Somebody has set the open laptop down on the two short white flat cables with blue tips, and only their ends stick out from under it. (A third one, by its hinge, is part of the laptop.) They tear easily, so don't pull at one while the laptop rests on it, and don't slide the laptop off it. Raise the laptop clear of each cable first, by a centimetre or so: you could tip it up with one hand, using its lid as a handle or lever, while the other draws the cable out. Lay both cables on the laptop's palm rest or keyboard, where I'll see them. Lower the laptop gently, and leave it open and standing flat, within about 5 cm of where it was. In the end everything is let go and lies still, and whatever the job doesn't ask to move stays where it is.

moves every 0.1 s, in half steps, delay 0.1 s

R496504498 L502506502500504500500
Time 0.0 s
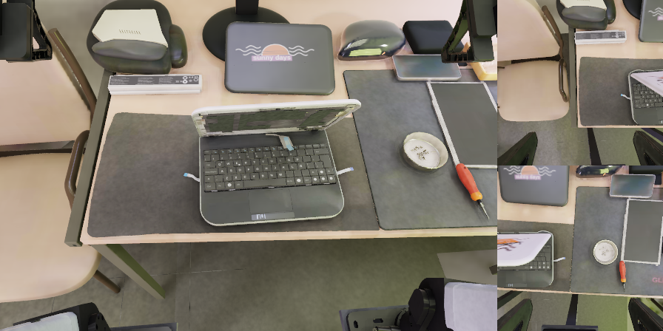C559 R572564329496590543600500509092 L437560320497587549600501504092

R490508496504498500500 L504510502500510500500
R482512495508498502492 L510522506500520500495
R474508491514498501492 L518528509504530498495
R465506486518498503489 L527536511504540496493
R461510484520498503492 L530538509506548496495
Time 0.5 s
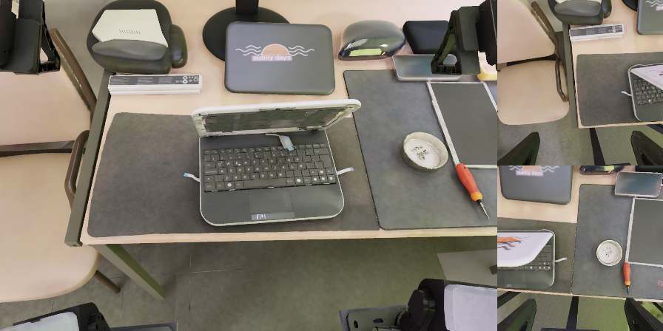C559 R570569329495589544599501511083 L438565321502588547600501495087

R455518482520498505486 L534538508510554496493
R451524480520500505490 L536540508510558496495
R447528478522500505485 L538538508510560496492
R447530478522502507489 L539538512512560495494
R449532478522502507484 L539542514512562495493
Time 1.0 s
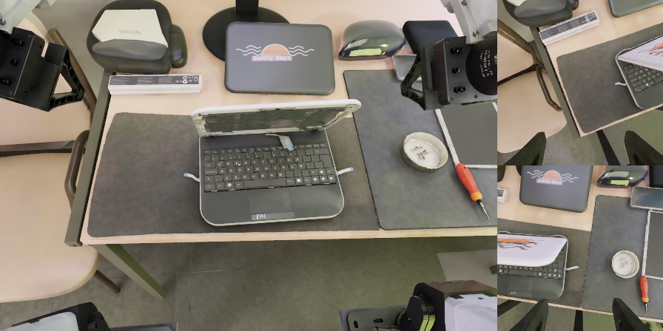C559 R559576326490582556598500518060 L443576323517588544594499466075

R451534478522504507489 L537548514508562494495
R451534480522504507484 L537552514508560494493
R455534480524506507489 L535552516508560494495
R457532484524506507484 L535548514510560492492
R459532484524508507489 L537548516510560492494
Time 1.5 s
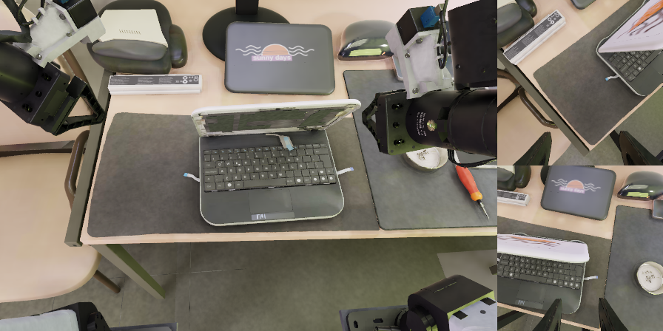C559 R545585321483572567597500525033 L448587325533587535577497436064

R461530488522508507485 L539548516510560492493
R465530488522510507490 L539550516510560492495
R470526491522510507488 L539550514510562492493
R474522493522510507492 L541550514512562491495
R476516501520510505488 L541550514512562489492
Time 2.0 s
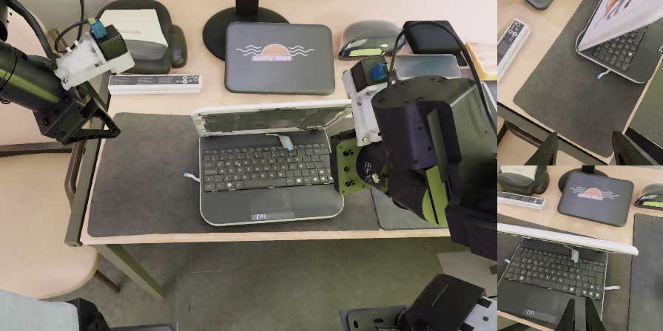C559 R534594318478562576596499529009 L452599327545586522551495414052

R478512507520508505492 L541548514512560489494
R481508519516508505500 L541548514512560489493
R483512523510508502500 L539544516512558489495
R489508517506506500500 L531522517514542491500
R489506519504504500500 L527516521514538491500
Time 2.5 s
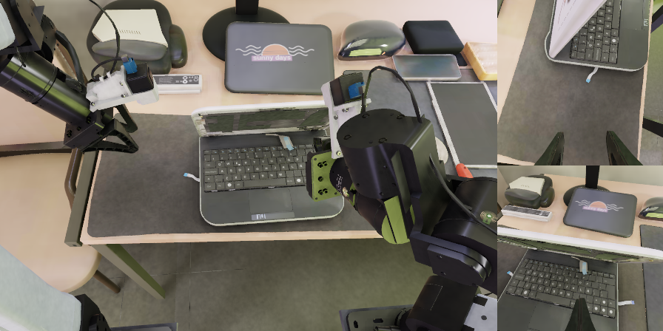C559 R528598320477553582596499528000 L458611328553585503518492402041

R489498523506504504500 L525510523516536491500
R489498521506502502500 L523510523512532491500
R493500518 L523510517510528492493
R495500520 L521506517510526492493
R495500520 L519506517510524492500
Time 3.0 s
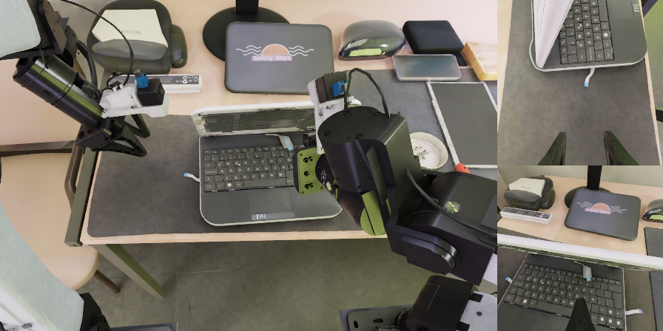C559 R525599323477551583596499527000 L460616329554584496499495400036

R495496514 L517502515508518494500
R491492512504498504500 L517500513508516494500
R487490515506498504500 L517500515506516494500
R489494513 L515500515506514494500
R492498510 L513502513506512494500
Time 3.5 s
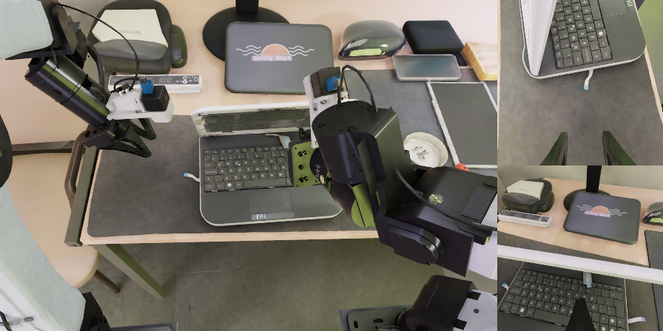C559 R523600326478550584596498527000 L462619330555583491490497401035

R495494512 L513498511506510494500
R494492510 L511496514506508496500
R494490506 L511494514504506496500
R494488506 L511492512504504496500
R494486506504498504500 L509494512504504496500
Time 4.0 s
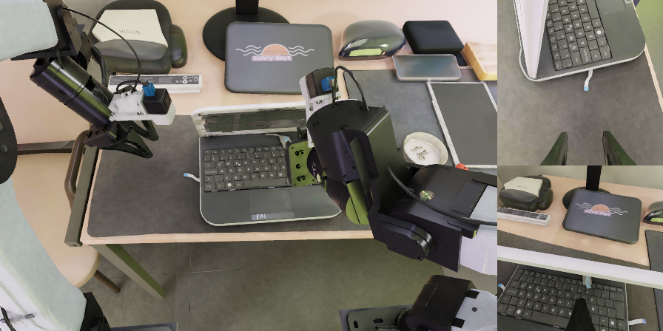C559 R523601327478551584596497527000 L462620330555583490486497401035

R494488504 L508494510504504496500
R494490504 L510494510504504496500
R496490504 L508494510504504496500
R496490504 L508494510504504496500
R496492502 L508494510504504496500
R496492504 L508494510504504496500
R496490504 L508494510504504496500
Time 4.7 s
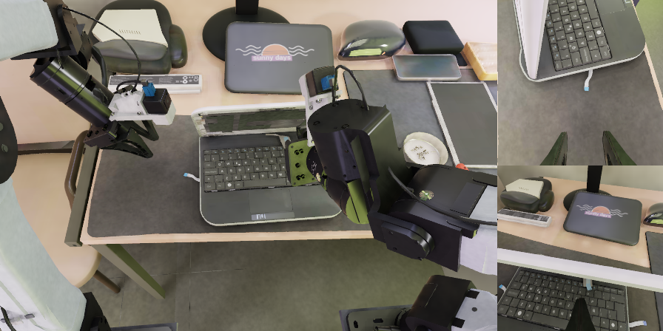C559 R523600327478550584596497527000 L462619330555583490486498401035

R496492504 L508494510
R496492504 L508494510
R496492502 L508494508
R496492502 L508494508
R496492504 L508494508
R496492504 L508494508
R496492502 L508494508
R496492502 L508494508
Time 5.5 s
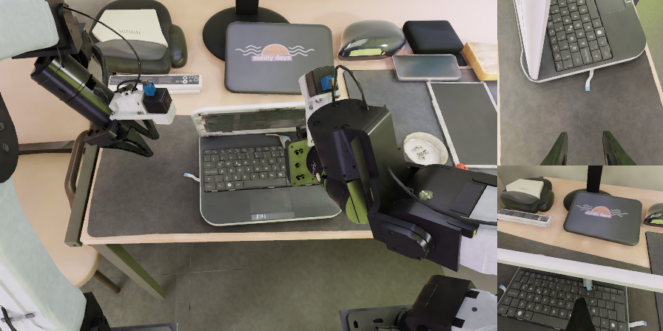C559 R523600327478550584596497527000 L462619331555583490485498401035

R496492504 L508496506
R496490504 L506496504
R496492502 L504498502
R496492502
R496492504
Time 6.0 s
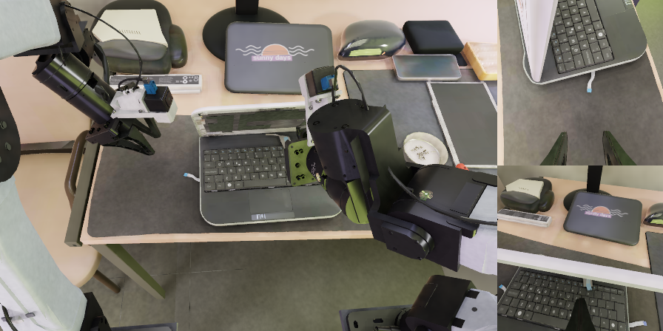C559 R523600327478550584596497527000 L463619332555583490484499401035

R496490504
R496490502
R495482512
R491474520
R487464531
R482448537502498506500
R480440549498498506500
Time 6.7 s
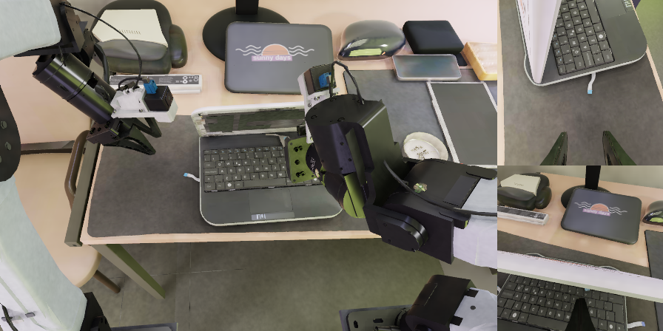C559 R523601330480552583596496526000 L463619332556582490484499401035

R481440559494496504500
R479444569490496504500
R477444575490494504500
R478440581492496506500
R478444583494496506500
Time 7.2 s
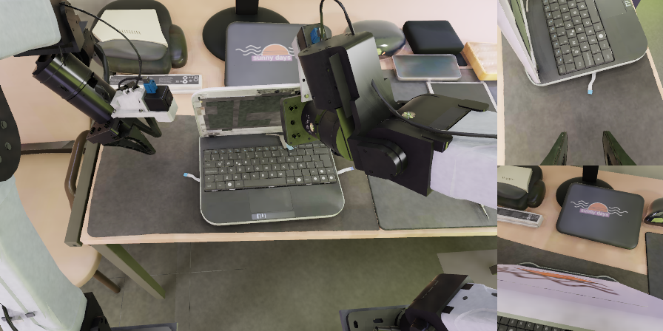C559 R522598340482562576597496526000 L463619332556582490484499401035

R478452583494496504500
R478458583494494504500
R478464583492494504500 L506506496
R478470585492494504500 L512512493500504500500
R480478585496496504500 L523524487498508500500
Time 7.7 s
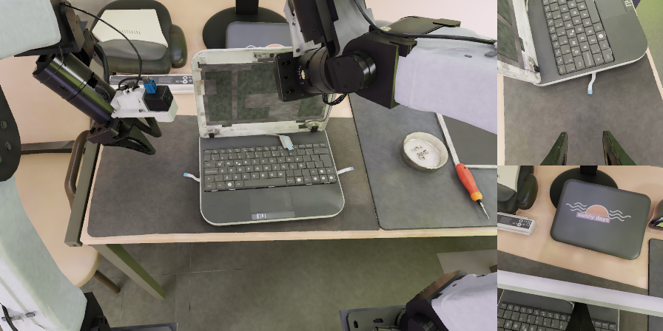C559 R521597355484572567597497526000 L464619332556582490484499401035

R480484583500496506500 L531534479498510500500
R483492579504496506500 L537544470496512498500
R483498577506496506500 L536546464494512498500
R485500569506496504500 L535544466494512500500
R487498563506496504500 L535544466494512500500
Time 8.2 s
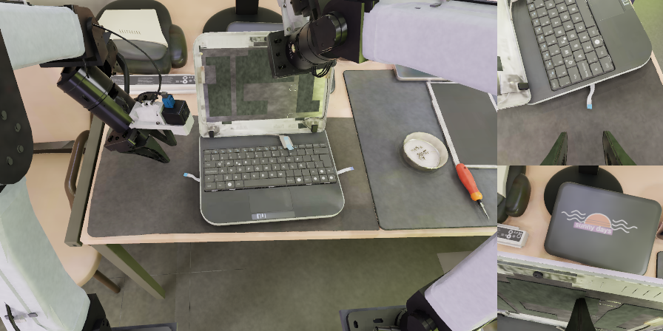C559 R519601368484575564597498526000 L470624330555582487476501403035

R488494553508496506500 L529540469494510500500
R490492546508498506500 L525540469494508500500
R490490542508498506500 L517536473496506500500
R490490542508498504500 L513532475494504500500
R490492544508498504500 L509530478494502500500
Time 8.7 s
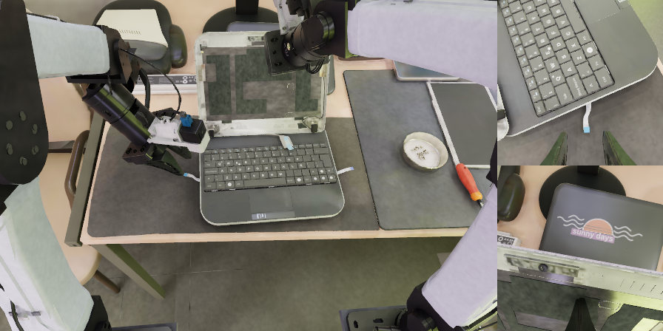C559 R519606375484575564596498527000 L475630327554582483469501405035

R490492544508498506500 L507532480
R490494544508498506500 L505532480
R492500542506498504500 L503530480494498500500
R494496536504498504500 L503524480494498500500
R494496534504500504500 L503522480494498500500
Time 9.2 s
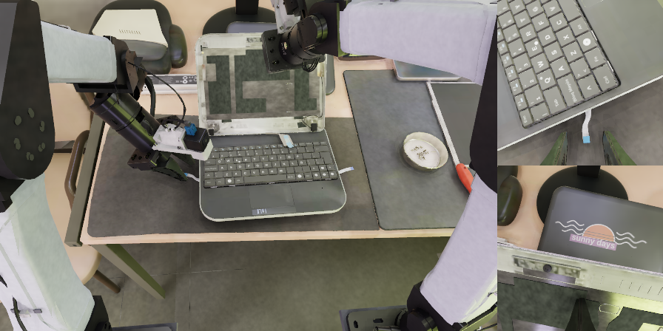C559 R518608379483575564596498527000 L476634327554582483468501405035

R494496534506500504500 L503522480494498500500
R496500534506500504500 L503524480494498500500
R495500530 L503520480492498500500
R495500530 L503520480492498500500
R497502532 L503520482494498500500
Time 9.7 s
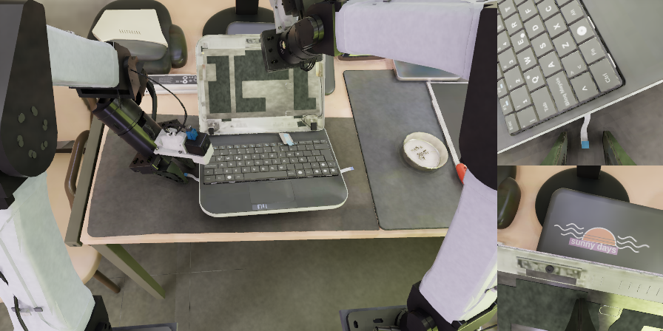C559 R518610381483574565596498527000 L476636326554582483468501405035

R495504532 L503522482494498500500
R497500528 L501520482494498500500
R497496524 L499522480492498502500
R497494522 L499522478492498502500
R497492522 L499522478492498504500
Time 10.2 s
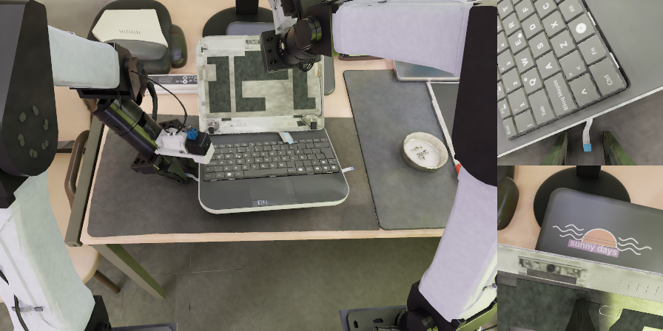C559 R518611382483574565596499527000 L477636326555582483468502405035

R497492522 L497522478492498504500
R499496516 L497522478492498504500
R499496514 L497522478492500504500
R499496514 L497522478492500504500
R499496514 L497522478492500504500
R499496514 L497522478492500504500
R499496514 L497522478492500504500
R499496514 L497520480492500504500
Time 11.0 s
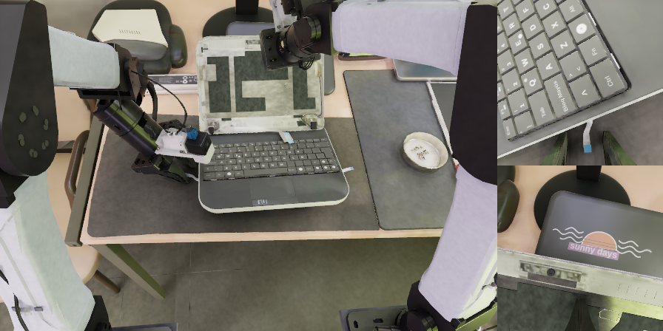C559 R517611384482573566596499527000 L477636326556581483469502405035

R500498510 L497520480492500504500
R500498506 L495522480492500504500
R500498504 L495520480494500504500
R500498504 L495520480494500504500
R500498504 L495522480492500506500
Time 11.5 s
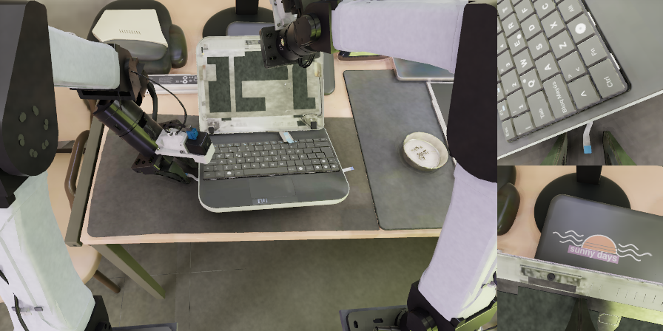C559 R517610385482573566596499527000 L478636326556581483469502405035

R500500504 L495522480492500506500
R500498504 L493522480494500506500
R500498504 L495522480494500506500
R500498504 L495520480492500506500
L493522480492500506500
R500498504 L493522480494500508500
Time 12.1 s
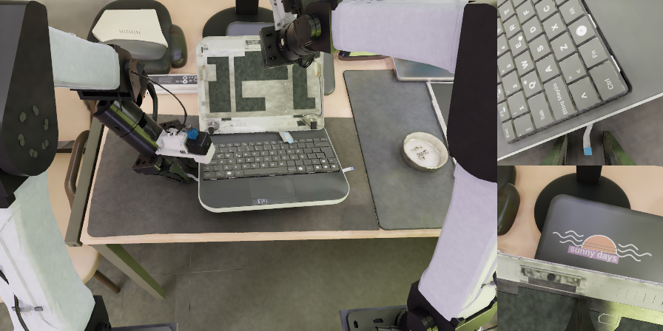C559 R517610385482573566596499527000 L478636326557581484469502405035

L493522480494500508500
L493520480494500508500
L493522480494502508500
L493522480494502508500
L491520480494502508495
L491522480494502508495
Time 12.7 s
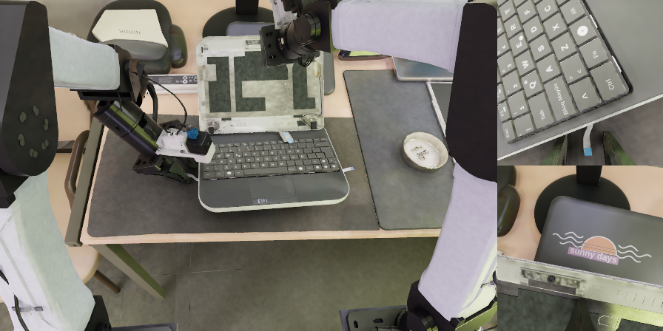C559 R517610385482573566596499527000 L478636326557580484470502405033

L491520480494502508494
L491520482494502508494
L491520482496502508494
L491520484496502508494
L491520484496502508494
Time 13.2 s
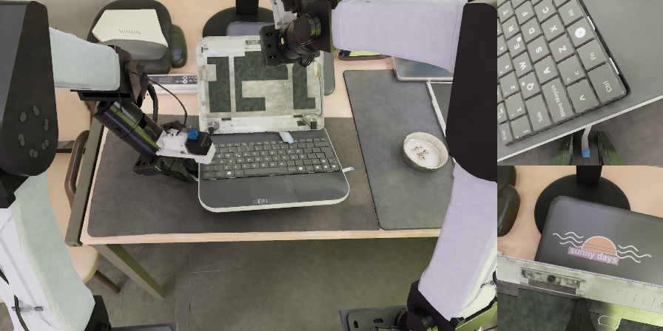C559 R517610385482573566596499527000 L478636326558580483470502405023

L489520484496502508494
L489520484496502510494
L489520484494502510494
L489520484494502510494
L489520484496502510495
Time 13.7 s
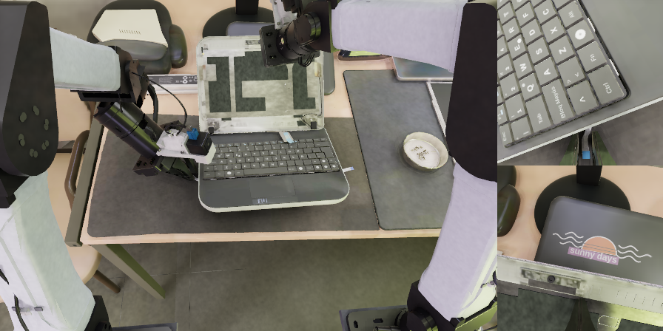C559 R517610385482573566596499527000 L478636326558580483470502405013

L489520486496502510495
L487520485496502510495
L487520487496502510495
L487520485496502510495
L487520485496502510495
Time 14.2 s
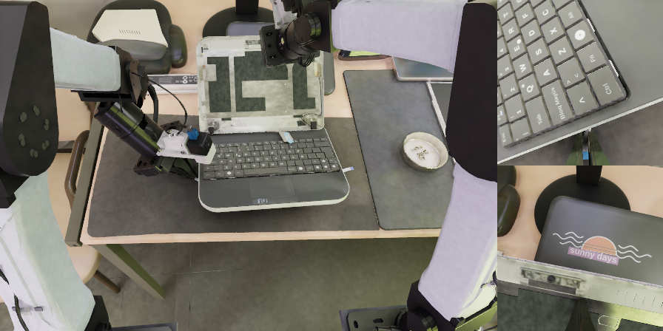C559 R517610385482573566596499527000 L478636326558580483470502405007

L487520485496502510507
L487520485496502510500
L487520485496502510500
L489520484496502510500
L489520484496502508500
L489518486496502508500
L489518484496502508500
L489520484496502508500
L489520484496502508500
L489520484496502508500
L489520484496502508500
L489520484496502508500
L489520484496502508500
L490510490496502508500
L488502497496502508500
L480498503496498508500
L470494511498496508500
L449492520498488508500
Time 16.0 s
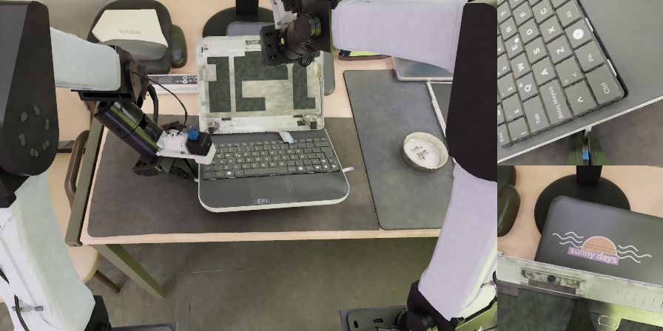C559 R517610385482573566596499527000 L478636325557580482470500405007

L431492527500480508500
L417490536504474506500
L417488536504474504500
L431466531502478502500
L445446526502482502500
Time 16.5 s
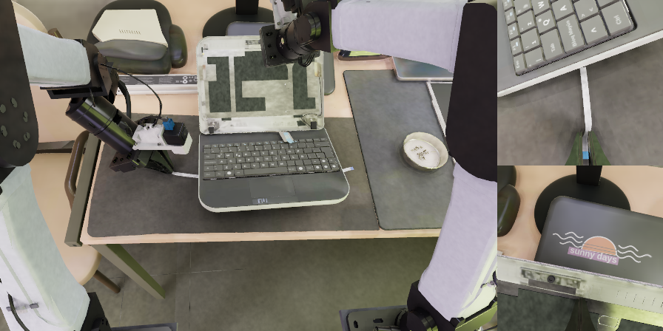C559 R517610385482573566596499527000 L466636329557581488483497402007

R500494494 L465422524506486502500
R502490490 L477404521508490502500
R501488488 L485410521512492503500
R501482484 L493402520516490503500
R501476478 L504398510514488503500
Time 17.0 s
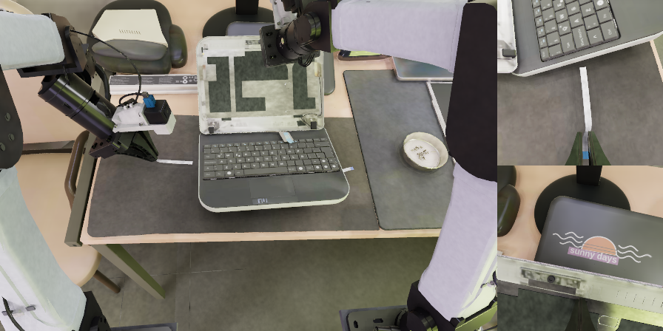C559 R517610385482573566596499527000 L462626330558581488488494401007

R501476478 L504414508512490501500
R501472474 L524436499512488501500
R501468470 L549458482510486500500
R501470470 L549468478506486500500
R503470468 L557472467502484498500
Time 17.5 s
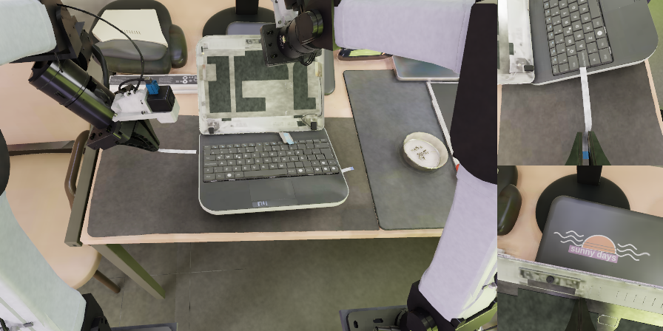C559 R517608384481573566596500528000 L466617328556583494493498400007

R504472466 L563480465502482496500
R505476468 L553480468500484494500
R504476466 L557478465500482494500
R504476464 L563480467502480494500
R504478464 L555480468500484494500
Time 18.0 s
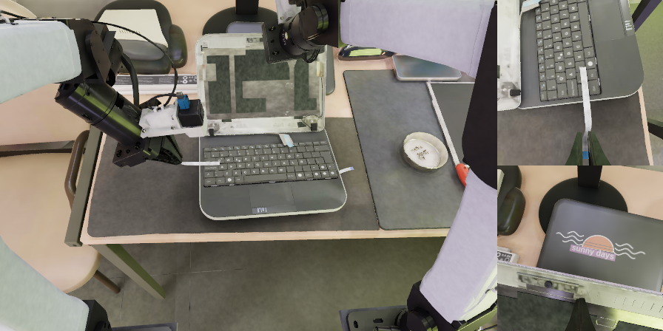C559 R518605382481573566596500528000 L476618322555584498498499400007

R504478462 L557480465500482494500
R504478462 L560484463500480494500
R504480464 L551484466498484494500
R502478464 L549486466498482496500
R504478462 L551496468500480496500
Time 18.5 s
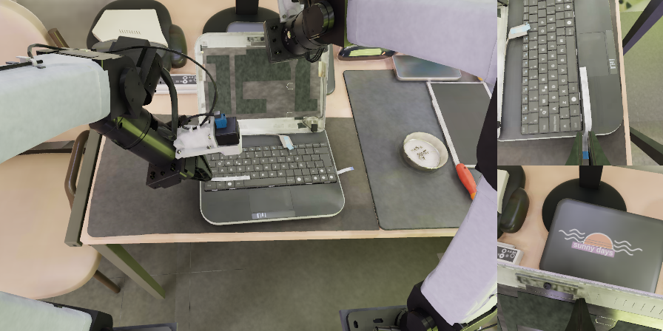C559 R518603380481573566596500528000 L488618315556583502504499400007

R504474456 L545514466498482498500
R502464454 L527528477496484498500
R506460452504502502514 L507540488496486500500
R510462452504502502506 L500542492496490500500
R528470443504502502506 L498540494496492500500
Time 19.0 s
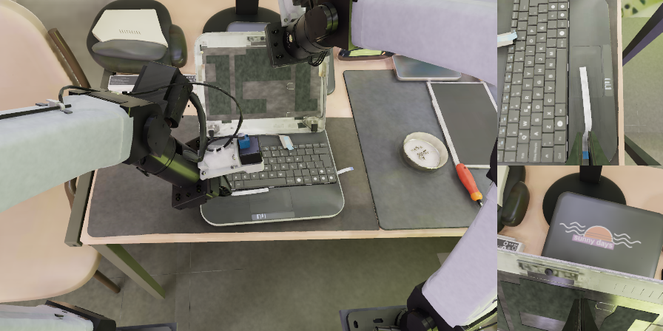C559 R519602375482574565596499528005 L496624311557582506509501400007

R541476434 L498536494496494500500
R553480428504502502511 L498526496
R557476429506502504508 L498522496
R542476446506500504500 L498512496
R534480450504498504508 L498506496
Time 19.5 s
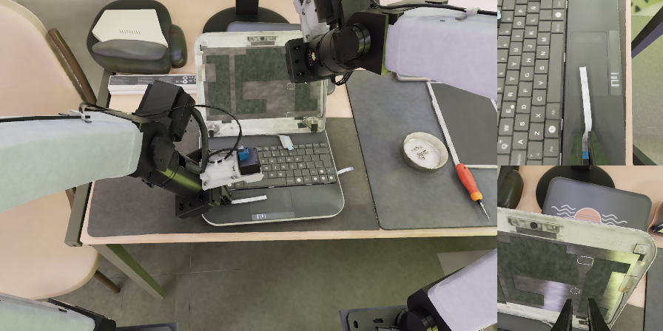C559 R528602365484574565597499526016 L496631311556582506511499401007

R530486451504496502508
R532490447
R520484459504496502500
R514482463504496504506
R514486465504496504506
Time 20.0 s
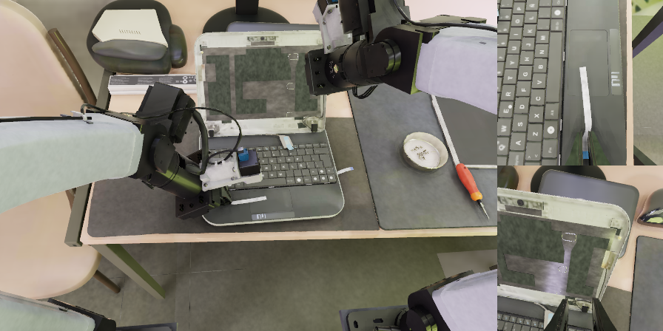C559 R534601359484574565597499526025 L496631311556582506511499401007

R516490463
R514490465
R511488468
R511488469
R511488469
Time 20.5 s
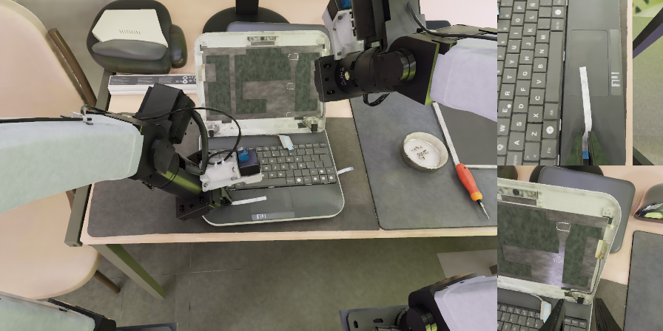C559 R537601356483574565597499526029 L496631310557582506512499401007

R511490469
R505490472
R501490476
R499490478
R499490480
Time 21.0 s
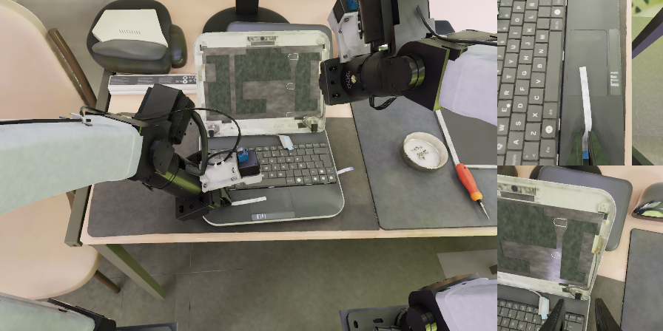C559 R538601354483574565596499526029 L495631310557582506512499401007

R499490480
R499490484
R499496486
R499496486
R499494486
R499494488
R499494488
R499494488
R499494488
R499494488
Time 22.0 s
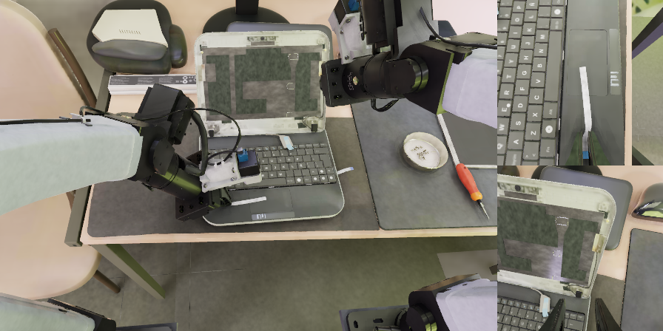C559 R538601353482573566596499527029 L495631310557582506512499401007

R500496490
R498498492
R498502494
R498502496
R500502496
hold
R498502496
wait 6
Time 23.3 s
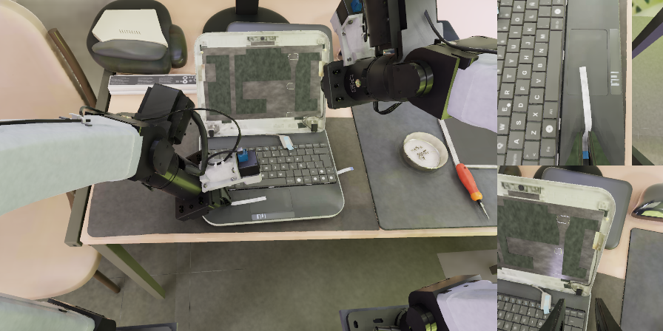C559 R539600352482572566596500527029 L495631310556582506512499401007

hold
R502502498500496498500 L500498500500500500517
R504504496500490498500 L500498500500500500517
R506510490498480498500 L502482502500498500509
R509512488498472498500 L502464502502494498500
R511516483498462498500 L504442508504490496500
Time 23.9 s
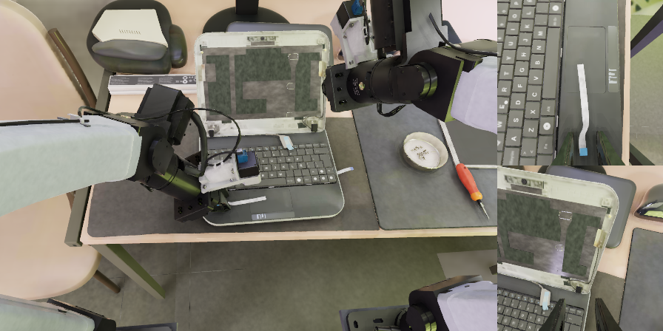C559 R540601351478573565594499533029 L494630308555584505513497401023

R507518478498454496500 L509424516508488494500
R505520474498448496500 L513418527508486494500
R501520474500444498500 L516418537508482494500
R501518476502442498500 L520430551508472494500
R499520476500442498500 L523440561508464492500
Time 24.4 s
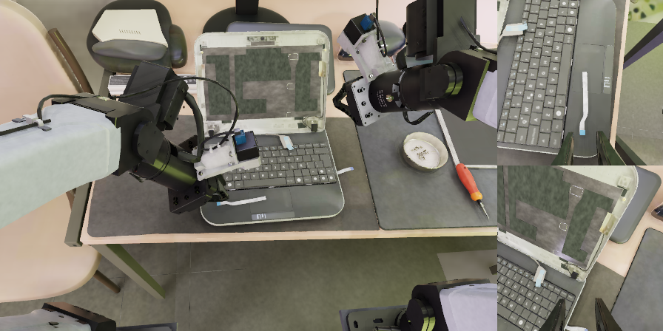C559 R544604347465575556584499554029 L494619310555583512522499402023

R499524476500440498500 L523448575506454492495
R501524482500440498500 L524448589506448490495
R501516488504440500500 L524450595506444490494
R502504498510442502500 L524456595504442492494
R504500502512442501500 L522464593502440492494
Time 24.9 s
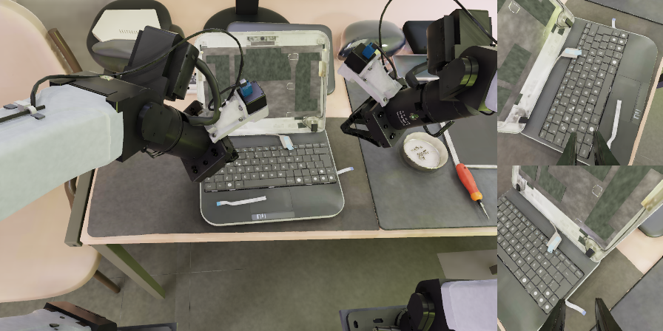C559 R547612339450579534560504580029 L498610326551579533551504414015

R506502500512442501500 L522462597502440492495
R508504502512442501500 L520462599504438492495
R510506502512442501500 L518460601504438490500
R510506504514442501500 L518460599506438490500
R512508503514444501500 L516460601508438490500
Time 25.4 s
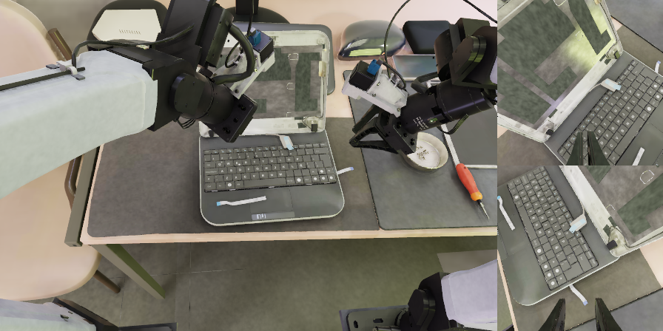C559 R550615334442580516534506594029 L502604340540577549575503434006

R514510503514446501500 L516464597508442492495
R516514505512448501500 L512468594508444492495
R514512507512456501500 L508476590508452494500
R512512509512464501500 L504486580506462494500
R512510509510472502500 L503492568504472496500
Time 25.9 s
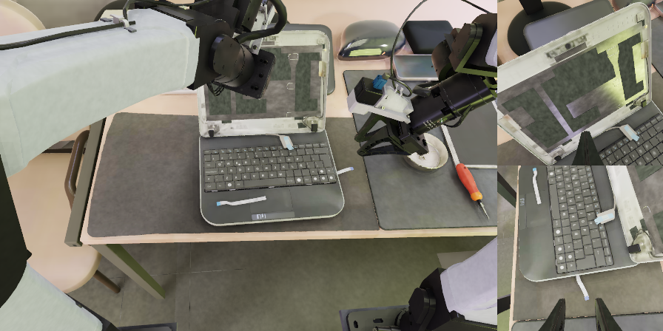C559 R552617331438579499504504600029 L504599357525574563592502461000

R512510509506478500500 L503498558502478498500
R513510511504484498500 L500498552504482498500
R511508512502488498500 L500498546504486498500
R511508512500490498500 L500500540504490498500
R509508512500492500500 L504498538504492498500
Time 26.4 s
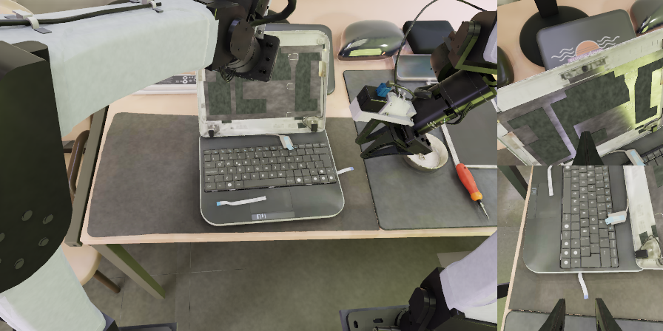C559 R553618330439579494492501600029 L505599364519573565596501471000

R509508512500494500500 L502498538504490498500
R509508512500494500500 L500498540504490498500
R511508512 L498498540504490498500
R509508512 L496498534502492498500
R509506512 L497498526502494498500
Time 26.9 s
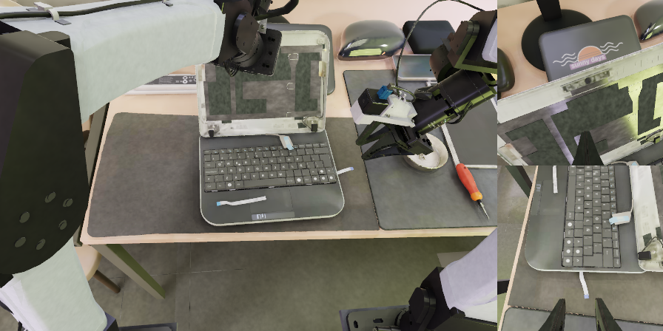C559 R553618330439579492488500599029 L505599368517573566597501474000

R507506512 L497498522502494500500
R507506512 L499500520
R507506512 L499500520
R507506512 L501500520
R507506512 L501500520
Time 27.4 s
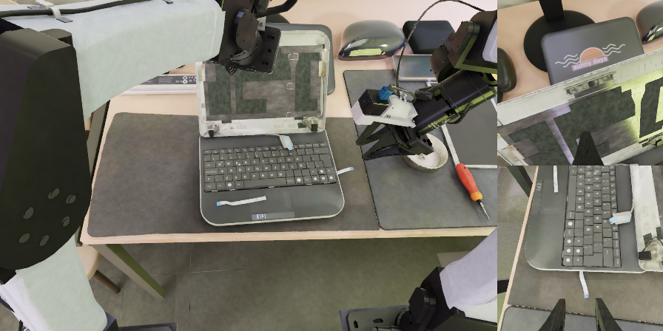C559 R553618330439579492487500599029 L505599369517573567597501475000

R506506510 L501500520
R504502506 L501500518
L501500518
L499502514
L499500514
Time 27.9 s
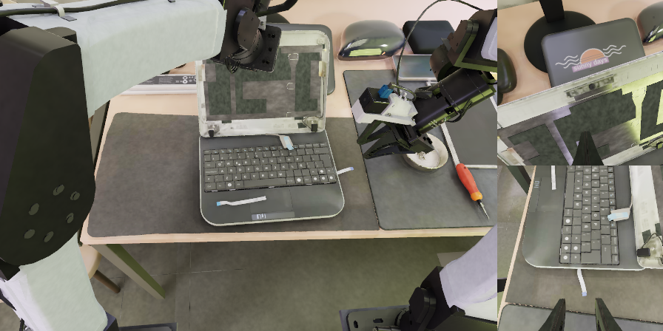C559 R554619331439579491487501599029 L505599369516573567597501476000

L499500514
L501500514
L499500512
L499500512
L499500512
L499500512
L499500512
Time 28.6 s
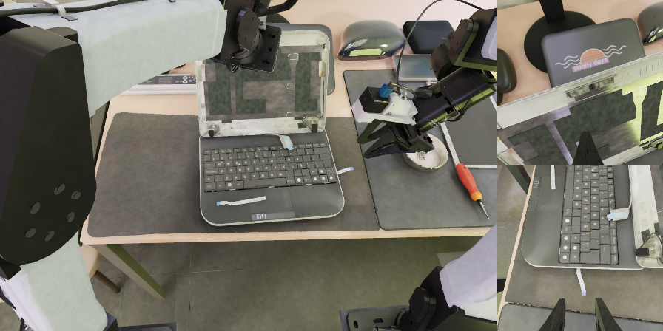C559 R554619331439579491487501599029 L505599370516573567597501476000

L498500510
L498498508
L500498506
L500498504
L502498502
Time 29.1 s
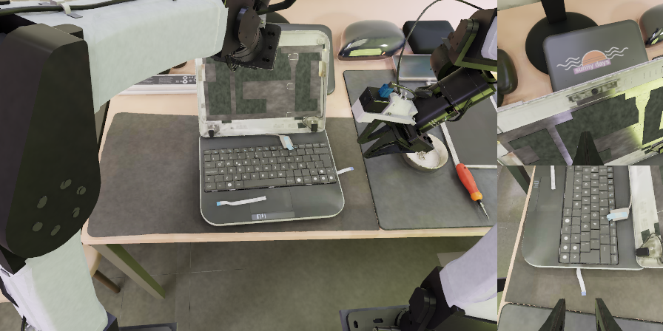C559 R554619331439579491487501599029 L505599371515572567597501477000

hold
R496514498500498498500 L500504508
R492526496500496498500 L501512516
R486546491498494500500 L499518520
R481562479496492500500 L501518524
R475564469492490500500 L501516524
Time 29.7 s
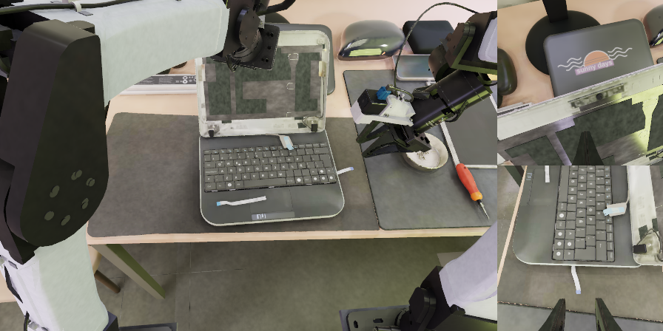C559 R555622333440579493487498599029 L504602373514573567598501478000

R475558469492490500500 L503512524
R479546473494492500500 L505514524
R481540475494494502500 L505516522
R483536475494494502500 L505518522502506498500
R483534475494494502500 L503524524500506498500
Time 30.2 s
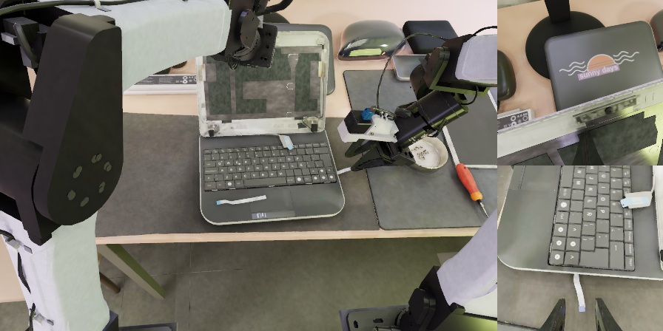C559 R552631331440579490483500599029 L504604377514572568598501479000

R483526477494494502500 L501524518
R483524477494496500500 L501526514
R483524479496496500500 L501524514
R485526477494496500500 L501526514
R487522477494496502500 L503524512
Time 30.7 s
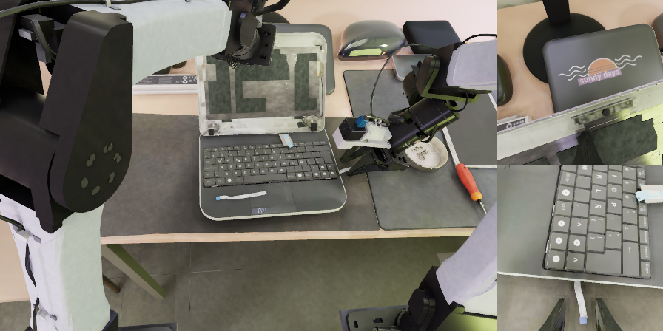C559 R551634331440579489481499598029 L504606381515572568598500479000

R487522477494496502500 L500524510
R485524479494496500500 L501526512
R485524477494496500500 L501528512
R487520477494496500500 L500526510
R487518475494496500500 L500522506
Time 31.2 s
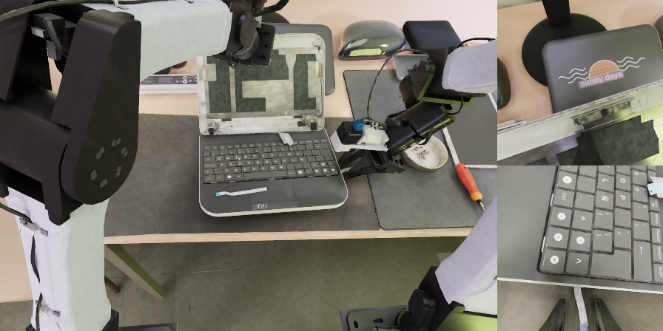C559 R550636331440579488480500598029 L504608383515571568598500479000

R487518475494496500500 L502520502
R487518475494496500500 L502518502
R487518475494496500500 L500518502
R489518474494496500500 L500518502
R493518476494496498500 L502520502
R495518476494496496500 L500520502
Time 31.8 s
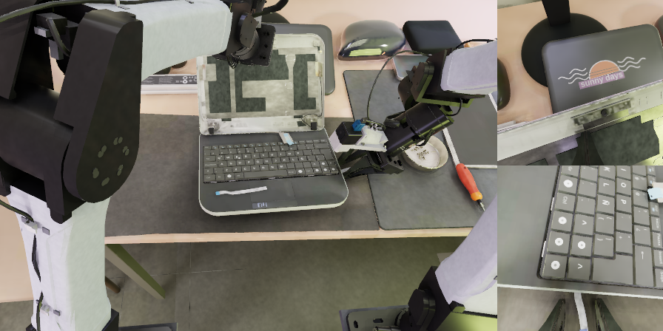C559 R549636330439578489481499598029 L504608383515571568598500479000

R495518478494496496500 L500518502
R497518478494496496500 L500520502
R497518478494496496500 L502518502
R497518478494496496500 L502518502
R497518478494496496500 L500520502
R497518478494496496500 L500520502
R499518480494496496500 L500520500
R499518480494496494500 L500520500
R499518480494496494500 L500520500
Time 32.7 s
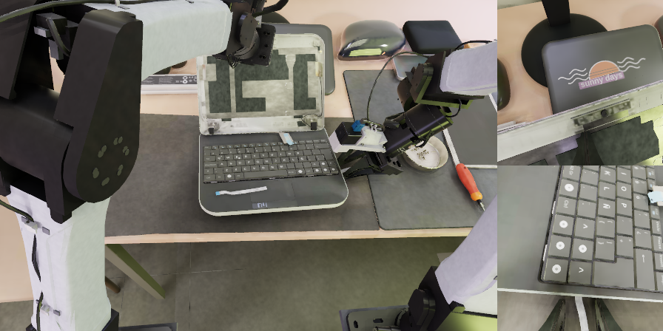C559 R549636330438577488481499598029 L504608383515571568598500479000

R501518480494496494500 L500520500
R499518480494496494500 L500520500
R501518480494496494500 L500520500
R501518480494498494500 L500518498
R501518480494498494500 L500514496
R501518480494496494500 L498514496
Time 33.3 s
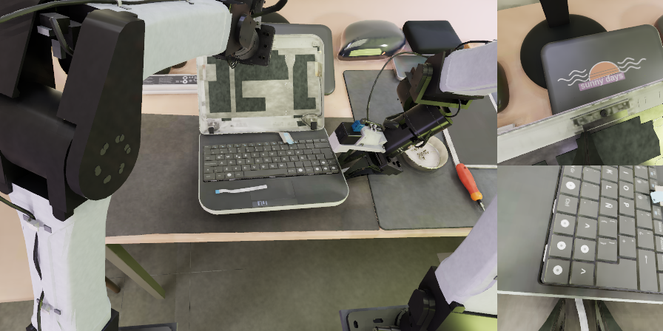C559 R548636330437577488481499598029 L504609384516571569597500478000

R501518482494496494500 L498514496
R501518482494496494500 L498514496
R501518482494496494500 L500514496
R503518482494496494500 L498514496
R503518482494496494500 L498512496
R501518482494496494500 L500512496
R501518482494496494500 L500512496
R503518482494496494500 L498512496
R503518482494496494500 L498510496
R503518482494496494500 L500510494
R503518482494496494500 L500510496
R501518482494496494500 L498510496
R503518482494496494500 L500510494
R503518482494496494500 L500510496
R503518482494496494495 L500510496
R503518482494496494495 L500510496
R503518484496496494494 L500510496
R503518486496496494494 L500510496
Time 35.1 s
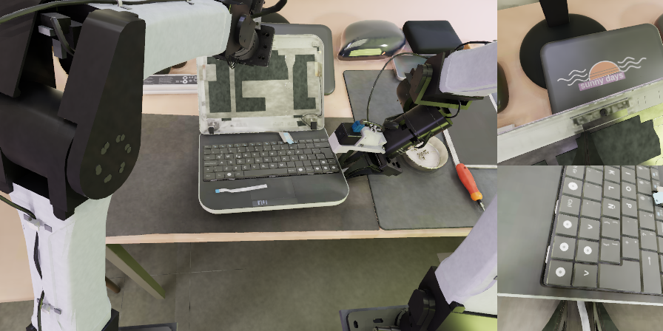C559 R548636329437577488481500598025 L504609384516571568597500477000

R503518486496496494494 L500510496
R503518488496496492494 L498508496
R503518488498496492494 L500506496
R506518490498496492494 L500506496
R506518490498498492494 L500504496
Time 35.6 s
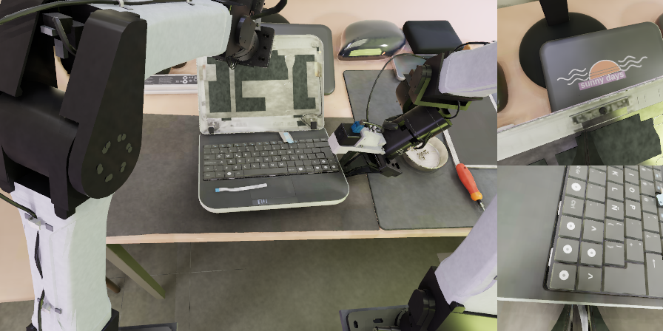C559 R548636329437576487481500598014 L504610384516571568597500477000

R506518490498496492495 L500504496
R508518490498496492495 L498506496
R508518490498496490495 L500504496
R508518490498498490495 L500506496
R508518490496498490495 L500504496
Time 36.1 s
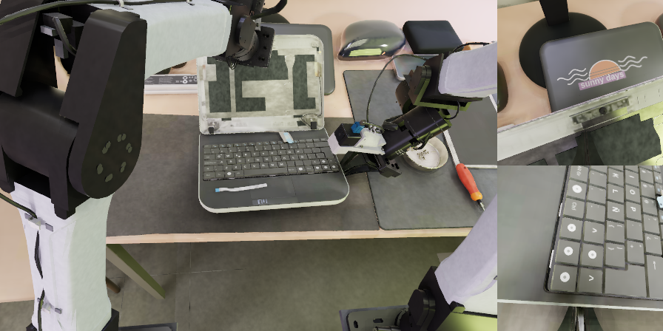C559 R548636329436576487480500598008 L504610384516571568597500477000

R508518490496498490507 L500504496
R508518490496498490500 L500504496
R508518490498498490500 L500504496
R508518490498498490500 L498506496
R508518490496498490500 L500504496
R508518490496498490500 L500504496
R510518490496498490500 L500504496
R510518490498498490500 L500504496
R508518490498498490500 L500504496
R508518490496498490500 L500504496
R510518490496498490500 L500504496
R510518490498498490500 L500504496
R508518490498498490500 L500504496
R508518490496498490500 L500504496
R510510496496498490500 L500504498
R510502502496498490500 L500504498
R520498507498502490500 L500504496
R531494515500508490500 L500504498
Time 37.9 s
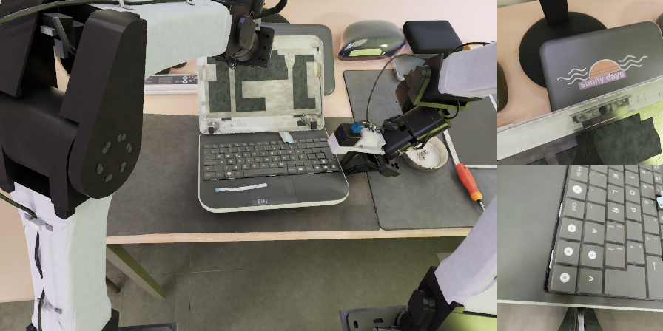C559 R548636329436576487480500598008 L504610384516572568597500477000

R551486520500518492500 L500504498
R567478523500528492500 L500504496
R561450523502526492500 L500498492
R541422520502520492500 L499492486
R523424523508512494507 L499490486
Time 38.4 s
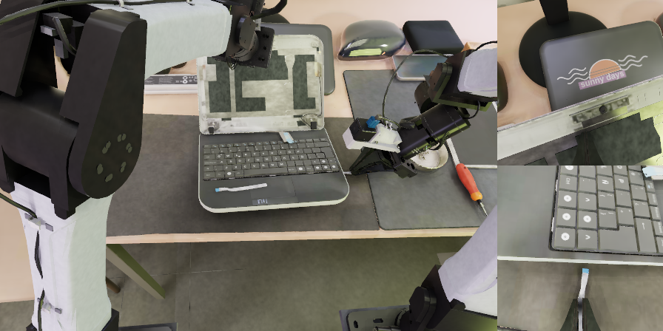C559 R555634329437577489490506599005 L504610384516572568597500477000

R513410531514512495500 L501484482
R513400525512512495500 L503476478
R511412522512512497507 L503472480
R493418514514512497500 L505462480
R500500500500500500500 L500500500500500500500
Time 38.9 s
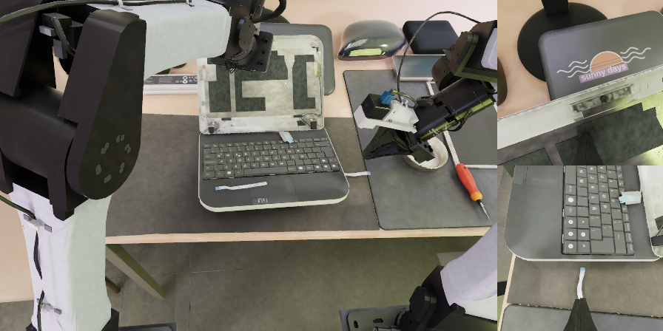C559 R556622330439578491493505600001 L503611382515574566597501477000

R500500500500500500507 L500500500
hold
R498492502 L506500500
R498490502 L506500500
R498490502 L506500500
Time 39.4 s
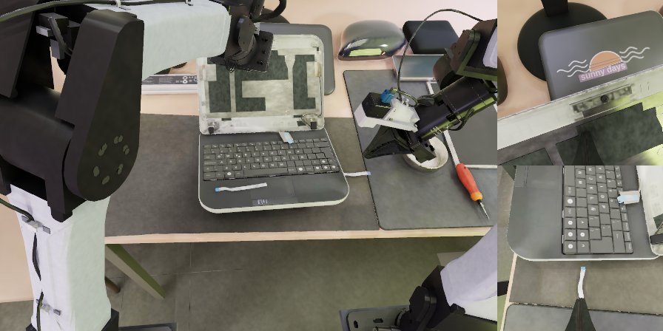C559 R556622330439579491494507600000 L503611381515574565597501477000

R496504498506500500535 L506500500
R496516494508500498535 L506500500
R493528486508500496517 L504500500
R491530484508500494500
R491524488508500494500
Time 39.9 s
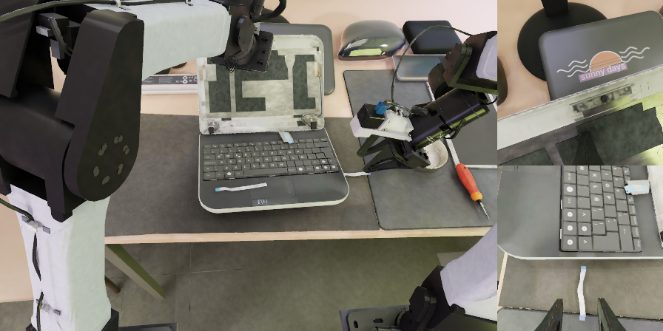C559 R556628329440580493493504600034 L503611381515574565597501477000

R494516490508502496500
R496508496506504498500
R496506498
R496498502
R496498500
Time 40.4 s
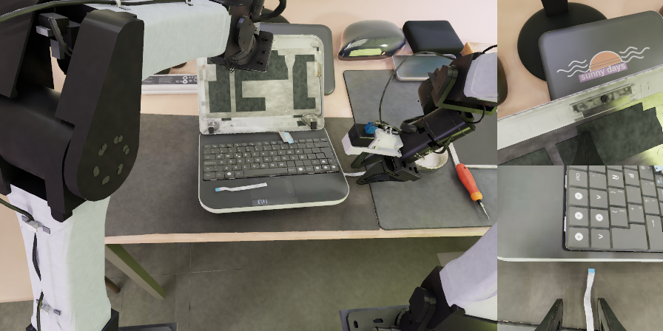C559 R555634327443582494491501600034 L503611381515574565597501477000

R496502500
R496506500
R494508498
R494510496
R494510496
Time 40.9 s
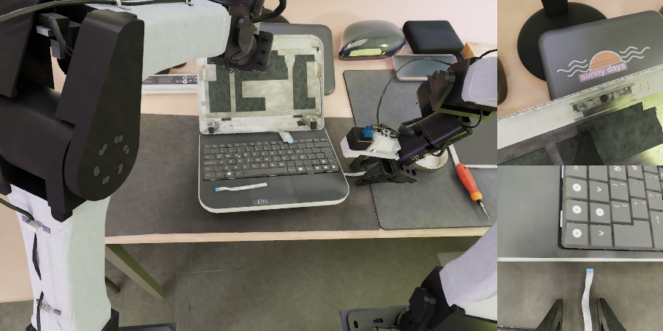C559 R555636327443582496491499600034 L503611381515574565597501477000

R496508496
R496506496
R496506494
R496506494
R496506494
R496506494
R496506494
R496506494
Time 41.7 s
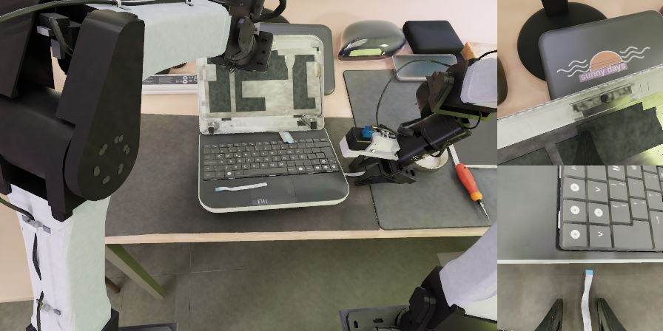C559 R555636327442582496492499600034 L503611381515574565597501477000

R498506494
R500506494
R500506494
R500506494
R500506494
R500506494498498498495
R500506494498498498495
R500506496498498498494
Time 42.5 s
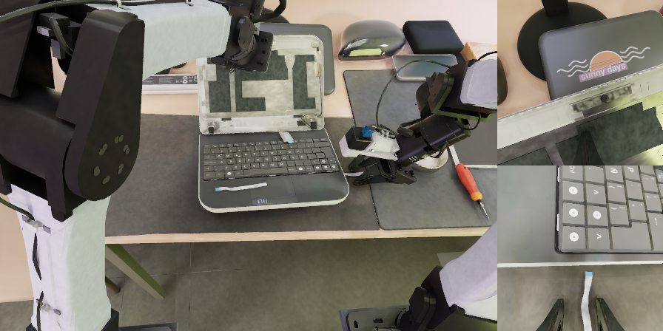C559 R555636327442581497493499600031 L503611381515574565597501477000

R502506496498498496494
R502506496498498496494
R504506496498498496494
R504506498498500496494
R504506498498500496494
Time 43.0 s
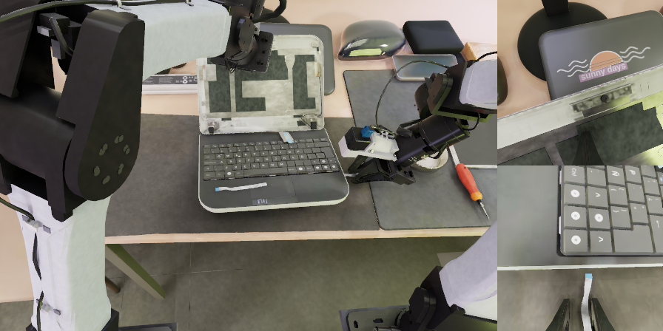C559 R554636327441581496493500600020 L503611381515574565597501477000

R504506498498500496494
R506506498498498496494
R506506498498498494494
R506506498500498494495
R506506500500498494495
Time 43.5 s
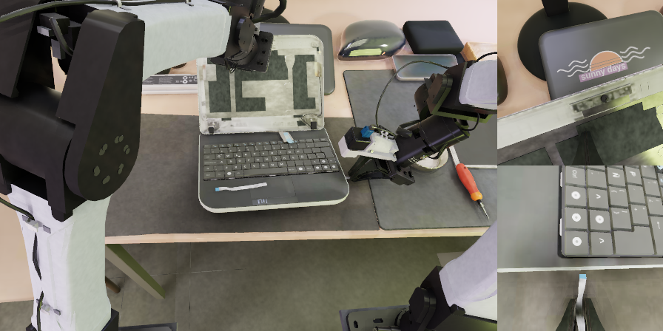C559 R554636327441580496493500600010 L503611381515574565597501477000

R506506500500500494495
R506506500500498494495
R506506500500498494495
R506506500500500494507
R506506500
R506506500
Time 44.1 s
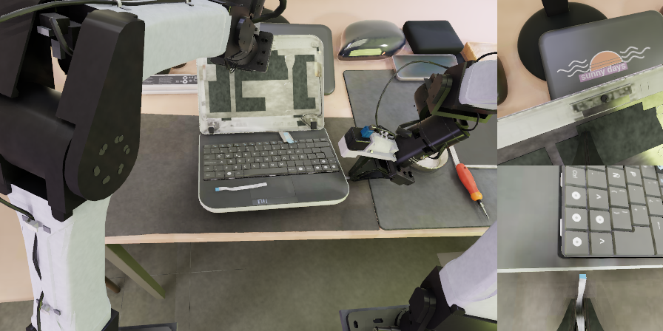C559 R554636327441580496493500600009 L503611381515574565597501477000

R506506500
R506506500
R506506500
R506506500
R506506500
R506506500
R506506498
R506506500
R506506500
R506506500
R506498502
R508488504
R508480508
R509470514502498494500
R513460517504498494500
R513450527508500496500
R517438531512500497500
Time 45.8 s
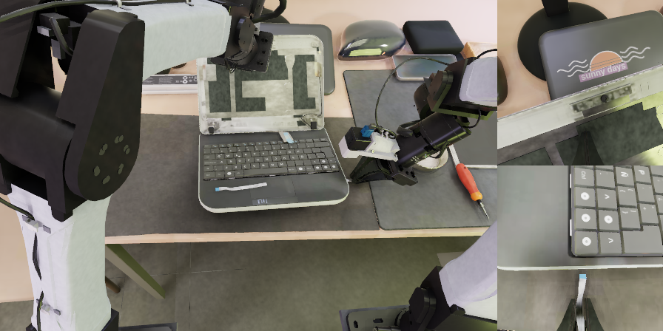C559 R554635325442581492493505600009 L503611381515574566597501477000

R519426531514500499500
R517410531516500499500 L502490498502500500500
R517396533520500499500 L506482498504500498500
R505390530522500497500 L506476496
R495392522522500497500 L506468492506500498500
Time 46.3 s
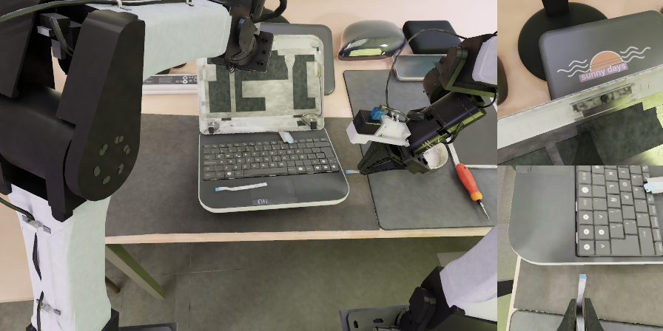C559 R555625325442581488492509599009 L503611381515574566597501477000

R472418507520500497500 L505462486506500496500
R454442498518500499500 L507456480506502496500
R439462487514500499500 L507452476506502496500
R435474475508504502500 L507452474504502496500
R433478471504506504500 L507452472504502496500
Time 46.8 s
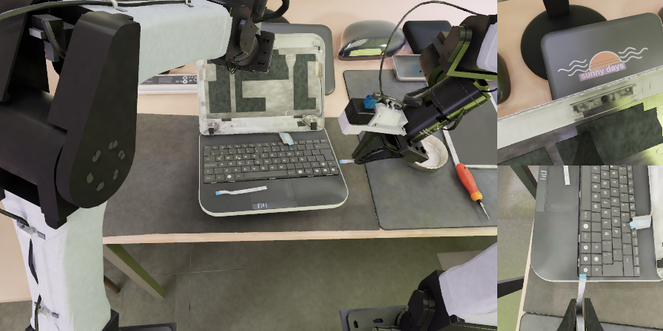C559 R548617324445583491488502599009 L504609380514573567598502478000

R433478471502506504500 L507450472504502496500
R431476471502506506500 L507452470504502496500
R431476471502506506500 L507452470504502496500
R431480471502508508500 L507452470
R433484473502508508500 L507452470
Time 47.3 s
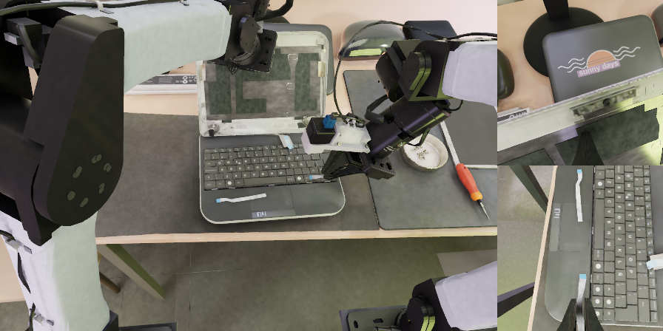C559 R535619317446584491486502599009 L504606376514573567598502478000

R449498478500508508500 L505454470
R465510486500510506500 L507450470504502496500
R482518493500508506500 L504442466506502494507
R490520494500506506500 L502434466510502492507
R494518498500504506500 L488436452510504492515
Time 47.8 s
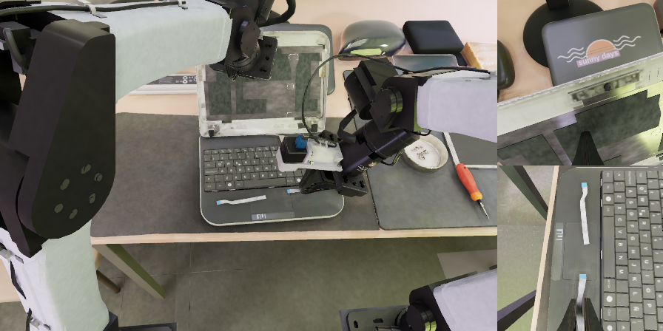C559 R527626314446584494488500599009 L503606371512575565598503478003

R496516498498504504500 L475440443510504492513
R494512498 L467444437512504491521
R494508500 L463446438512504491516
R494500502 L478448455512504491507
R496494500 L478452463510504492515
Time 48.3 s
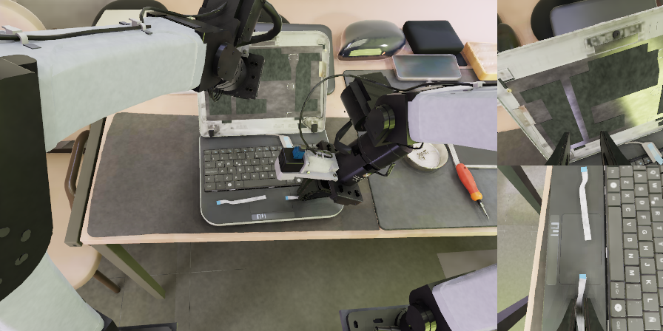C559 R527631313446584494489501599009 L497605359512575565598503479030

R496492502 L476456465510506492515
R496490502 L474458461510506492507
R496490502 L487454475512506491500
R496490502 L493454478510508492511
R496490502 L493458480510508492511
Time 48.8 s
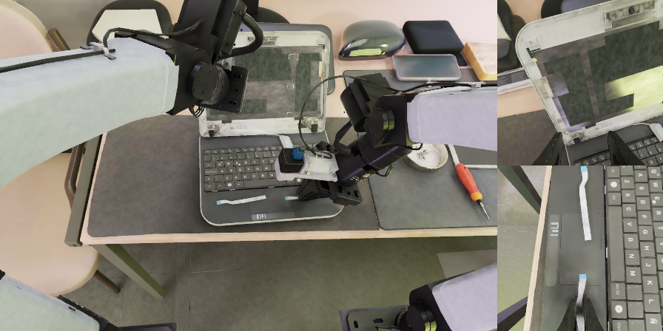C559 R527631313445584494489501599009 L491605352511575565598503480050

R496490502 L491460478510508492505
R496490502 L495458480510508492500
R496490502 L499458484510508492500
R496492502 L499460484510508492505
R496492502 L497460484510506492505
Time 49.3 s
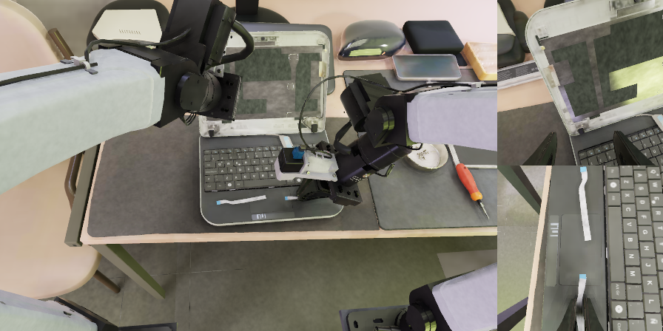C559 R527631313445583493489501599009 L488605349511575565598503480056

R498492502 L497460486510506492500
R498492502 L502458490510506492500
R498492502 L504460494510508492500
R498492502 L506460496508508492500
R498492502 L508460498508508492500
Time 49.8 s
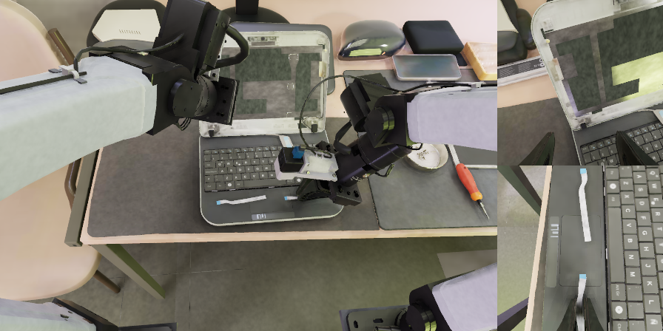C559 R527631313445583493490501599009 L487605347511575566598503480059

R498492502 L508460498510508492500
R498494502 L508460498510508492500
R498494504 L508460498508506492500
R498494504 L508460498508506492500
R500494502 L508460498510506492500
R500494504 L508460498510506492500
R500494504 L508460498508506492500
R498494504 L508460498508506492500
R498494504 L508460498510506492500
R500500500500500500500 L500500500500500500500
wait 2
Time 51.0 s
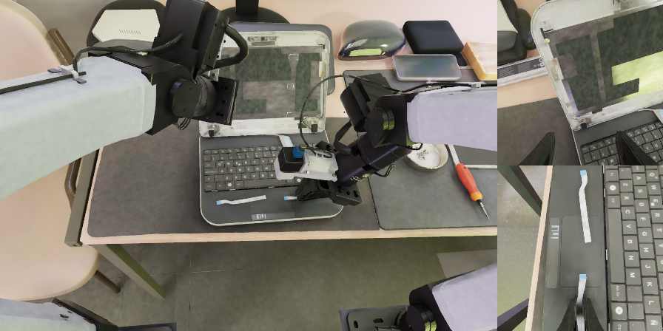C559 R526631313444583493490501599009 L487606347511575565598503480059

L504490500
L504482500
L504484500
R500500500500500500515 L504484500
R500500500500500500515 L504482500
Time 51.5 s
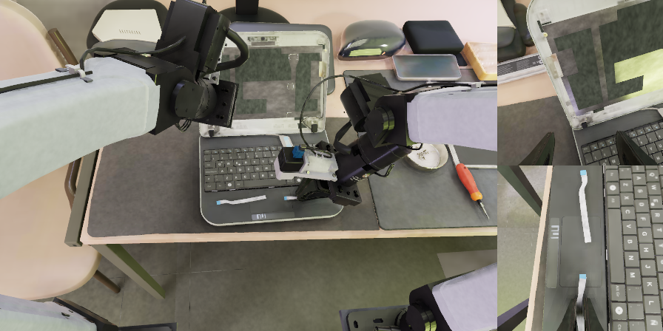C559 R526631313444583493490501599012 L487607347510576564598504480059

R500500500500500500509 L504484500
L504484500
L504484500
L504484500
R500484500 L504482500
R500468500 L504484500
R498444508 L504484500
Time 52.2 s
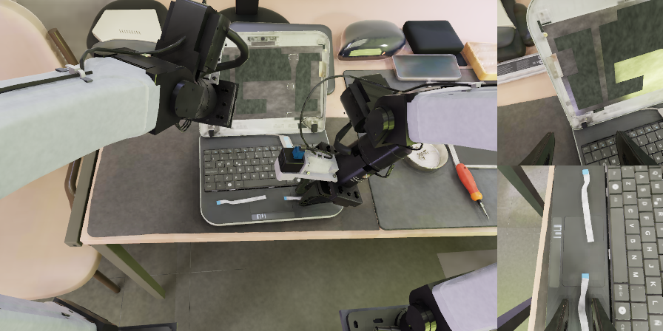C559 R527631312445583491490504599023 L487607347510576564598504480059

R495424522510500504500 L504484500
R497414528514500503500 L504484500
R503416526512502503500 L504484500
R521416523512510503510 L504484500
R541414522512518503510 L504486500
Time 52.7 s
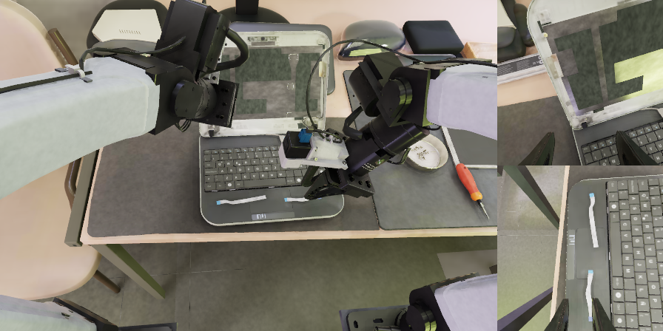C559 R528618310445583489491507599026 L487607347510576564598504480059

R565414521514526501516 L502488500
R577416523516530501511 L502494500
R585442522516526501512 L502496500
R585464520516520499507
R571480517514512499500
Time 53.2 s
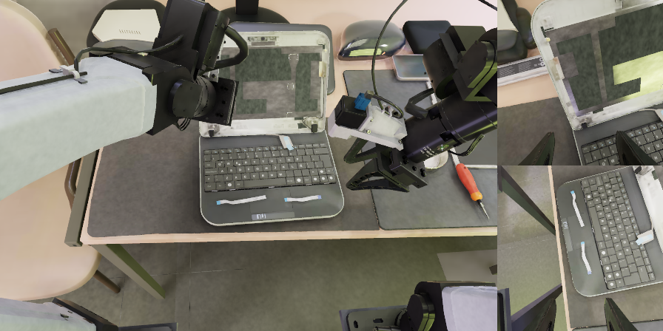C559 R543606311444583502514507599049 L487605347511575565598504480059

R563488517514506497505
R559492515514504497505
R555496516514502497500
R539496514512500497500
R531498513508498498500
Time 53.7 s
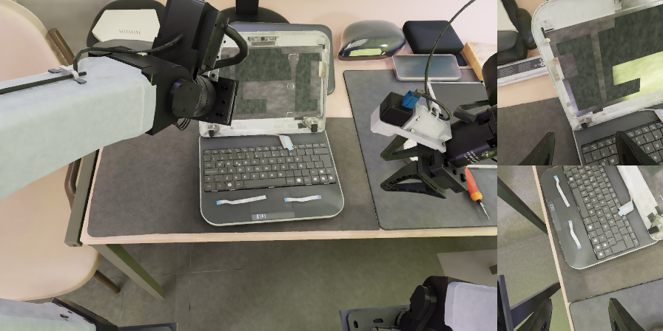C559 R555605312444582510524504597055 L487605347511575565598504480059

R529500511506500498500
R531500511
R529500511506500498500
R525500511
R523500511504500498505
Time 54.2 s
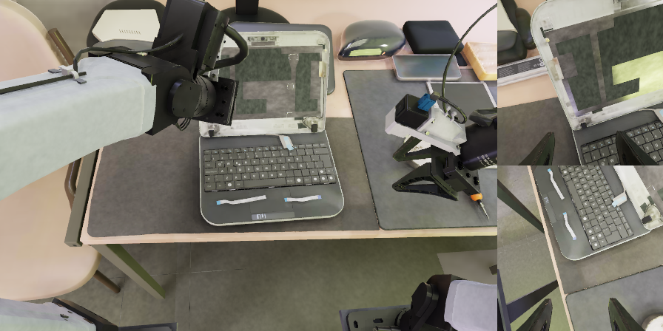C559 R560606312445582513527503596055 L487605347511575565598503480059

R525500511504500498505
R524498509
R518498509
R513496511504496496500
R511496512504498496500
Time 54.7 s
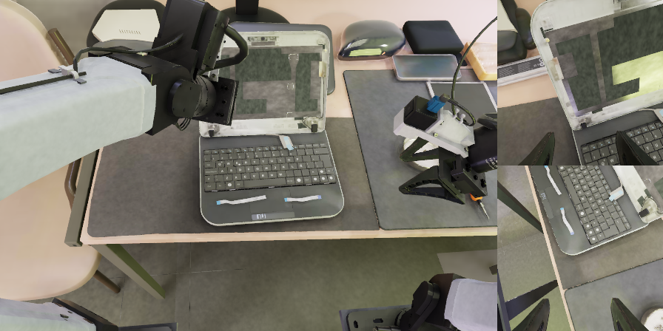C559 R562607312444582514528503596059 L487605347511575565598503480059

R511494512
R511494512
R511496512504498496500
R511494512504498496500
R511496512504498496500
R511496512504498496500
R511494512504498496500
R511494512504498496500
R511494512504498496500
R511496512504498496500
R511496512504498496500
R508498508
R508498508
R508498508
R508498508
R508498508
R508498508
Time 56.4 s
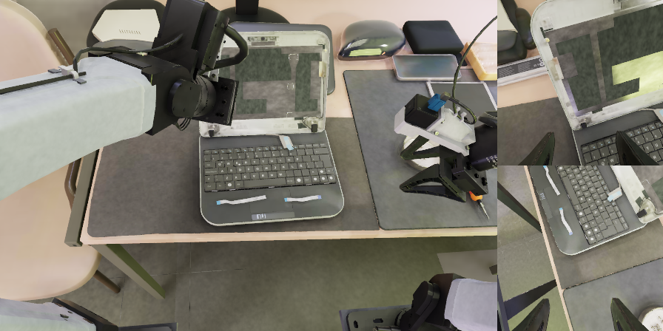C559 R562606313445582514528502596059 L487605347511575565598503480059

R508500504
R506502502
R504502500
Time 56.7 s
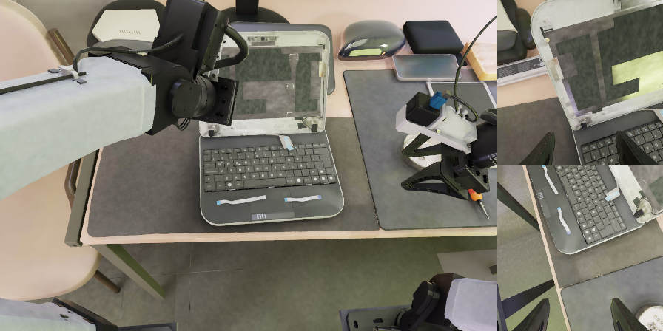C559 R563606313445582515528501596059 L487605347511575565598503480059

done
